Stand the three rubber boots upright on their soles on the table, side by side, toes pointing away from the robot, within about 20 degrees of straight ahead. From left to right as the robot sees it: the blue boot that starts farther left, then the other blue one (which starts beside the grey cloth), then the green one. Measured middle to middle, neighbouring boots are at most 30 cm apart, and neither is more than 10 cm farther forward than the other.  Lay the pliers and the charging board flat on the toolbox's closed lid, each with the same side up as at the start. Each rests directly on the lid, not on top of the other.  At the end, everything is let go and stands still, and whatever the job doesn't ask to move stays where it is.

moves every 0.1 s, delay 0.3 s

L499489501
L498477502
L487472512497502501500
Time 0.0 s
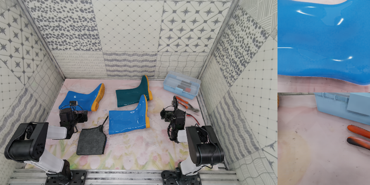C551 R558705380502541591600501498093 L404712379497554584600498505092

L477470523495504501500
L474482523492505501500
L476498519487508501500
L479512517483510501500
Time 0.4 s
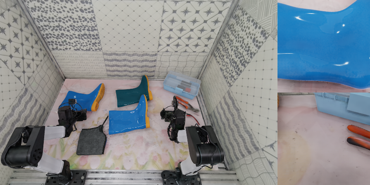C551 R558705380502541591600501498093 L402706381496554584600499505092

L479515518483511501500
L476511520484510502500
L476509521485511502500
L476508521485511502500
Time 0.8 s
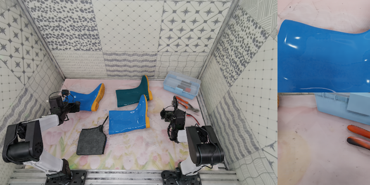C551 R558705380502541591600501498093 L391701390497560580600501503092

L475510520484511502460
L475511518483510502460
L476512517483510502460
L477513514483510501460
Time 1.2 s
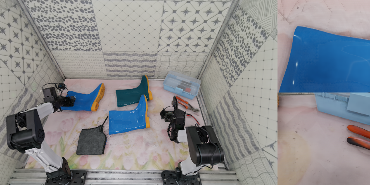C551 R558705380502541591600501498093 L380702400499570572600504497083

L479513510484509501462
L483513506486508500481
L488512502487507499500
L493511499489506499500
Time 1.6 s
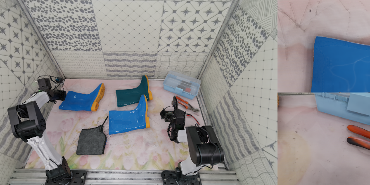C551 R558705380502541591600501498093 L369702409500578563599507490017

L495509499491505498500
L495509499492504498500
L494508500494503498500
L494507500494503499500
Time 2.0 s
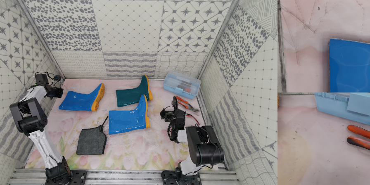C551 R558705380502541591600501498093 L364704412502583556599508485003

L495507499494503499500
L495506501495503499500
L494507500495502499500
L495507498495502498500
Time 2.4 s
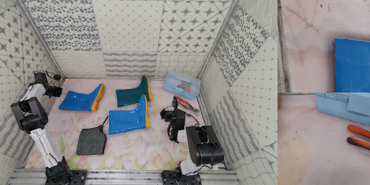C551 R558705380502541591600501498093 L361704414503585552598507483003

L497508496496501498500
L499507495497501498500
L501506495497501498500
L501506496497501498500
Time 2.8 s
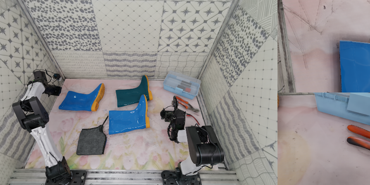C551 R558705380502541591600501498093 L360704415503586550598507481003

L501506496497501498500
L501505497
L500503499
hold
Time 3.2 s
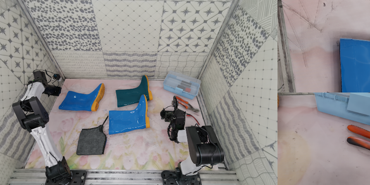C551 R558705380502541591600501498093 L360705415504587549598507481003

L501499502
L501499501
hold
hold
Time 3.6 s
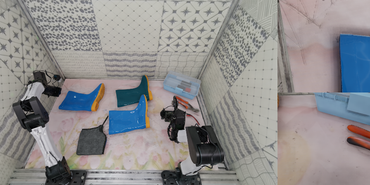C551 R558705380502541591600501498093 L359706414505588547598505481003

hold
hold
L501509509
L501519518
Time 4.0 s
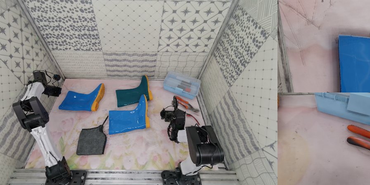C551 R558705380502541591600501498093 L360706414505588547598505480003

L501529519500499501500
L502535514
L504532508
L504529506
L508522503
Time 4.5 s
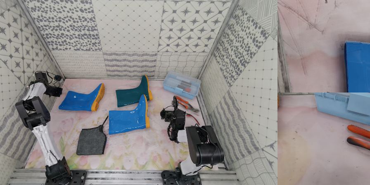C551 R558705380502541591600501498093 L358712418506588547598504480003

L513515501
L520508500
L524500500502497502500
L527495498502497502500
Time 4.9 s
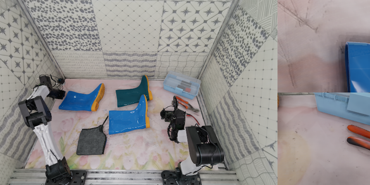C551 R558705380502541591600501498093 L360721418506588547598504479003

L535495495
L544495494
L550496493499501497500
L552494492498502496500
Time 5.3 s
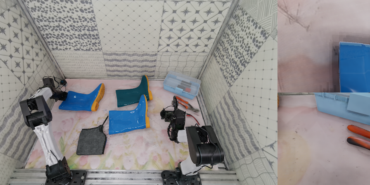C551 R558705380502541591600501498093 L362723418502587549598508482003

L549492491498502495500
L538477493498502495500
L527463495498501495500
L523459497500500487540
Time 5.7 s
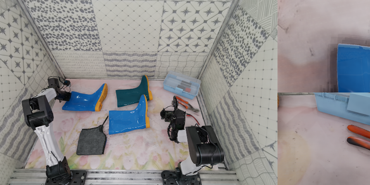C551 R558705380502541591600501498093 L370722417499587549598510483002

L521456500503500480540
L523460501505499474530
L524465500505499470509
L527466501505499467505
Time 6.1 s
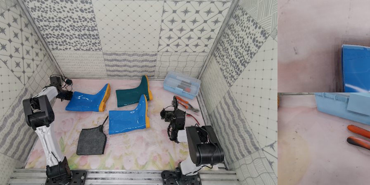C551 R558705380502541591600501498093 L374719416503588547598506483030

L530467503505500466500
L524470503505499468500
L518475502504498468500
L514481501503497468500
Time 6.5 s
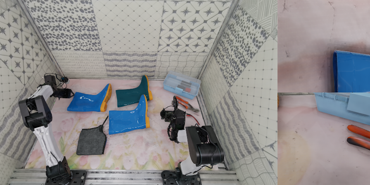C551 R558705380502541591600501498093 L378712417524583550597481485049

L514483502502497468500
L515486503502498472500
L514487504503499475500
L511489504503499483500
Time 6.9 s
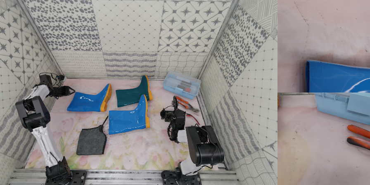C551 R558705380502541591600501498093 L382706417545570555588455486049

L508493502502500489500
L505498500500500493500
L504501499499500496500
L503502499499499497500
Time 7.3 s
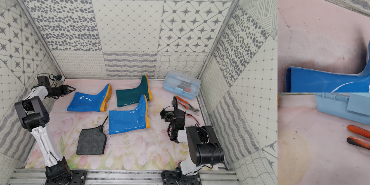C551 R558705380502541591600501498093 L384702419557558558577438486049

L502503499
L502503499
hold
hold
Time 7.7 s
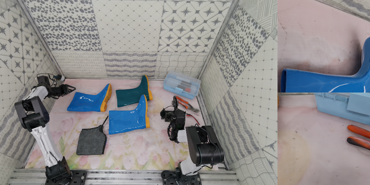C551 R558705380502541591600501498093 L385702419559556558575436486049

hold
hold
hold
hold
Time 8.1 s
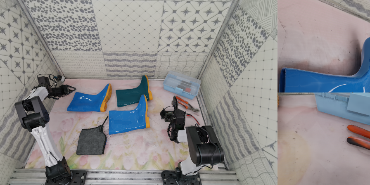C551 R558705380502541591600501498093 L385702419559555558574435487049

hold
L495508500498500501500
L490517500495500501500
L490525502494500501500
L491530503494500502500
L497527502496501502500
L501521503498501503500
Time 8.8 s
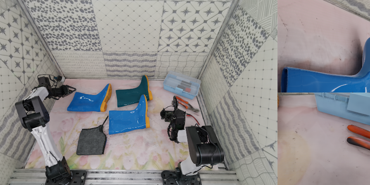C551 R558705380502541591600501498093 L384705419560556558574434488049

L504514504500500504500
L507510505501500504500
L511511504500500504500
L514509503500500504500
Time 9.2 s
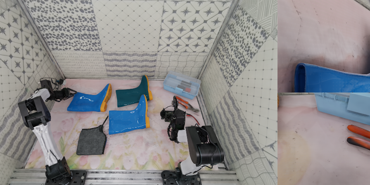C551 R558705380502541591600501498093 L384713419561558555573432491049

L513507503500499504500
L512505502500498504500
L512502502501498504500
L516503501500499504500
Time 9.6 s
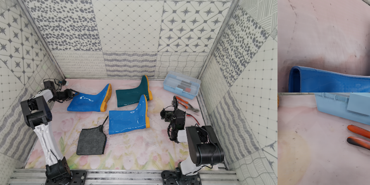C551 R558705380502541591600501498093 L388717419561558554573432490049

L516504501499500504500
L515504501498500503500
L517493500497501502500
L520482499497501502500
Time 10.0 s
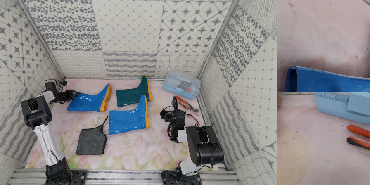C551 R558705380502541591600501498093 L388717419559557557574433490049

L525469498497501502500
L529456497497501502500
L532443496
L533435495
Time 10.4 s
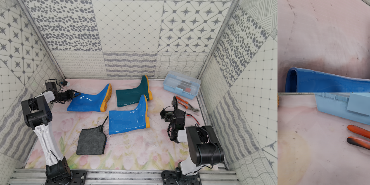C551 R558705380502541591600501498093 L389717419558558557575434491050

L535429493499501500460
L538426493499501500460
L538420492499501499467
L537423489498500500482
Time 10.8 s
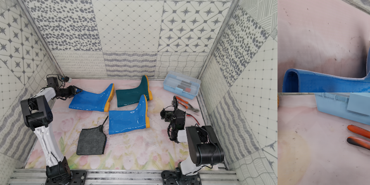C551 R558705380502541591600501498093 L396705419558560556576435491041

L522426483496499499486
L506426480496499498489
L486432477497496506491
L471436476498494513494
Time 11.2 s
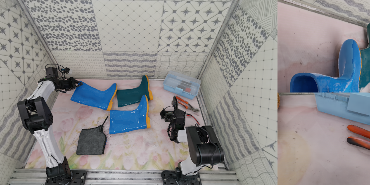C551 R558705380502541591600501498093 L405684419560558556575435488010

L464447475500493520500
L465452475501494523500
L468460473501496523500
L468461470501498522497
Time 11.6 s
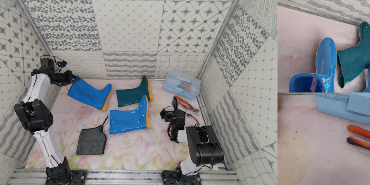C551 R558705380502541591600501498093 L403669415554564554579439492004

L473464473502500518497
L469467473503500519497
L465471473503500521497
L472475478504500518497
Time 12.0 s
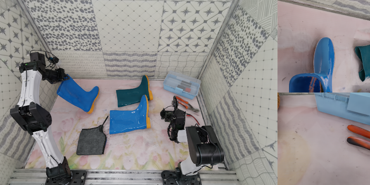C551 R558705380502541591600501498093 L392661409536576554591459498003

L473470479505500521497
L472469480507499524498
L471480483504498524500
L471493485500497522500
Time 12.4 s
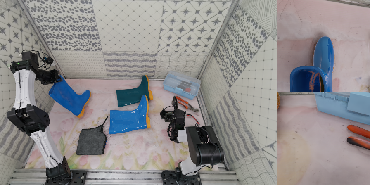C551 R558705380502541591600501498093 L385659403527581552595470497002

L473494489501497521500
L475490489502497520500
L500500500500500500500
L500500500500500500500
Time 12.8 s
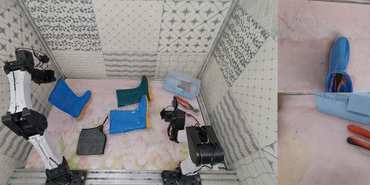C551 R558705380502541591600501498093 L379655399513583554599487497000

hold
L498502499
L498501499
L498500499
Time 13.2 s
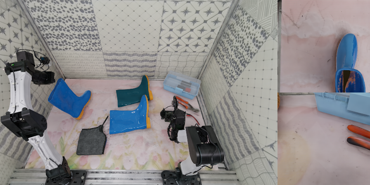C551 R558705380502541591600501498093 L378657398510584553600491497000

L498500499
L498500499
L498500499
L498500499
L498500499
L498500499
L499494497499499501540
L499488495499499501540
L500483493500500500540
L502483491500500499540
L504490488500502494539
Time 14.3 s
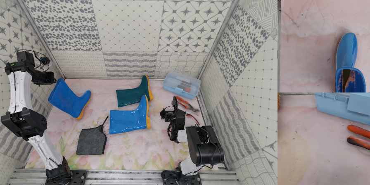C551 R558705380502541591600501498093 L378656398509585552600491497025

L506497487500504489521
L509501486501506483505
L514500485502509480500
L518495486505509482500
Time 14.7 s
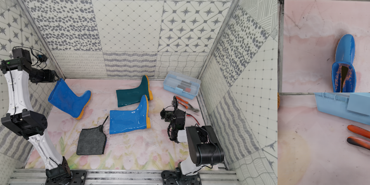C551 R558705380502541591600501498093 L377652396510584554599490497082

L520489488508509485500
L520490491508507490500
L517492496509506495500
L514496500509505498500
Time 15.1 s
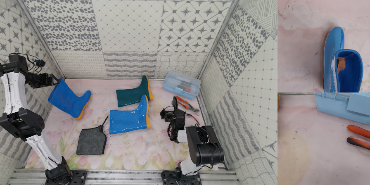C551 R558705380502541591600501498093 L378658392527583550596472496085

L512499501509504499500
L511499503509503500500
L512499503509503501500
L513498504509503501500
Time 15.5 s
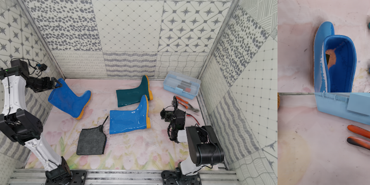C551 R558705380502541591600501498093 L381662390534580549593465493085

L512498503508502501500
L509492503508502500500
L507487503507501500500
L506484503507501500460
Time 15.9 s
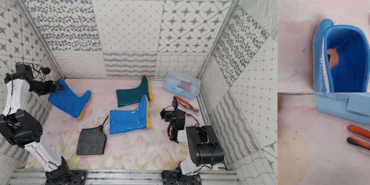C551 R558705380502541591600501498093 L383668390534580550593465492085

L506485501505501500460
L507486500505501500460
L507487499504502500460
L506488499504502500462
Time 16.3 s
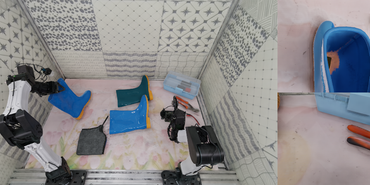C551 R558705380502541591600501498093 L384668391534579552594466491057

L505490500504502500477
L506490500504502499478
L505490500504502499478
L505481501504502499490
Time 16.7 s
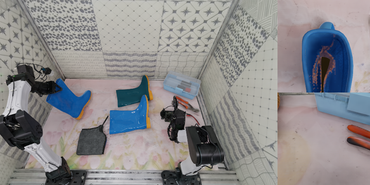C551 R558705380502541591600501498093 L384668390533579552594466491023

L504471501503501499490
L503463501503501499490
L501459503504501499490
L499467505
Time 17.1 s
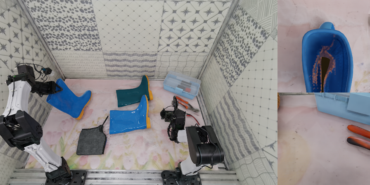C551 R558705380502541591600501498093 L385667390534579552594467490023

L499477504
L500491503497500496490
L501499502497500496490
L501504502498500497490
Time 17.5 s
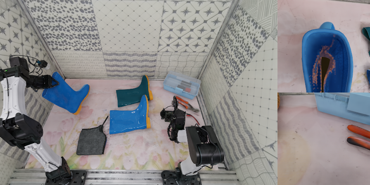C551 R558705380502541591600501498093 L385653390532576556594470488023

L500503504499500497490
L499501507
L498501507
L498500507
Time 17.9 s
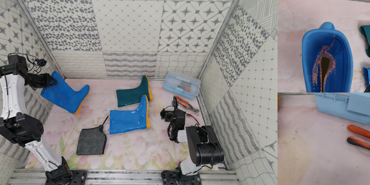C551 R558705380502541591600501498093 L386651389533578554594468489023

L499499505
L500496503
L501496502
L501496502
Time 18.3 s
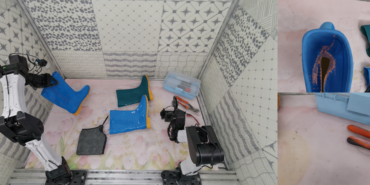C551 R558705380502541591600501498093 L385653390533578553594467489023

L500498501
L500498501
hold
hold
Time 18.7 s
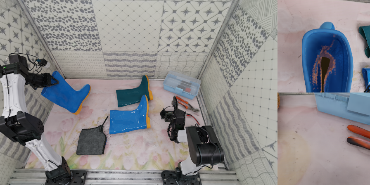C551 R558705380502541591600501498093 L386652391535577553593466488023

hold
hold
hold
hold
hold
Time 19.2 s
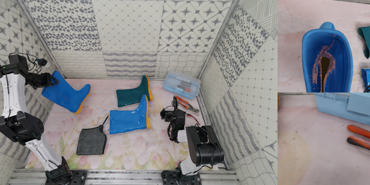C551 R558705380502541591600501498093 L386652391535577554593466488023

L492501498500498505490
L485501496499496509490
L473503493498493516490
L461504490497490522490
L452504487496488527490
L448502484496488530490
L453504483497489529490
L459505484497491527490
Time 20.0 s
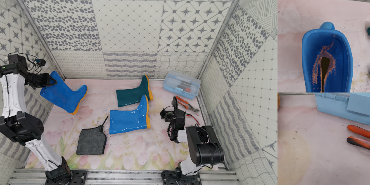C551 R558705380502541591600501498093 L381653391526580554596473493023

L470507487499493521490
L477508491500495517490
L482503494501497513490
L484501495501497512490
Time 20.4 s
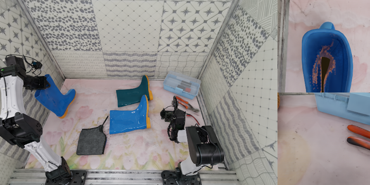C551 R558705380502541591600501498093 L371657388507586551600491502023

L485499496502498512490
L485502495502498511490
L486499493501498511490
L486498493501497511490
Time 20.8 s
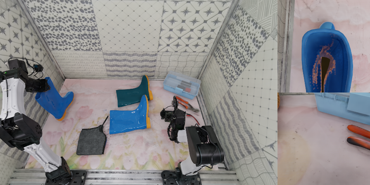C551 R558705380502541591600501498093 L370661387503586551600495503023

L486497494501497511490
L486498494501497511490
L486499493501497511490
L487497493501497510490
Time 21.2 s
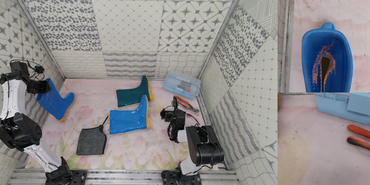C551 R558705380502541591600501498093 L370664387503586551600495503023

L487494493501498510490
L487493493501498510540
L487493493500497510540
L488494492500497510532
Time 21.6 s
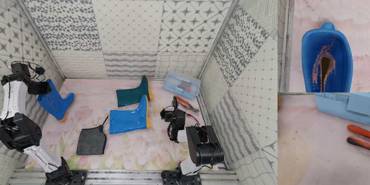C551 R558705380502541591600501498093 L370666387503586551600495503023

L489503488496497508500
L489511488493497507500
L490515490492497505500
L491515491493497504500
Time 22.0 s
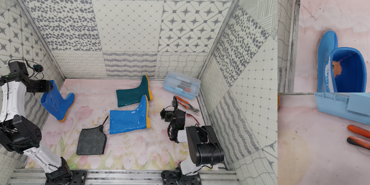C551 R558705380502541591600501498093 L369661388499582557600499503061

L493513493494498503500
L496510494495498501500
L498505497497499500500
L499503498
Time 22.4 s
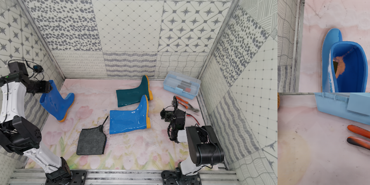C551 R558705380502541591600501498093 L367662387496583555600503503061

L499502499
hold
hold
L501500502
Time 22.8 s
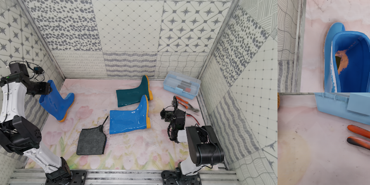C551 R558705380502541591600501498093 L367664385494585552600504504061

L501500503
L501500503
L500500503
L500499502
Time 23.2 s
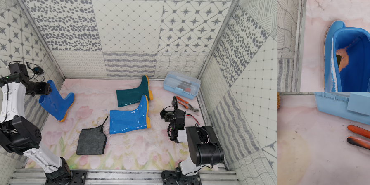C551 R558705380502541591600501498093 L366664385494585552600504505061

L500499502
L500498502
L500498502
L500498502
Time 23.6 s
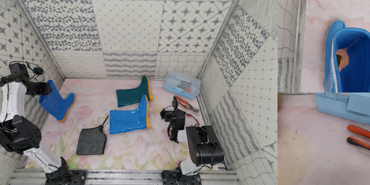C551 R558705380502541591600501498093 L366664385494586551600504505061

L500498502
L500498502
L500498502
L500499501
L501499501
hold
L501487496
L502475491
L508461485
L514457478497499499500
L528471476492499498500
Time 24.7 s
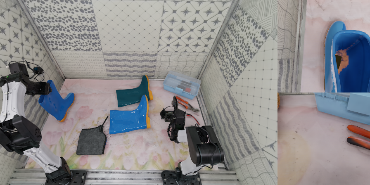C551 R558705380502541591600501498093 L366662385494585552600504505061

L539487477488498496500
L549504478484498495500
L537511481485497495500
L533514482486496496500
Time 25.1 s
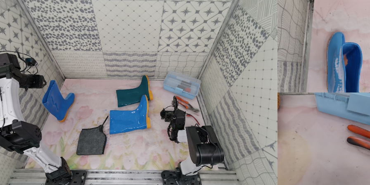C551 R558705380502541591600501498093 L369645383491582557600507505061

L534516483487495497500
L540517484487495498500
L533514486490497498500
L527522485490496499500
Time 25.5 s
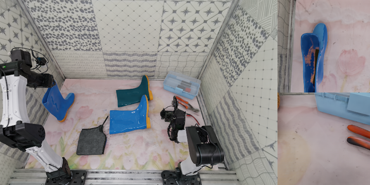C551 R558705380502541591600501498093 L382645381495587550600504504061

L524529486490496499500
L528532487490497500500
L525518491495499500500
L521516493498498500460
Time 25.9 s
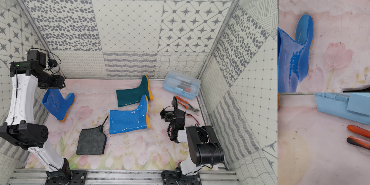C551 R558705380502541591600501498093 L394650380497591542600502503061

L518520493498498500460
L521529492497498500462
L519522494498499500484
L520521496498499500493
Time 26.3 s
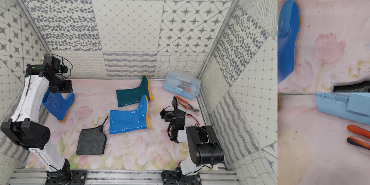C551 R558705380502541591600501498093 L403660380499594535600501502033

L521520496498498500500
L526527495495498500500
L520523493495498500500
L520525495494498500500
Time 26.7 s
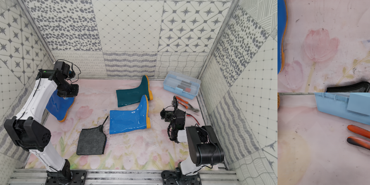C551 R558705380502541591600501498093 L410669380500595531600499501003

L521532495491497500500
L528539494489497500500
L522534492489498501500
L522532491489497500500
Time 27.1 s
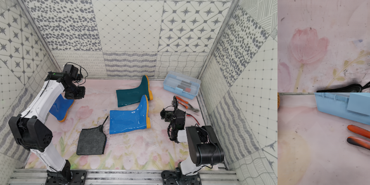C551 R558705380502541591600501498093 L418674380502596529600498500003

L523531491489496500500
L529535491488497499500
L524529490489498500500
L525528490489497499500
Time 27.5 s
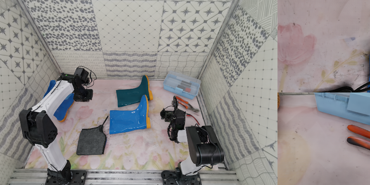C551 R558705380502541591600501498093 L426684381503598522600497501003

L524524491490496499500
L526523492490497498500
L525521491490497499500
L517515490491497499500
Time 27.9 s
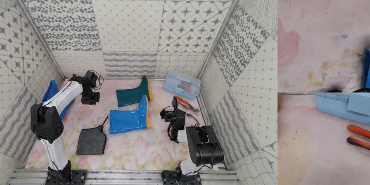C551 R558705380502541591600501498093 L434693381503599513600497502003

L513511490492497499500
L510510489492498500500
L510510489492498500500
L510511488492499500500
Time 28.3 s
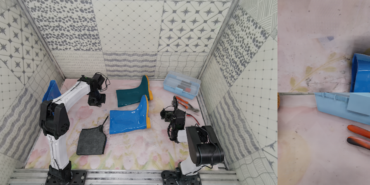C551 R558705380502541591600501498093 L441699382505600508600495504003

L509511486492499501500
L508509486492499501500
L507509487492499501500
L506508487492499501500
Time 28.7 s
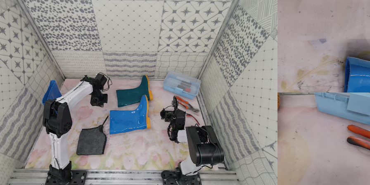C551 R558705380502541591600501498093 L444701382507600507600493506003

L503507486493499501500
L501505485493499502500
L500504485493500502500
L500504485493500502500
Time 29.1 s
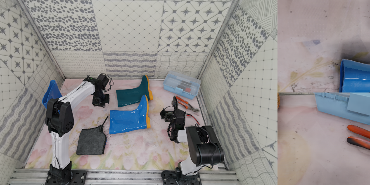C551 R558705380502541591600501498093 L447702383507600505600492506003

L499504486493500502500
L499504485493500502500
L499504487494500502500
L499503490496500501500
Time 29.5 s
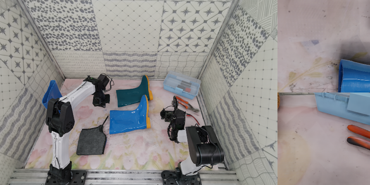C551 R558705380502541591600501498093 L447703383508600505599492507003

L499502494
L499502497
L499501498
L499501499
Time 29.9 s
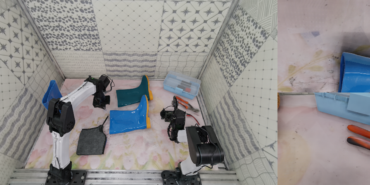C551 R558705380502541591600501498093 L447703380506600500600494507003

hold
hold
R511493500 L501512504
R522486499 L503523509
R532478499 L503529510
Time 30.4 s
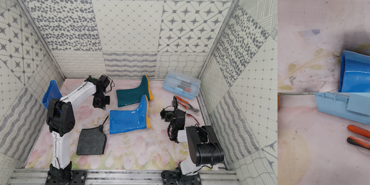C551 R558705380502541591600501498093 L447703379506600499600494507003

R534473500 L503530510
R530474502500496500500 L502524509
R526479501498495500500 L503521510504500499500
R524482499497494500500 L504523510504500499500
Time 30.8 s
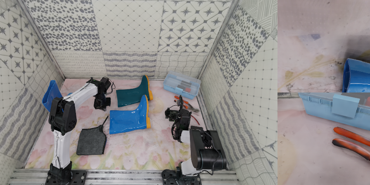C551 R567701380505541591600502494093 L447710379505600497600495507003

R512489499498494500500 L510519509503500499500
R502494500498495500500 L515512509
R494499500498495500500 L523505509503500499500
R494497501499496500500 L528498510504500499500
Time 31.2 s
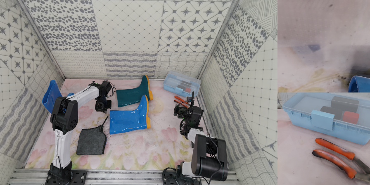C551 R579693380506540591600502493093 L448717380505600497600495507003

R496494503501497500500 L530495511504499498500
R497493503 L530495509503499498500
R498492503 L536496508503500497500
R499494502 L543496508504500496500
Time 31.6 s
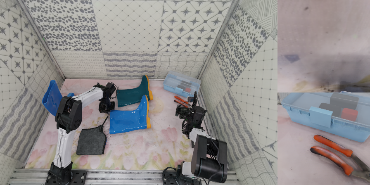C551 R579694379504543590600502495093 L452720380504600496600496507002

R499496502 L545496507504501495500
L544495506503500495500
L541495505502500495500
L542497504502500495500
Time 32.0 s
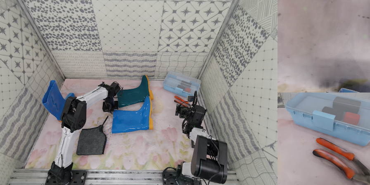C551 R578692380502541591600502497093 L459721381501600497600499507002

L544498503502500495500
L546498502501500494505
L538486501501501494505
L529474500501501493500
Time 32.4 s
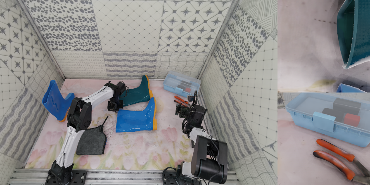C551 R578692380502541591600502497093 L466720383500600497600500508002

L521466498504500489500
L515462497507498486500
L514464495512497481540
L515459501519496477540
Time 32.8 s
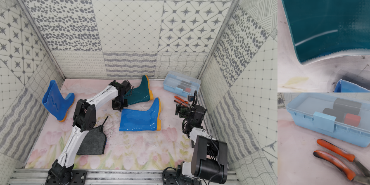C551 R578692380502541591600502497093 L473717384501600499600499508003

L520458508524495472529
L527459517528495469508
L525463519528494470500
L522465519527494471500
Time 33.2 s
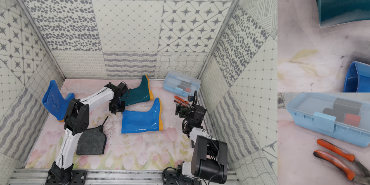C551 R578692380502541591600502497093 L471714376509600500599491511044

L520464520527493471500
L519460521528493471500
L518457521528493471500
L518455521528493472500
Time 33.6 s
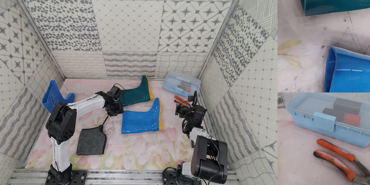C551 R578692380502541591600502497093 L473711374529594519594468513049

L516457522524495477500
L515457522523495478500
L514457520523496479500
L512459515522496480500
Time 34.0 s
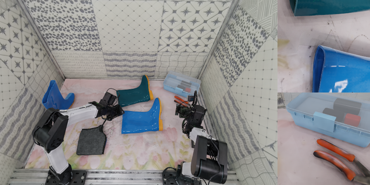C551 R578692380502541591600502497093 L475709373544582536585449513049

L511457513522496480500
L512454514522496479500
L512456514519497482500
L511458515516498486500
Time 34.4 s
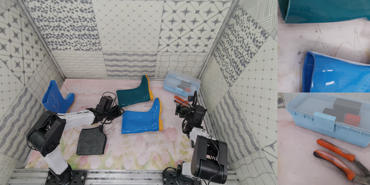C551 R578692380502541591600502497093 L476707374552571548577437510049

L510461515514499490500
L508465512512500492500
L507468509511500493500
L506470509510500494500
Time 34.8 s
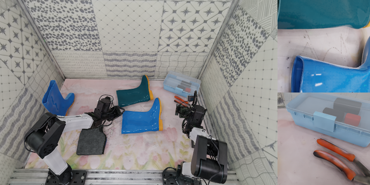C551 R578692380502541591600502497093 L477704375557561555570429506049

L505473507509500494500
L503482506506500496500
L502492503503500498500
hold
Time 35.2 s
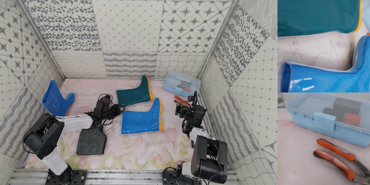C551 R578692380502541591600502497093 L478699376559555558567426502049

hold
L500502500
L500502500
hold
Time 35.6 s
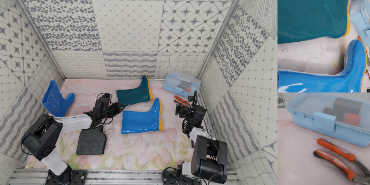C551 R578692380502541591600502497093 L479696378561551561565424499049

L500502500
L500502500
L499502500
hold
L500502500
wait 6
L496512498500499501500
L493522496500497501500
L493531497
L494535500500497500500
L499527505501497499500
L503517508503497498500
L507510509504497498500
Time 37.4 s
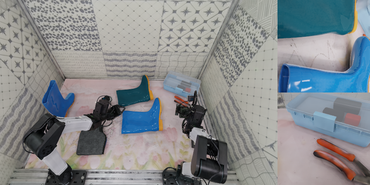C551 R578692380502541591600502497093 L478702376560553560566425500049

L509508508503498498500
L512506506503498499500
L515502507503498498500
L517499507504497498500
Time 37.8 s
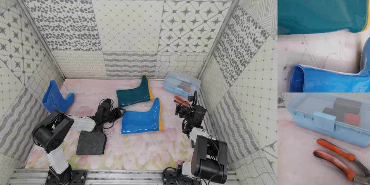C551 R578692380502541591600502497093 L479710376560554560566425501049

L517499507503497498500
L517499506503498498500
L519498506503498497500
L521497505503499497500
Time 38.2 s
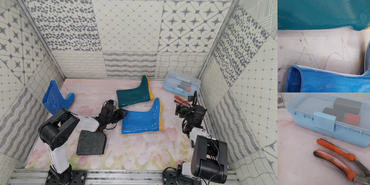C551 R578692380502541591600502497093 L482713377559554560567426502049

L524496504503500497500
L520493504504500496500
L516490504504500496500
L514480503503500496500
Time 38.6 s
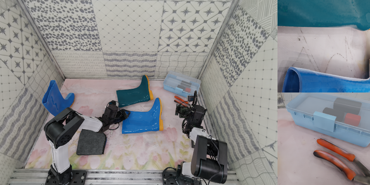C551 R578692380502541591600502497093 L486716377556556561568427503050

L516469503503500496500
L521456503503500495500
L523443502504500495500
L528431502505500494500
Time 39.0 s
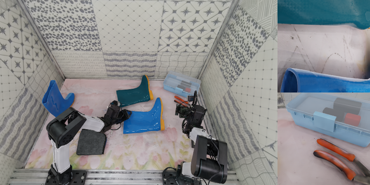C551 R578692380502541591600502497093 L488716378556556561569428503050

L530426502505500494500
L535424501503500494460
L536426498502500496460
L534427493501499497468
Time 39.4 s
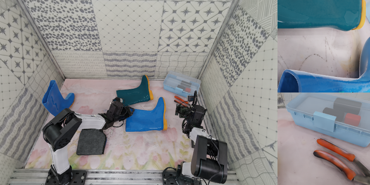C551 R578692380502541591600502497093 L493705378556556561569428502050

L524437489498498501485
L489450489496495506493
L462453490496494507500
L448455496497495506500
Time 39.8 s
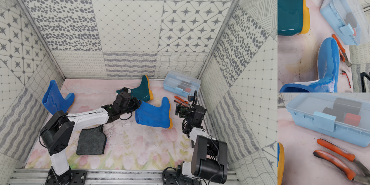C551 R578692380502541591600502497093 L510680378564547561563422495006

L444454504499496505500
L448454512502497503496
L465458512504498500496
L467455512505499499497
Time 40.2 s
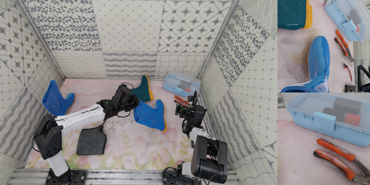C551 R578692380502541591600502497093 L503672374557558558570429502004

L466452512506500499497
L459448514506500500497
L466450512508500498497
L467447511508501498497
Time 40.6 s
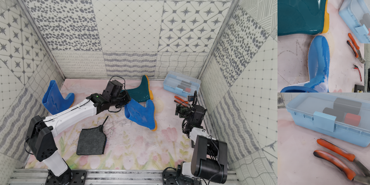C551 R578692380502541591600502497093 L491670377552565555575434506004

L468446511509502499497
L461443514508501500497
L470446513510500498497
L469448512510501500497
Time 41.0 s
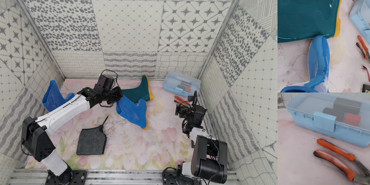C551 R578692380502541591600502497093 L479666379548570553580440508004

L470451509508503501497
L466448509507504502497
L476455509507504500497
L476463509506505502497
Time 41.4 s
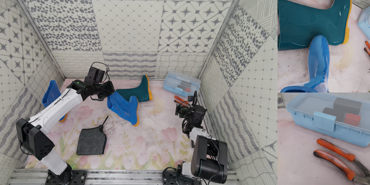C551 R578692380502541591600502497093 L467660383542574553583446509004

L475471507504507505497
L470471507502508508497
L476473506503506505497
L472477506504505506497
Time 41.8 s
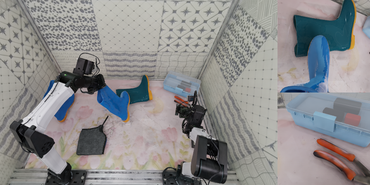C551 R578692380502541591600502497093 L456651386537575554587452507004

L470484505504505507497
L464488507503506510497
L472488508504505507497
L470491509504504507497
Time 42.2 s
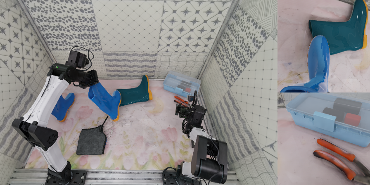C551 R578692380502541591600502497093 L445647388531580551592461505004

L469494509505503508497
L463496511505503510497
L470494511506502508497
L468496513506502509497
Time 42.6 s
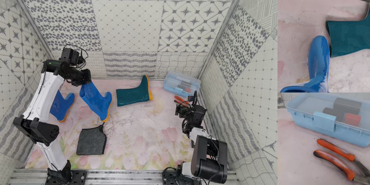C551 R578692380502541591600502497093 L434648390525584548595470503004

L470497513506502508497
L470498513506502508497
L472499513506501507497
L478498511506501506497
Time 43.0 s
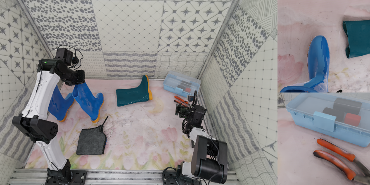C551 R578692380502541591600502497093 L424651392518587547598479502004

L483498511506501505497
L486496512506501504497
L487495512507501504497
L487494512507500504497
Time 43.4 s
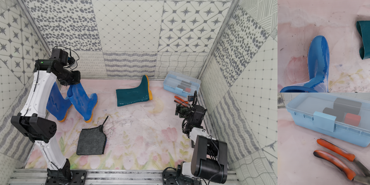C551 R578692380502541591600502497093 L416653393513588546599485501004

L487495512506500504497
L488494511506500503497
L487494511506499503497
L488493511506499503497
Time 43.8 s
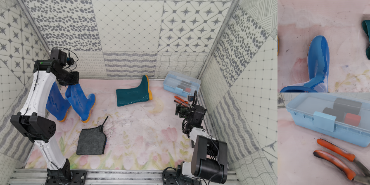C551 R578692380502541591600502497093 L413655394511588546599488500004

L491493510506499503497
L494493509506500502497
L495492508506500502497
L496492508506500501497
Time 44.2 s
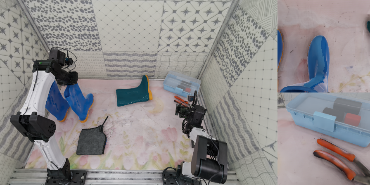C551 R578692380502541591600502497093 L411656394509588546599490500004

L496491508506499501497
L496491507506499501497
L497492505505499501497
L498493502503500501497
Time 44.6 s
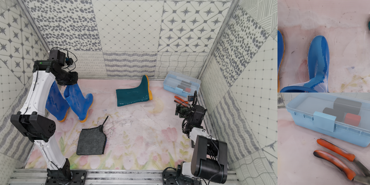C551 R578692380502541591600502497093 L410656395509588547600491499004

L499493499
L499493498
L500493498
L500493498
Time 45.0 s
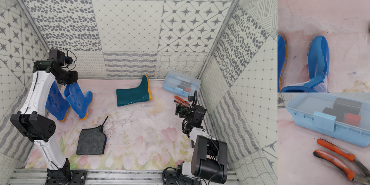C551 R578692380502541591600502497093 L410656397507587549600492500004

L500493498
L500494498
L500495498
L500497497
L500497497
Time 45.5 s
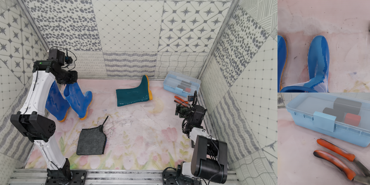C551 R578692380502541591600502497093 L409655397507586550600492499004

L500497498
L500498499
hold
hold
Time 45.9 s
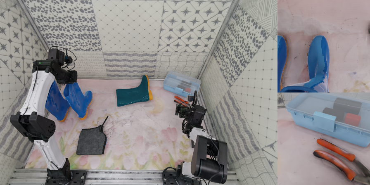C551 R578692380502541591600502497093 L409655397507586550600492499004

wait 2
L497507501501501502497
L494512502502501504497
L493517503502501505497
L493518506503501505497
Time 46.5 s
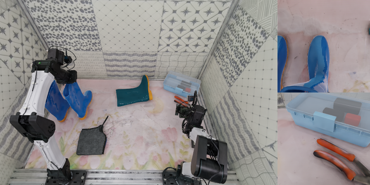C551 R578692380502541591600502497093 L409654397507586551600492499004

L494514509503501504497
L496511509504501503497
L497509508503500502497
L498509507503500501497
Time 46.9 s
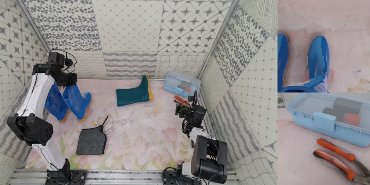C551 R578692380502541591600502497093 L408658395506586550600495498004

L499510506
L499512505
L499511505
L499508505
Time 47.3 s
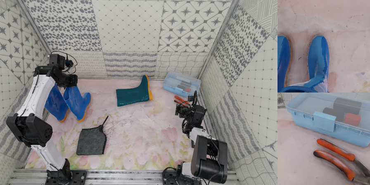C551 R578692380502541591600502497093 L408660396505586552600496497004

L499505505
L499503505502500501526
L499503504501500501526
L499505502500500501519
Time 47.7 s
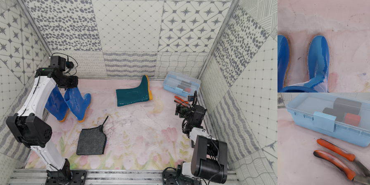C551 R578692380502541591600502497093 L408663396505586552600496497004

L499513500496500500500
L500519499494500500500
L500519498493500500500
L500518498493500500500
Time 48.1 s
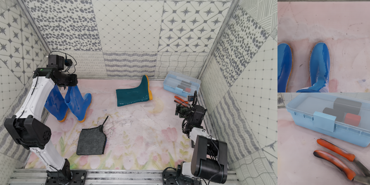C551 R578692380502541591600502497093 L407658398504582558600497497028

L500516498494500500500
L501513498495500500500
L501509497496500500500
L501509497496500500500
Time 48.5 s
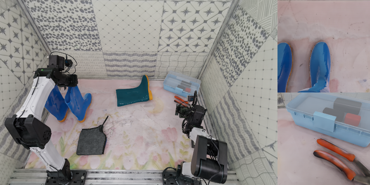C551 R578692380502541591600502497093 L407660398504583556600497497028

L501509497496500500500
L501509497497500500500
L501509497497500500500
L500497493496500500500
L500484489497500500500
L500468485
L501451482500500499500
L515448488502499494500
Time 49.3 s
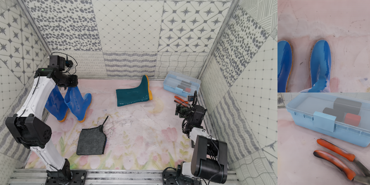C551 R578692380502541591600502497093 L407661397504584554600498497028

L529458493501498489500
L535476495497497487500
L541497496496498484500
L541508497497497483500
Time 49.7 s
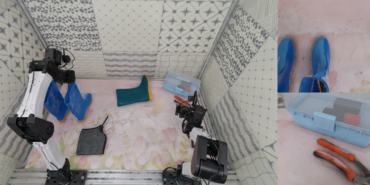C551 R578692380502541591600502497093 L407650396504585553600497498028

L542512497499496482500
L533494502506497485500
L533483506512496484500
L533479509515496484500
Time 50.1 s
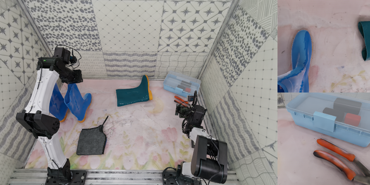C551 R578692380502541591600502497093 L418657395513590543599486501028

L537486508514496483500
L532482510513497485500
L531486513513497485521
L531488514514497484521
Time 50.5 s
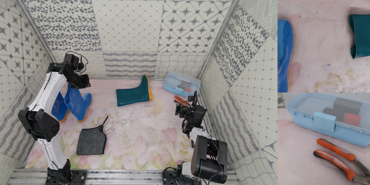C551 R578692380502541591600502497093 L427666395521589540597476505028

L536496513513497483512
L531486512513498485500
L531482516514497484500
L531483519515496482500
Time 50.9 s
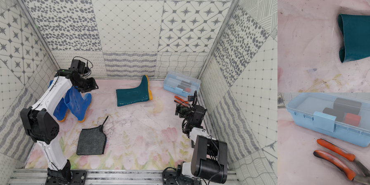C551 R578692380502541591600502497093 L435674396528587541594467508049

L534494518513496481500
L529487515512498484500
L529485520513497483500
L530489524513497481500
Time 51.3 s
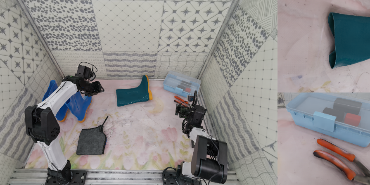C551 R578692380502541591600502497093 L442683398535584543590457510049

L532503523511497480500
L528500519509498483500
L528501522509498483500
L527496524511497482500
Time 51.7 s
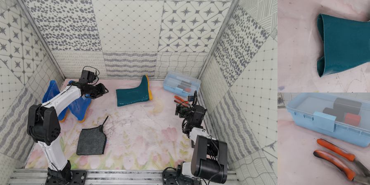C551 R578692380502541591600502497093 L449689401542577547584447512049

L526497524511497482500
L524497520510498484500
L521489518510499486500
L519483518510499487500
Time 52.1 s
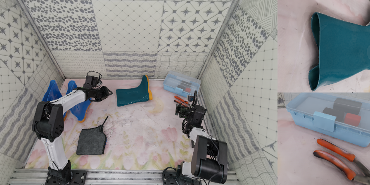C551 R578692380502541591600502497093 L454698404549572550577438515049

L517481517510500488500
L516483515509500489500
L514486512508500490500
L514486510508500491500
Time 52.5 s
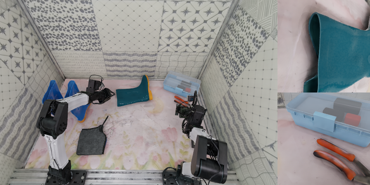C551 R578692380502541591600502497093 L457704407553567552571431516049

L514485510508501491500
L514484510508501492500
L513483510507501492500
L512482508507501493500
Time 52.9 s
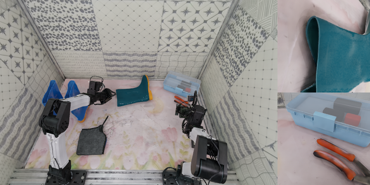C551 R578692380502541591600502497093 L459706409555563554567428516049

L511480507507501494500
L510479506507502495500
L510479505507502495500
L509479505506502495500
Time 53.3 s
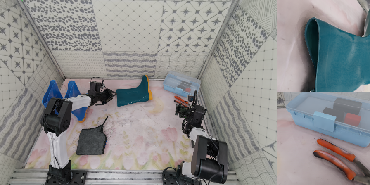C551 R578692380502541591600502497093 L460708410556561555565426516049

L509479505506502495500
L508481504506501496500
L506484504505501497500
L503486503504500498500
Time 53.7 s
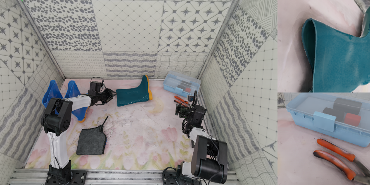C551 R578692380502541591600502497093 L460707411558560556564424515049

L500490502
L499491501
L499492501
L499493500
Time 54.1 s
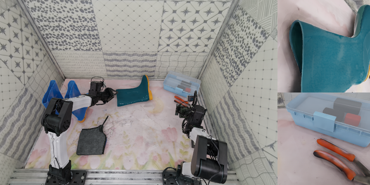C551 R578692380502541591600502497093 L462705412560556557562422512049

L498494500
L499496500
hold
L499502500
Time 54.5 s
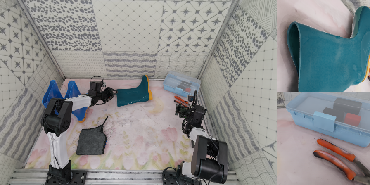C551 R578692380502541591600502497093 L462703412560555558561422511049

L499503500
L499503500
L499503500
L499503500
L499503500
L499503500
L499503500
L499503500
L497510500500500497500
L495518500500499493500
L497526500500500492500
L499529503501500492500
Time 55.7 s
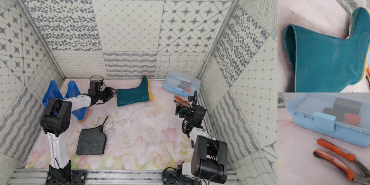C551 R578692380502541591600502497093 L462702412560555558561422510049

L503531505501501494500
L505530504501501496500
L509523505501501497500
L513518506
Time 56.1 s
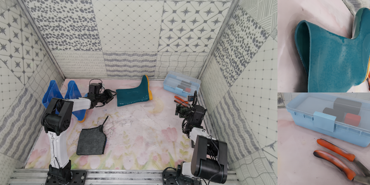C551 R578692380502541591600502497093 L461708411562552559557419512049

L516513507
L520509509
L522504511
L521502512
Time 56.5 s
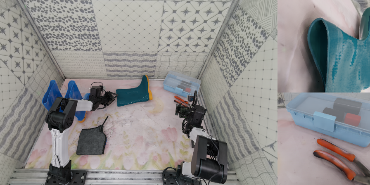C551 R578692380502541591600502497093 L462715412563551559555418512049

L519504511
L519507510
L523506509
L526505507
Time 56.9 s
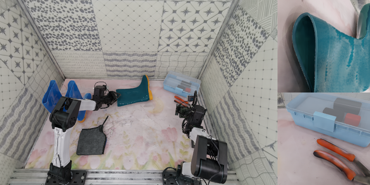C551 R578692380502541591600502497093 L467715414564550559555417511049

L522504505
L518503503
L512502502
L510502503
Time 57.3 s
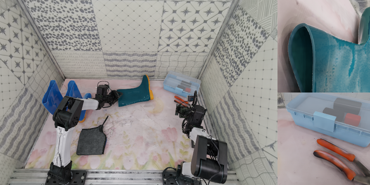C551 R578692380502541591600502497093 L471716417562551560555418512050

L513492503
L516482503
L519468503
L521457504502502498500
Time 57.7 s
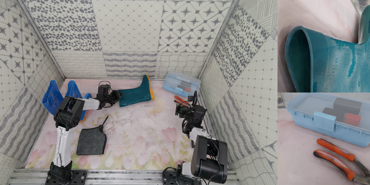C551 R578692380502541591600502497093 L472716417562551560556418512050

L523441505503501498460
L524427505505501498460
L522415495506501497468
L515430494506501497475
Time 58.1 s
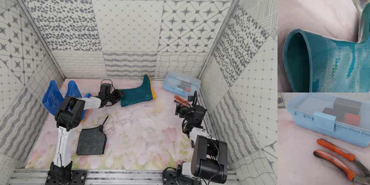C551 R578692380502541591600502497093 L476714417562554557557419515041

L510432485506501497477
L495434478506502502479
L484427468507503506480
L486434474509503504480
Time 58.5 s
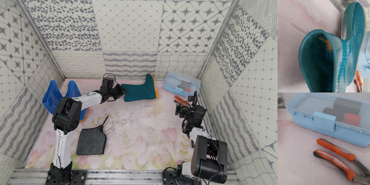C551 R578692380502541591600502497093 L481700416561555557557419516021

L481436480510504508490
L478441488510505513490
L472438488510506519490
L465434485510507523490
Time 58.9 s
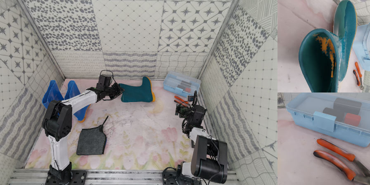C551 R578692380502541591600502497093 L477688406557561555563424518019

L460432480510507524490
L456433477510507525490
L453434474509507525490
L451434472508506525490
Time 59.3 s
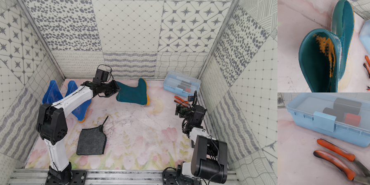C551 R578692380502541591600502497093 L471678402548571552577437514018

L454440473508506524490
L459447476508505523490
L472455485509504515490
L476458489509503515490
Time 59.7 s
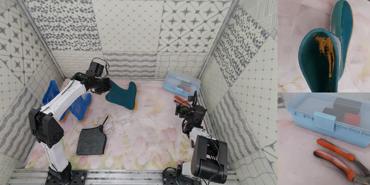C551 R578692380502541591600502497093 L458667393531582547592461508018

L478461491510503514490
L481463493510503513490
L483468496510502512490
L484469497510502511490
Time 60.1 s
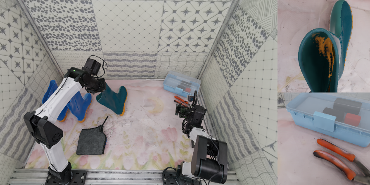C551 R578692380502541591600502497093 L449662387516589544598481504018

L486469499510501510490
L487469500511501509490
L490471503511500507490
L490473503510500507490
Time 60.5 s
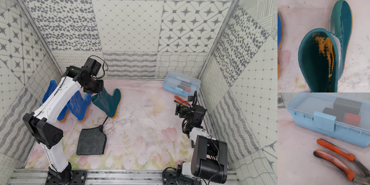C551 R578692380502541591600502497093 L445660383505591542600495501018

L488473502510500508490
L487474503510500509490
L489477504510500507490
L491477505510499504490
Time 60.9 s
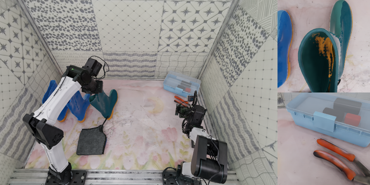C551 R578692380502541591600502497093 L443659381498591542600503498018

L493477507510499502490
L494477507510499501490
L494477507510499501490
L495477507510498501490
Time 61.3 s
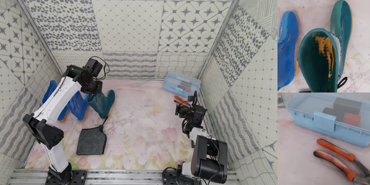C551 R578692380502541591600502497093 L442658380493590542600509497018

L495478507509498500490
L496481505508498500490
L498486503506499499490
L499492502504500499490
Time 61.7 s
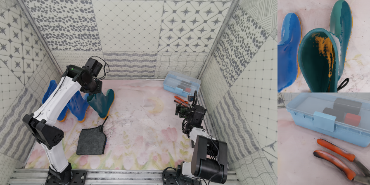C551 R578692380502541591600502497093 L441657381492589544599510497018

L500496502
L502500502
L502503502
L501504501
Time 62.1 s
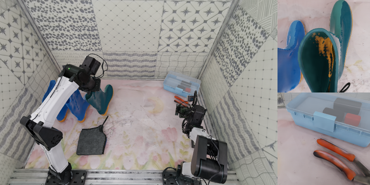C551 R578692380502541591600502497093 L440652382491587549599510499018

L501504500
L501504500
L500503499
L500502499
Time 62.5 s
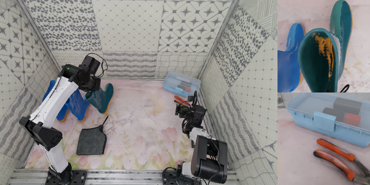C551 R578692380502541591600502497093 L440652382492586551600510499018

L500502499
L500502499
hold
hold
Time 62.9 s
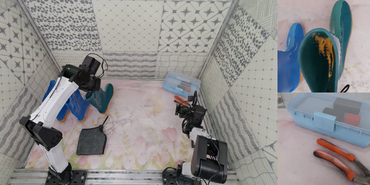C551 R578692380502541591600502497093 L440652382492586550599510499018

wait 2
L498503500498499503490
L496505500496498506490
L494507500494496509490
L493510501492495512490
L492516501492495512490
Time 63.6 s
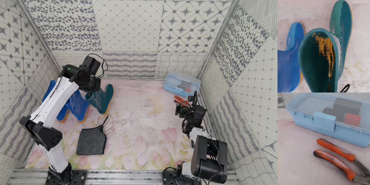C551 R578692380502541591600502497093 L440652382492586550599510499018

L491520499491495512490
L491521496493496510490
L493519497494496508490
L495517498496497507490
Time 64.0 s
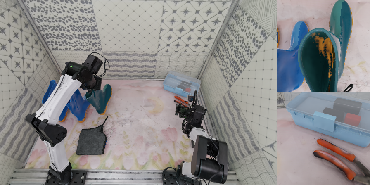C551 R578692380502541591600502497093 L440652383486587547599515500018

L496516499497497506490
L496516500498497505490
L495513500499497504490
L495507500500497504490
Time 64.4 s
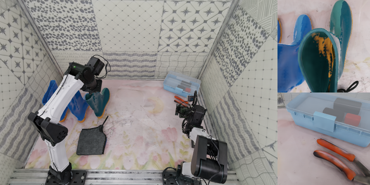C551 R578692380502541591600502497093 L439656382483589543598519500018

L494501499501497503490
L494499499501497503534
L494499498501497503534
L494500497500498504528
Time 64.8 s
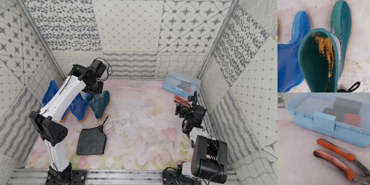C551 R578692380502541591600502497093 L439661382481589541598520500018

L494509492495498505500
L496515491492499505500
L498516491492500504500
L498516493492500503500
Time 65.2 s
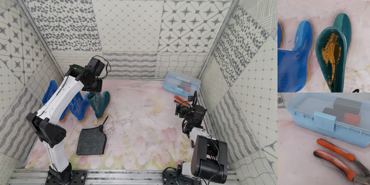C551 R578692380502541591600502497093 L438656384481586548598520503051

L499514495493500503500
L500512498495501502500
L501507499497501501500
L501502500
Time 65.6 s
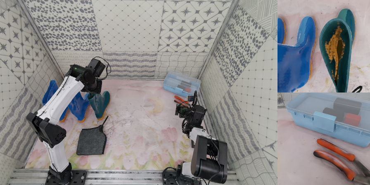C551 R578692380502541591600502497093 L437658382479587545597522503051

hold
hold
hold
hold
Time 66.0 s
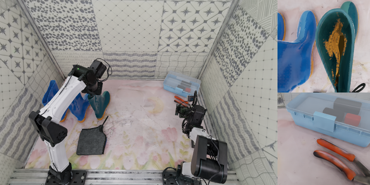C551 R578692380502541591600502497093 L437660382477588541597524502051

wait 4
R503503488498501500500 L502491498504500499500
R506506477496502500500 L503482496508500499500
R509510463493502501500 L504472493512500499500
R511513455492503501500 L503461491517499499500
R509516455491502501500 L499456491519498499500
R506520454489501502500 L496461484516496499500
R505522454488500503500 L494468478513496499500
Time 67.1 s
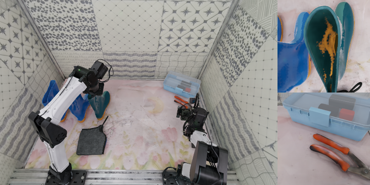C551 R581692374505542591600502494093 L440659381479587544597524500051

R505523453488500503500 L493474473510496500500
R503524452487499504500 L493478474508496500500
R501525451487499504500 L492480476507495500500
R500525451487498505500 L490485477505495500500
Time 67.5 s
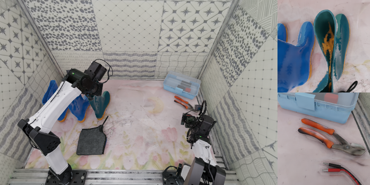C551 R586693361510547588599501489093 L441650375480581555597523501051

R498526451487498505500 L490490483503495501500
R496527451487497506500 L490492489503495501500
R493526453488497506500 L490492495503495501500
R492525455489496506500 L491493497503496501500
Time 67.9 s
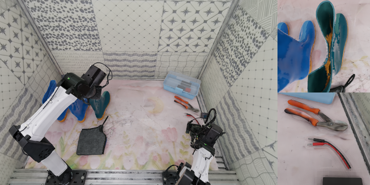C551 R592696347515554583599499483093 L442646368481579558598522502051

R490522460491495506500 L491492497503496501500
R489518466492494506500 L492492497503497501500
R487513474494494506500 L493493497502497501500
R487508483497493505500 L495494498
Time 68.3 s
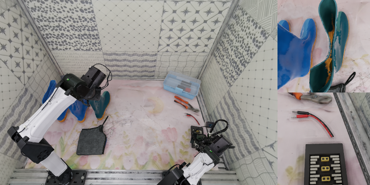C551 R597701333518562576598498478093 L441646367480579558598522504051

R489503488499494504500 L497496499
R492501490499495503500 L500496500
R493499491500496503500 L501496500
R493499492500496503500 L501497501
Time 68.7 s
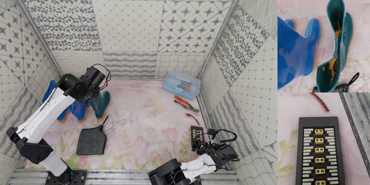C551 R597705324516568572598499479093 L440645366477578558597523506051

R493499493500497503500
R493499494501497503500
R494498494501497503500
R493498496501498503500
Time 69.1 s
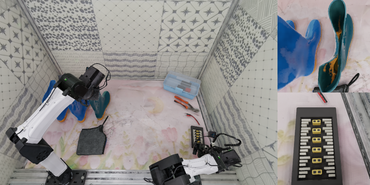C551 R598706320516570570598498480093 L439644366477578559597523507051

R492497500502497503500
R492496502502497503500
R492496502503498504500
R493496502503499504500
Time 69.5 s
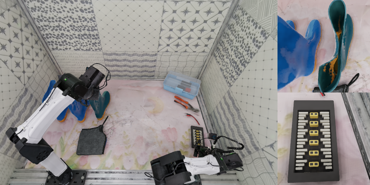C551 R598707318516571569598498480093 L439644366477578559597523507051

R493496502503499504500
R494497502502499503500
R496498502
R498499501
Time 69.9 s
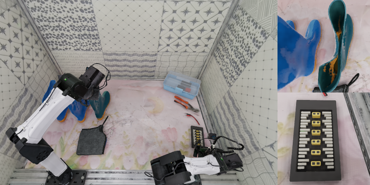C551 R597707318515571569598498481093 L439644366477578559597523507051

hold
hold
hold
hold
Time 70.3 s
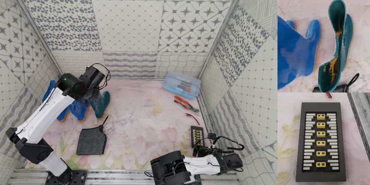C551 R596706318512570570598501482093 L439644366477578559597523507051

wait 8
R501507508
R502513517
R502522525
R504529526499503502500
R508530519499506500500
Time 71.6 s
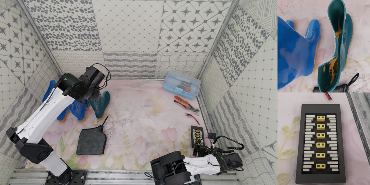C551 R596706320512569571599500483093 L440644366478578559597523507051

R513527512500507498500
R513524505501507496500
R512521502501505496500
R509520501501503495500
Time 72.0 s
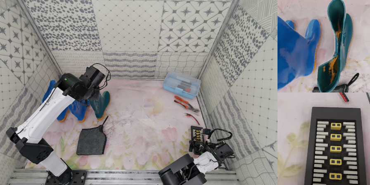C551 R594715327506571570599505487093 L440644366478578559597523507051

R505520500500502496500
R503514499500502496500
R503507500500502496500
R501505498499502498460
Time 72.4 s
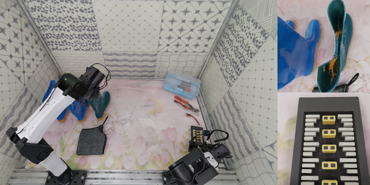C551 R596721328509571570598505483093 L440644366478578559597523507051

R499506497499502499460
R498507496498501500460
R497507496498501500460
R497507496498501500460
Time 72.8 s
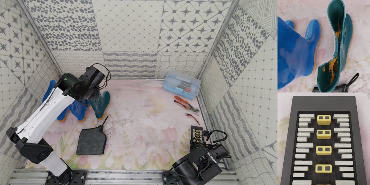C551 R597723329511569571598502483077 L440644366478578559597523507051

R497494496
R497482496
R497471496
R500461500
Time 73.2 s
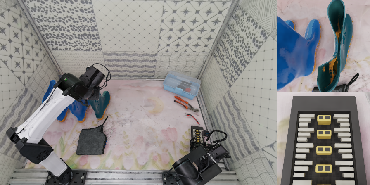C551 R597722329512569572598501482077 L440644366478578559597523507052

R500471502
R497484500
R495495499499499503490
R498494501
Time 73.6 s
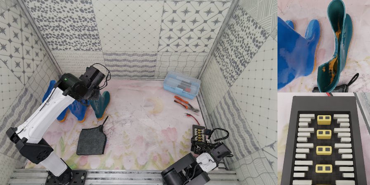C551 R598715328515570570598500480077 L440644366478578559597523507052

R502491503
R504489505503498498490
R504489505503498497490
R504490505503498497490
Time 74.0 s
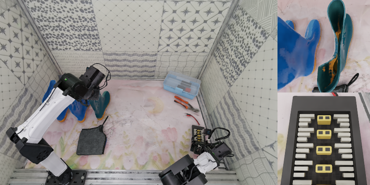C551 R596715327512572568598503480077 L440644366478578559597523507052

R501494503502498499490
R500497502
R499498502
hold
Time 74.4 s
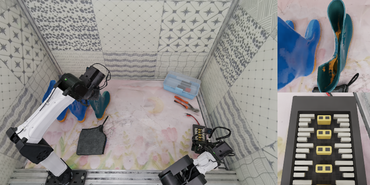C551 R597713328513571569598501480077 L440644366478578559597523507052

hold
hold
hold
hold
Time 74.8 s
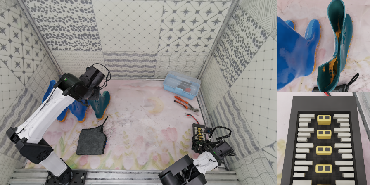C551 R597712328512571570598501482077 L440644366478578559597523507052

hold
R497494513500502499490
R494489526
R496487527501503498490
R504484529501508497490
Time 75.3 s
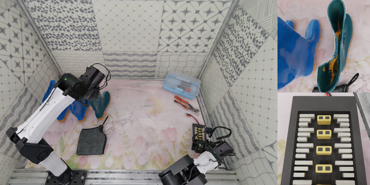C551 R596712329511571570598502482077 L440644366478578559597523507052

R508483531501512496490
R506480538500511496490
R510483530501512496490
R513482530502513495490
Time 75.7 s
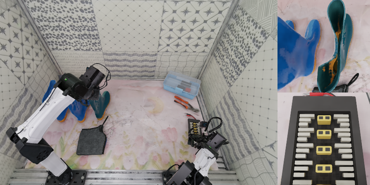C551 R591709337507571570599503487077 L440644366478578559597523507052

R511481532502513495490
R507478539502512495490
R509479532503511495490
R511479532504513494490
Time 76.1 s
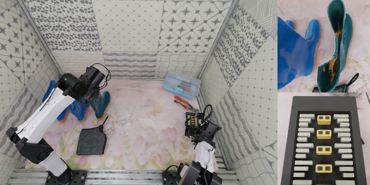C551 R588705348509572568599503484077 L440644366478578559597523507052

R510479534504513494490
R507477540504512494490
R508479533505511495490
R510477533505512494490
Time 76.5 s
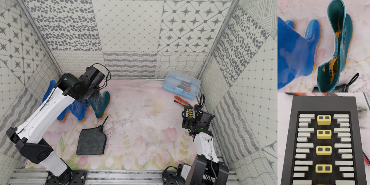C551 R585701358512573567598502481077 L440644366478578559597523507052

R509478535504513495490
R505477541504513495490
R506481531504512495490
R507483528503513495490
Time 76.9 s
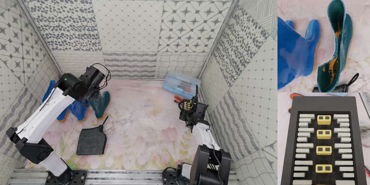C551 R583696369515572568597501477077 L440644366478578559597523507052

R507484529503514496490
R505481538503514496490
R506483530504513496490
R507485529503513496490
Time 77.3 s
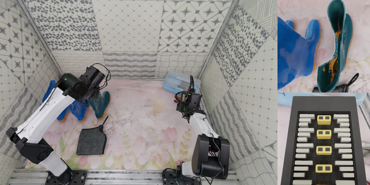C551 R581692381519571568596500473077 L440644366478578559597523507052

R507488530502513496490
R505488538502513496490
R505490530502511496490
R505491528502510496490
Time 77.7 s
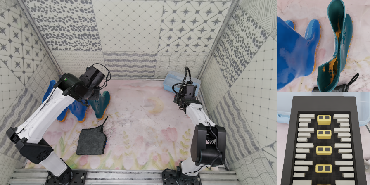C551 R578687392523570568595501467077 L440644366478578559597523507052

R506492530501510496490
R504491539501510496490
R504493530501509496490
R504495528500509496490
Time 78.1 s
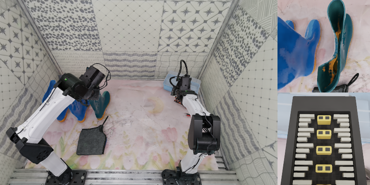C551 R576685404525570567593502464077 L440644366478578559597523507052

R505497529499509497490
R504496539499509497490
R504498529499508496490
R503501526498507496490
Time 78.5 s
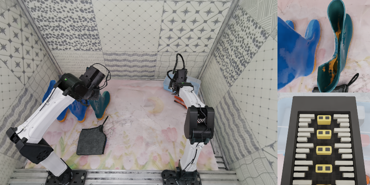C551 R573684416526570567592502462077 L440644366478578559597523507052

R504503525497507496490
R505501531499507496490
R505503526498507496490
R507510516497507496490
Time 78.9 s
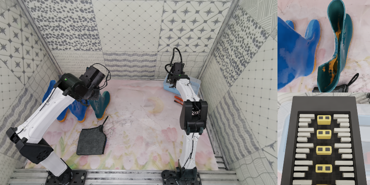C551 R571683428526571566592503460077 L440644366478578559597523507052

R510513510497507495490
R511515506498507495490
R512513506499506495490
R512509507500506495490
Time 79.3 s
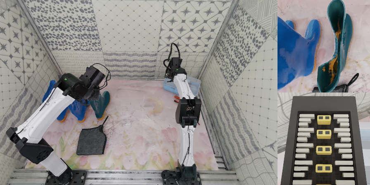C551 R570683438525571565591504460077 L440644366478578559597523507052

R512504506501506495490
R512503505502506495490
R511505502501506495490
R511508502501506495490
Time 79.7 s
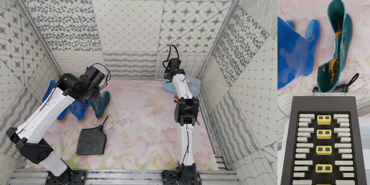C551 R569688440525573563591503460077 L440644366478578559597523507052

R511510502501506495490
R512510502501506495490
R512509502501506495490
R511507502502506495516
R511506502502506495516
R511506502502506495514
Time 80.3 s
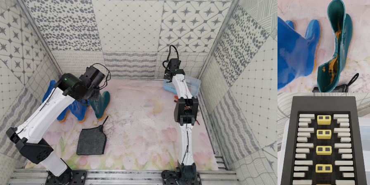C551 R569689440525573563591503460077 L440644366478578559597523507052

R511505500501506495500
R510506498500505495500
R508504497499504496500
R505502498499503498500
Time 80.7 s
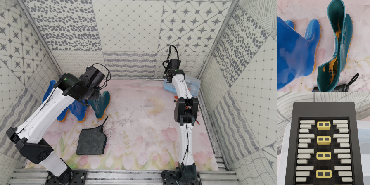C551 R570689441527572564591503459091 L440644366478578559597523507052

R503499499
hold
hold
hold
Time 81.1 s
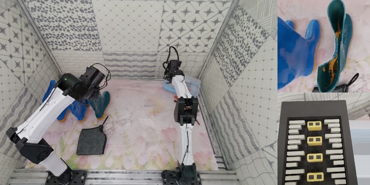C551 R572691441532571563589500455091 L440644366478578559597523507052

hold
hold
R499502500
R498504499
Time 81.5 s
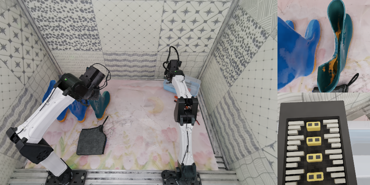C551 R573690441533571563589500454091 L440644366478578559597523507052

R498504499
R499504500
R499504499
R495492497
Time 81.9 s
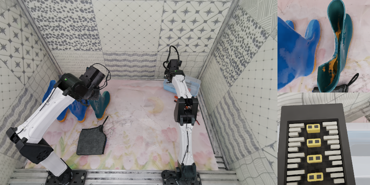C551 R573690441533570563589500454091 L440644366478578559597523507052

R491479494
R489465486500498500500
R487455480
R495469468500490500500
R505476460502484501500
R506478469505484501500
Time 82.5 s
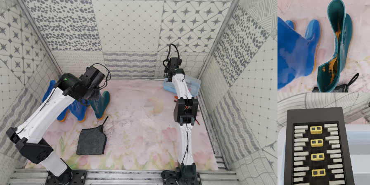C551 R571686439532571562589499455091 L440644366478578559597523507052

R513476481511481501500
R513482486513478501500
R507489484510479501500
R508486483511478501500
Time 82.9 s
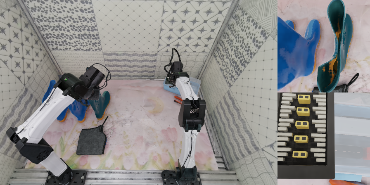C551 R573686426525576560593498464091 L440644366478578559597523507052

R508483484512476500500
R507484480511477500500
R511486479511477499493
R511489478511476499493
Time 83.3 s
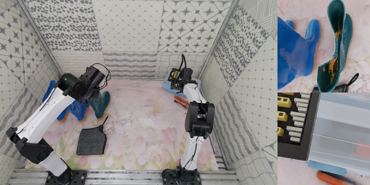C551 R578691417513576564598501479091 L440644366478578559597523507052

R509492476510475499495
R510497477510473499500
R510500478511470499500
R503496486511475499500
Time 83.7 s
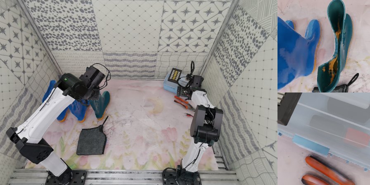C551 R585694408501575566600503495085 L440644366478578559597523507052

R502500487510473499500
R500504489510472499500
R497506490508475500500
R500513489506477501500
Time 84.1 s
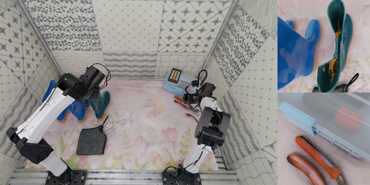C551 R593699400487573568599505514084 L440644366478578559597523507052

R497512490505479501500
R496509491505480502500
R497505493505482502500
R496499495506485502500
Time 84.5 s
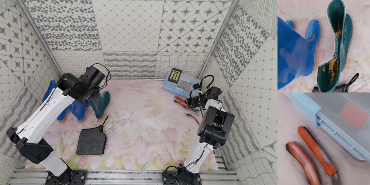C551 R596703398475570567595503532084 L440644366478578559597523507052

R495498496505487502500
R494498495504488502500
R495499495504489502500
R496500495504489503500
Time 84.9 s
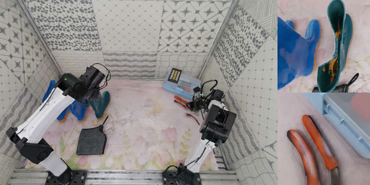C551 R597707396466569564590502544084 L440644366478578559597523507052

R497501494503490503500
R496499496503491503500
R494496496503493503500
R493494497503495504500
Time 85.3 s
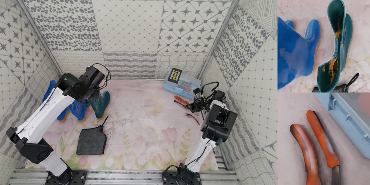C551 R598709395462568563586501551084 L440644366478578559597523507052

R493493498503496504500
R494493498503497504500
R494493498503497504500
R495494499502497503500
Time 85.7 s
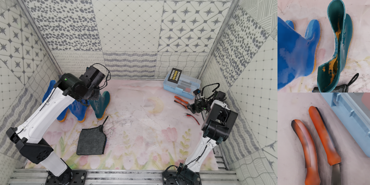C551 R599710394460568561584501554084 L440644366478578559597523507052

R496495499502498502500
R497496500
R499498500
hold
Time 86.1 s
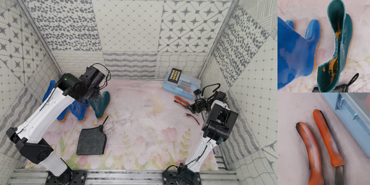C551 R598709394457566561583502556084 L440644366478578559597523507052

hold
hold
R499501502500505500460
R497502505500510500460
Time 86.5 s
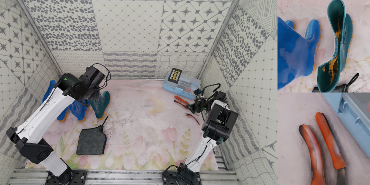C551 R597708394455565562582503557084 L440644366478578559597523507052

R494503509500517499460
R494500515500522498461
R495495522502526496470
R499494525503529496491
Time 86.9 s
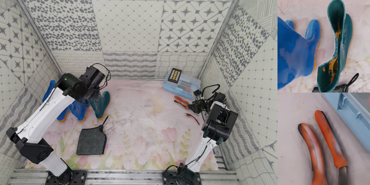C551 R596711393457565563585505553041 L440644366478578559597523507052

R503495524503531496500
R505495524503532496500
R506494523504533496500
R506492523504533496500
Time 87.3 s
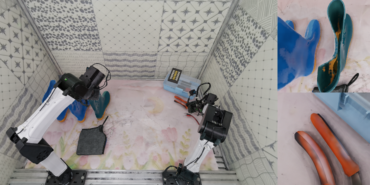C551 R591713396470567568593506536003 L440644366478578559597523507052

R506491522505534496500
R507490521505534496500
R507493519505534496500
R507496517505534496500
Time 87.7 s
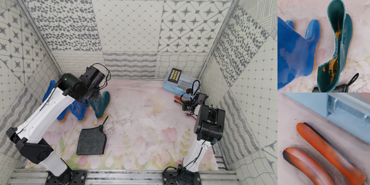C551 R587716401489569571599505511003 L440644366478578559597523507052

R507499515504533496500
R508502515504532497500
R511507513504526497500
R513511510504520497500
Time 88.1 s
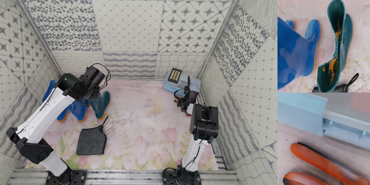C551 R584716406508569572599502486003 L440644366478578559597523507052

R513514506504514497500
R511514506504510497500
R508513503502508497500
R506512500501506497500
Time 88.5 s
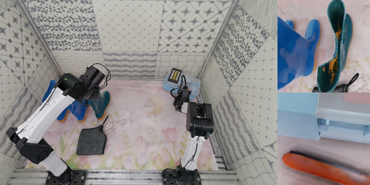C551 R584719409522568569595502468003 L440644366478578559597523507052

R499511491499505498500
R493511484499505498500
R487511477498504498500
R482511471497504498500
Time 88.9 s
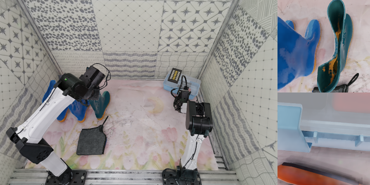C551 R586720411526565571593502464003 L440644366478578559597523507052

R481510469495503499500
R482510469495503499500
R489496475495502499500
R495482481496501499500
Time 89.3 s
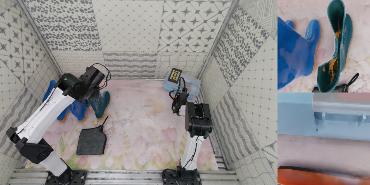C551 R582719407527563573593502463003 L440644366478578559597523507052

R501481487496493498500
R504482493498485498500
R506489496499479498500
R506494495499475497500
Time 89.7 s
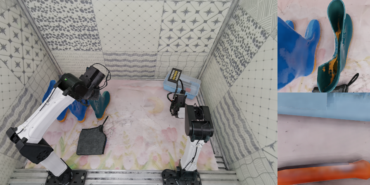C551 R578718401525566571594502465003 L440644366478578559597523507052

R502494496499472497500
R498491498500470497500
R497488501502469497500
R498484504503469497500
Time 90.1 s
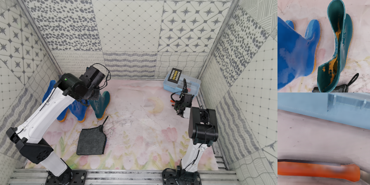C551 R581716399512568572598502483003 L440644366478578559597523507052

R498483506504469497500
R498487504502469498500
R497494500500469498540
R496501497498468499540
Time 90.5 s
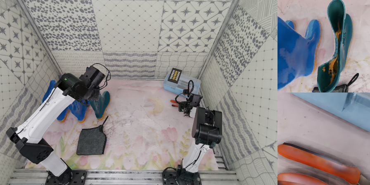C551 R582714398491569572599502510003 L440644366478578559597523507052

R495504494497468499540
R495504493497468499534
R495504492497468499525
R494504490497469500509
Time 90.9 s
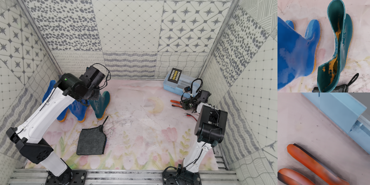C551 R585709400472567568592500538046 L440644366478578559597523507052

R494505488496469501500
R493506486495469501500
R493505485495469501500
R493505482494469502500
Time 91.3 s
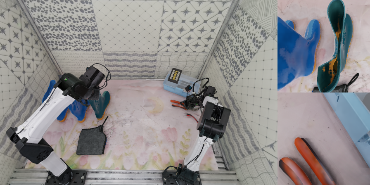C551 R586708401455568558577498563075 L440644366478578559597523507052

R492505480493472503500
R491506479493476503500
R488507478492484504500
R488506480493490504500
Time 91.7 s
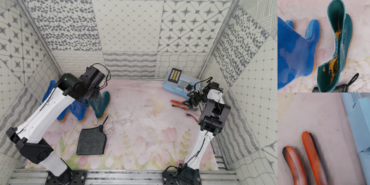C551 R589707402443569543556495583076 L440644366478578559597523507052

R490506484493495504500
R493506490495497503500
R495506493496498503500
R496506494496499503500
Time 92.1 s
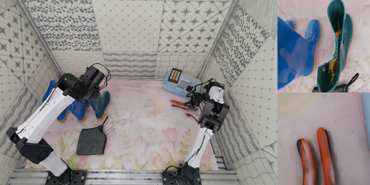C551 R588707399436570532542497590076 L440644366478578559597523507052

R496506496496500502500
R498504497497500502500
hold
hold
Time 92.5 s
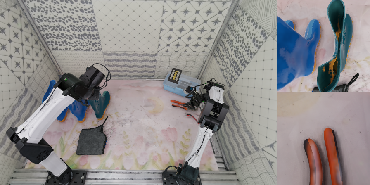C551 R587708397435570529541500591076 L440644366478578559597523507052

hold
hold
hold
R493507504
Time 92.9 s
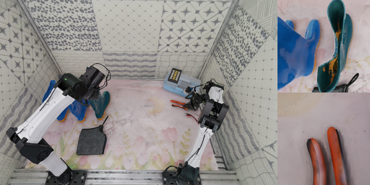C551 R586708397434570527541503591076 L440644366478578559597523507052

R485514507501500501500
R480523509502500502500
R477527511502500503500
R484524513503501501500
R493522512504501500500
R499524509
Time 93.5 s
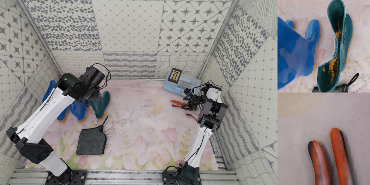C551 R583713397432569527540504591076 L440644366478578559597523507052

R500526506
R499526505
R499524503
R499517503
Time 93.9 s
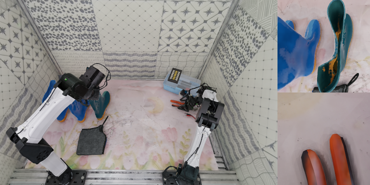C551 R580719399432567528540502592076 L440644366478578559597523507052

R500514502
R500515500
R501514499
R501515499498500498460
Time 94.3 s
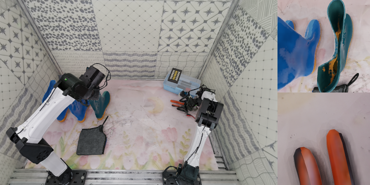C551 R580723400431566530541502591076 L440644366478578559597523507052

R501515499498500498460
R501515498498500497460
R501514498498500497460
R501515497498500497460
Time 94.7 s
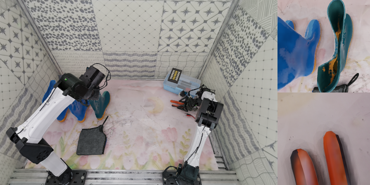C551 R580722401430565530541501591060 L440644366478578559597523507052

R501500496497500497490
R501485496497500497490
R501474496497500497490
R501463496497500497490
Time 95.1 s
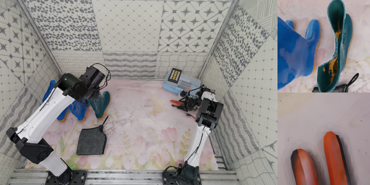C551 R580722401430564531541501591060 L440644366478578559597523507052

R501464498498500497490
R500465501
R499468502
R498470503503500500490
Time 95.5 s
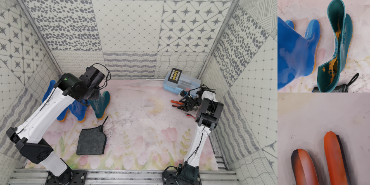C551 R580722400431567528541504591060 L440644366478578559597523507052

R499469504504500500490
R499469505505500500490
R499472505505500499490
R498476504504500500490
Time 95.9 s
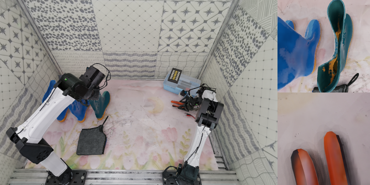C551 R580721399432568526541506591060 L440644366478578559597523507052

R498482503503500500490
R498491502
R498499500
R498503500
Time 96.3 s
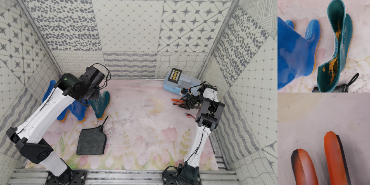C551 R581715400433568528541503591060 L440644366478578559597523507052

R499503500
R499503500
R499503500
R500503500
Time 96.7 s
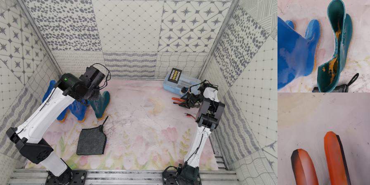C551 R581713400433568529541502591060 L440644366478578559597523507052

R500504500
R500504500
R500504500
R500504500
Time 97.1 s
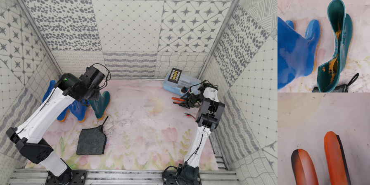C551 R580712400432568529541502591060 L440644366478578559597523507052

R500504500
R500504500
R500504500
R500503500
R500503500
R502489500500506500490
R504474500501512500490
R508456502501519500490
R513434508505524498490
R518425517508527496490
R521431519507529496490
R524447521504531497490
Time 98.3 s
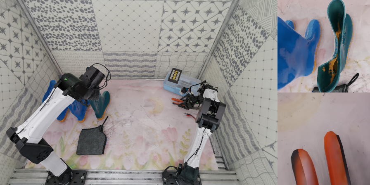C551 R579710399434567533550508586060 L440644366478578559597523507052

R527460523501532497490
R528469527501532497490
R531470531502533496490
R530472536503533495490
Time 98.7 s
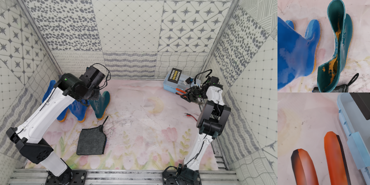C551 R582692403444565551570505571060 L440644366478578559597523507052

R531473539504533494490
R534475543506533493490
R538475548507534493490
R540479550508535492490
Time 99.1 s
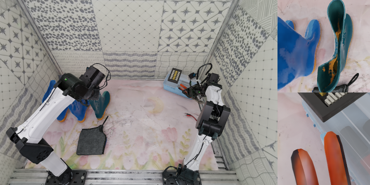C551 R587690410459569560587510548060 L440644366478578559597523507052

R541486549506535493490
R539488544505536493490
R538484541506536493490
R536479537506536492490
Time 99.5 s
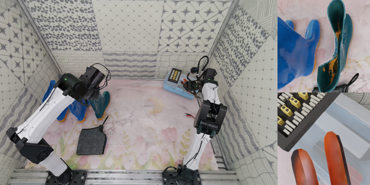C551 R591687421477570568597509523060 L440644366478578559597523507052

R535476534507536491490
R533476529506536491490
R531477524504537491490
R530485519504530492490
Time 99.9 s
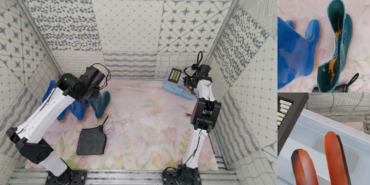C551 R595689431497572569600508496060 L440644366478578559597523507052

R530490514504524492490
R529497508503518493490
R528495509504515492490
R526490510506512492490
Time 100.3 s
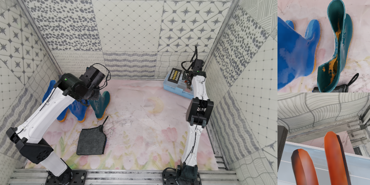C551 R597688439515572567596505472060 L440644366478578559597523507052

R523491507505510492490
R522494505505509492490
R521497505505508492490
R521499505505508492490
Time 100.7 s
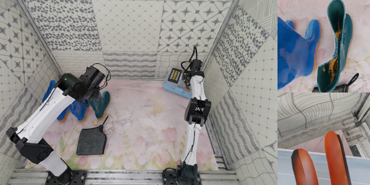C551 R599690441520573565594505465060 L440644366478578559597523507052

R519497503504508493490
R517496500502507494490
R517495498501507494531
R517495498501507494532
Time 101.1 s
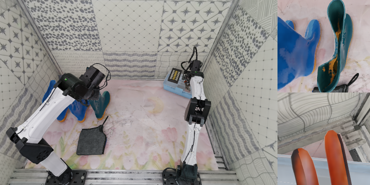C551 R600691442522571567593505464060 L440644366478578559597523507052

R516495498501507494528
R517494499502507494500
R515495499502506494500
R513495500502505495500
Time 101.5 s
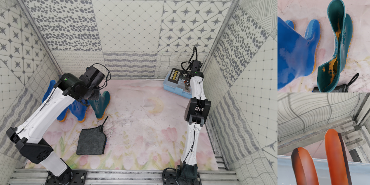C551 R600692442523571567593505464089 L440644366478578559597523507052

R510494500502504496500
R507494499501503497500
R505495499
R502495500
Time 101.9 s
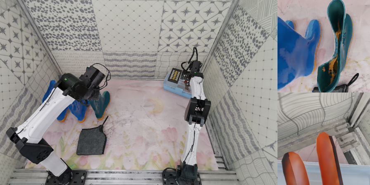C551 R603692442527570566592502460090 L440644366478578559597523507052

R501496500
R500496499
R500496499
R500496499
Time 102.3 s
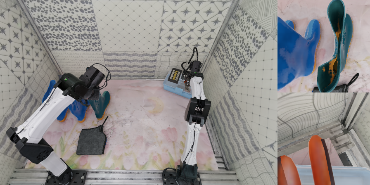C551 R604691442530569566591500458090 L440644366478578559597523507052

R500496500
R500496500
R499496500
R499496500
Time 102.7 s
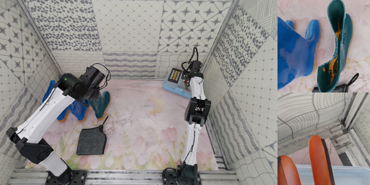C551 R604691442531569566591500458090 L440644366478578559597523507052

R499496500
R499497500
R499498500
R498499501
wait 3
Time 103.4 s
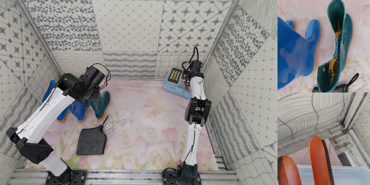C551 R604691442531568566591500458090 L440644366478578559597523507052

R495487498
R492476495
R488462488
R486453482
R480453468
R473457459
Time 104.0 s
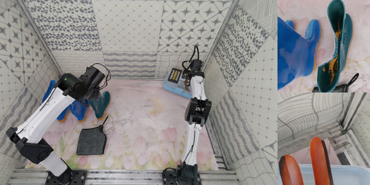C551 R604687441531569566591500458090 L440644366478578559597523507052

R471471457
R475480466
R486497483
R494512495497502500500
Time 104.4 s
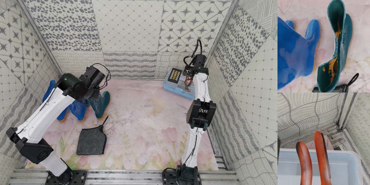C551 R599670430530568567591501459090 L440644366478578559597523507052

R499519502496502500500
R499521503496501500500
R499521503496501500500
R499521503496501500500
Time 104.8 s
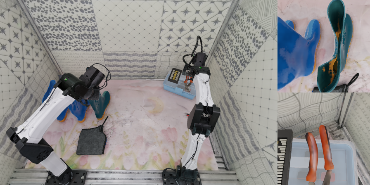C551 R595661423530566569591501459090 L440644366478578559597523507052

R499520503496501500500
R499518503497500501500
R500515503
R501509502
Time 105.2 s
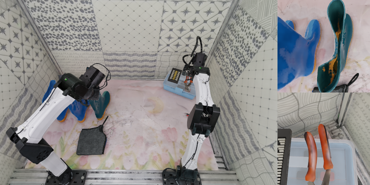C551 R595662423531567568591501458090 L440644366478578559597523507052

R501501502
R500497502
R500497501
R500498500
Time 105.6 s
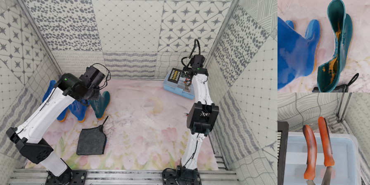C551 R594667423530569565591500458090 L440644366478578559597523507052

hold
hold
hold
R499498500
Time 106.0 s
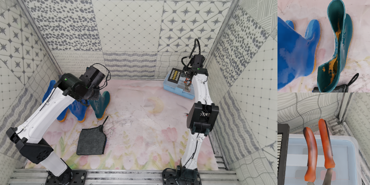C551 R594667424531568566591500458090 L440644366478578559597523507052

R499498500
R499498500
R500498499
R500498499
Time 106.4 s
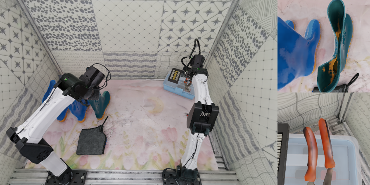C551 R594667424530569566591500458090 L440644366478578559597523507052

R500498499
R499498500
R500498499
R500498499
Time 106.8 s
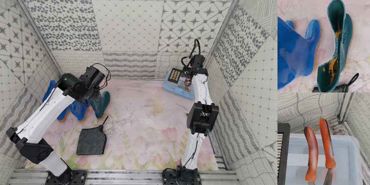C551 R594667424530569566591500459090 L440644366478578559597523507052

R500498499
hold
R500498499
R500498499
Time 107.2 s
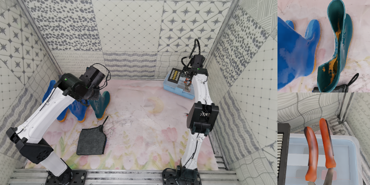C551 R594667424530569566591500459090 L440644366478578559597523507052

done
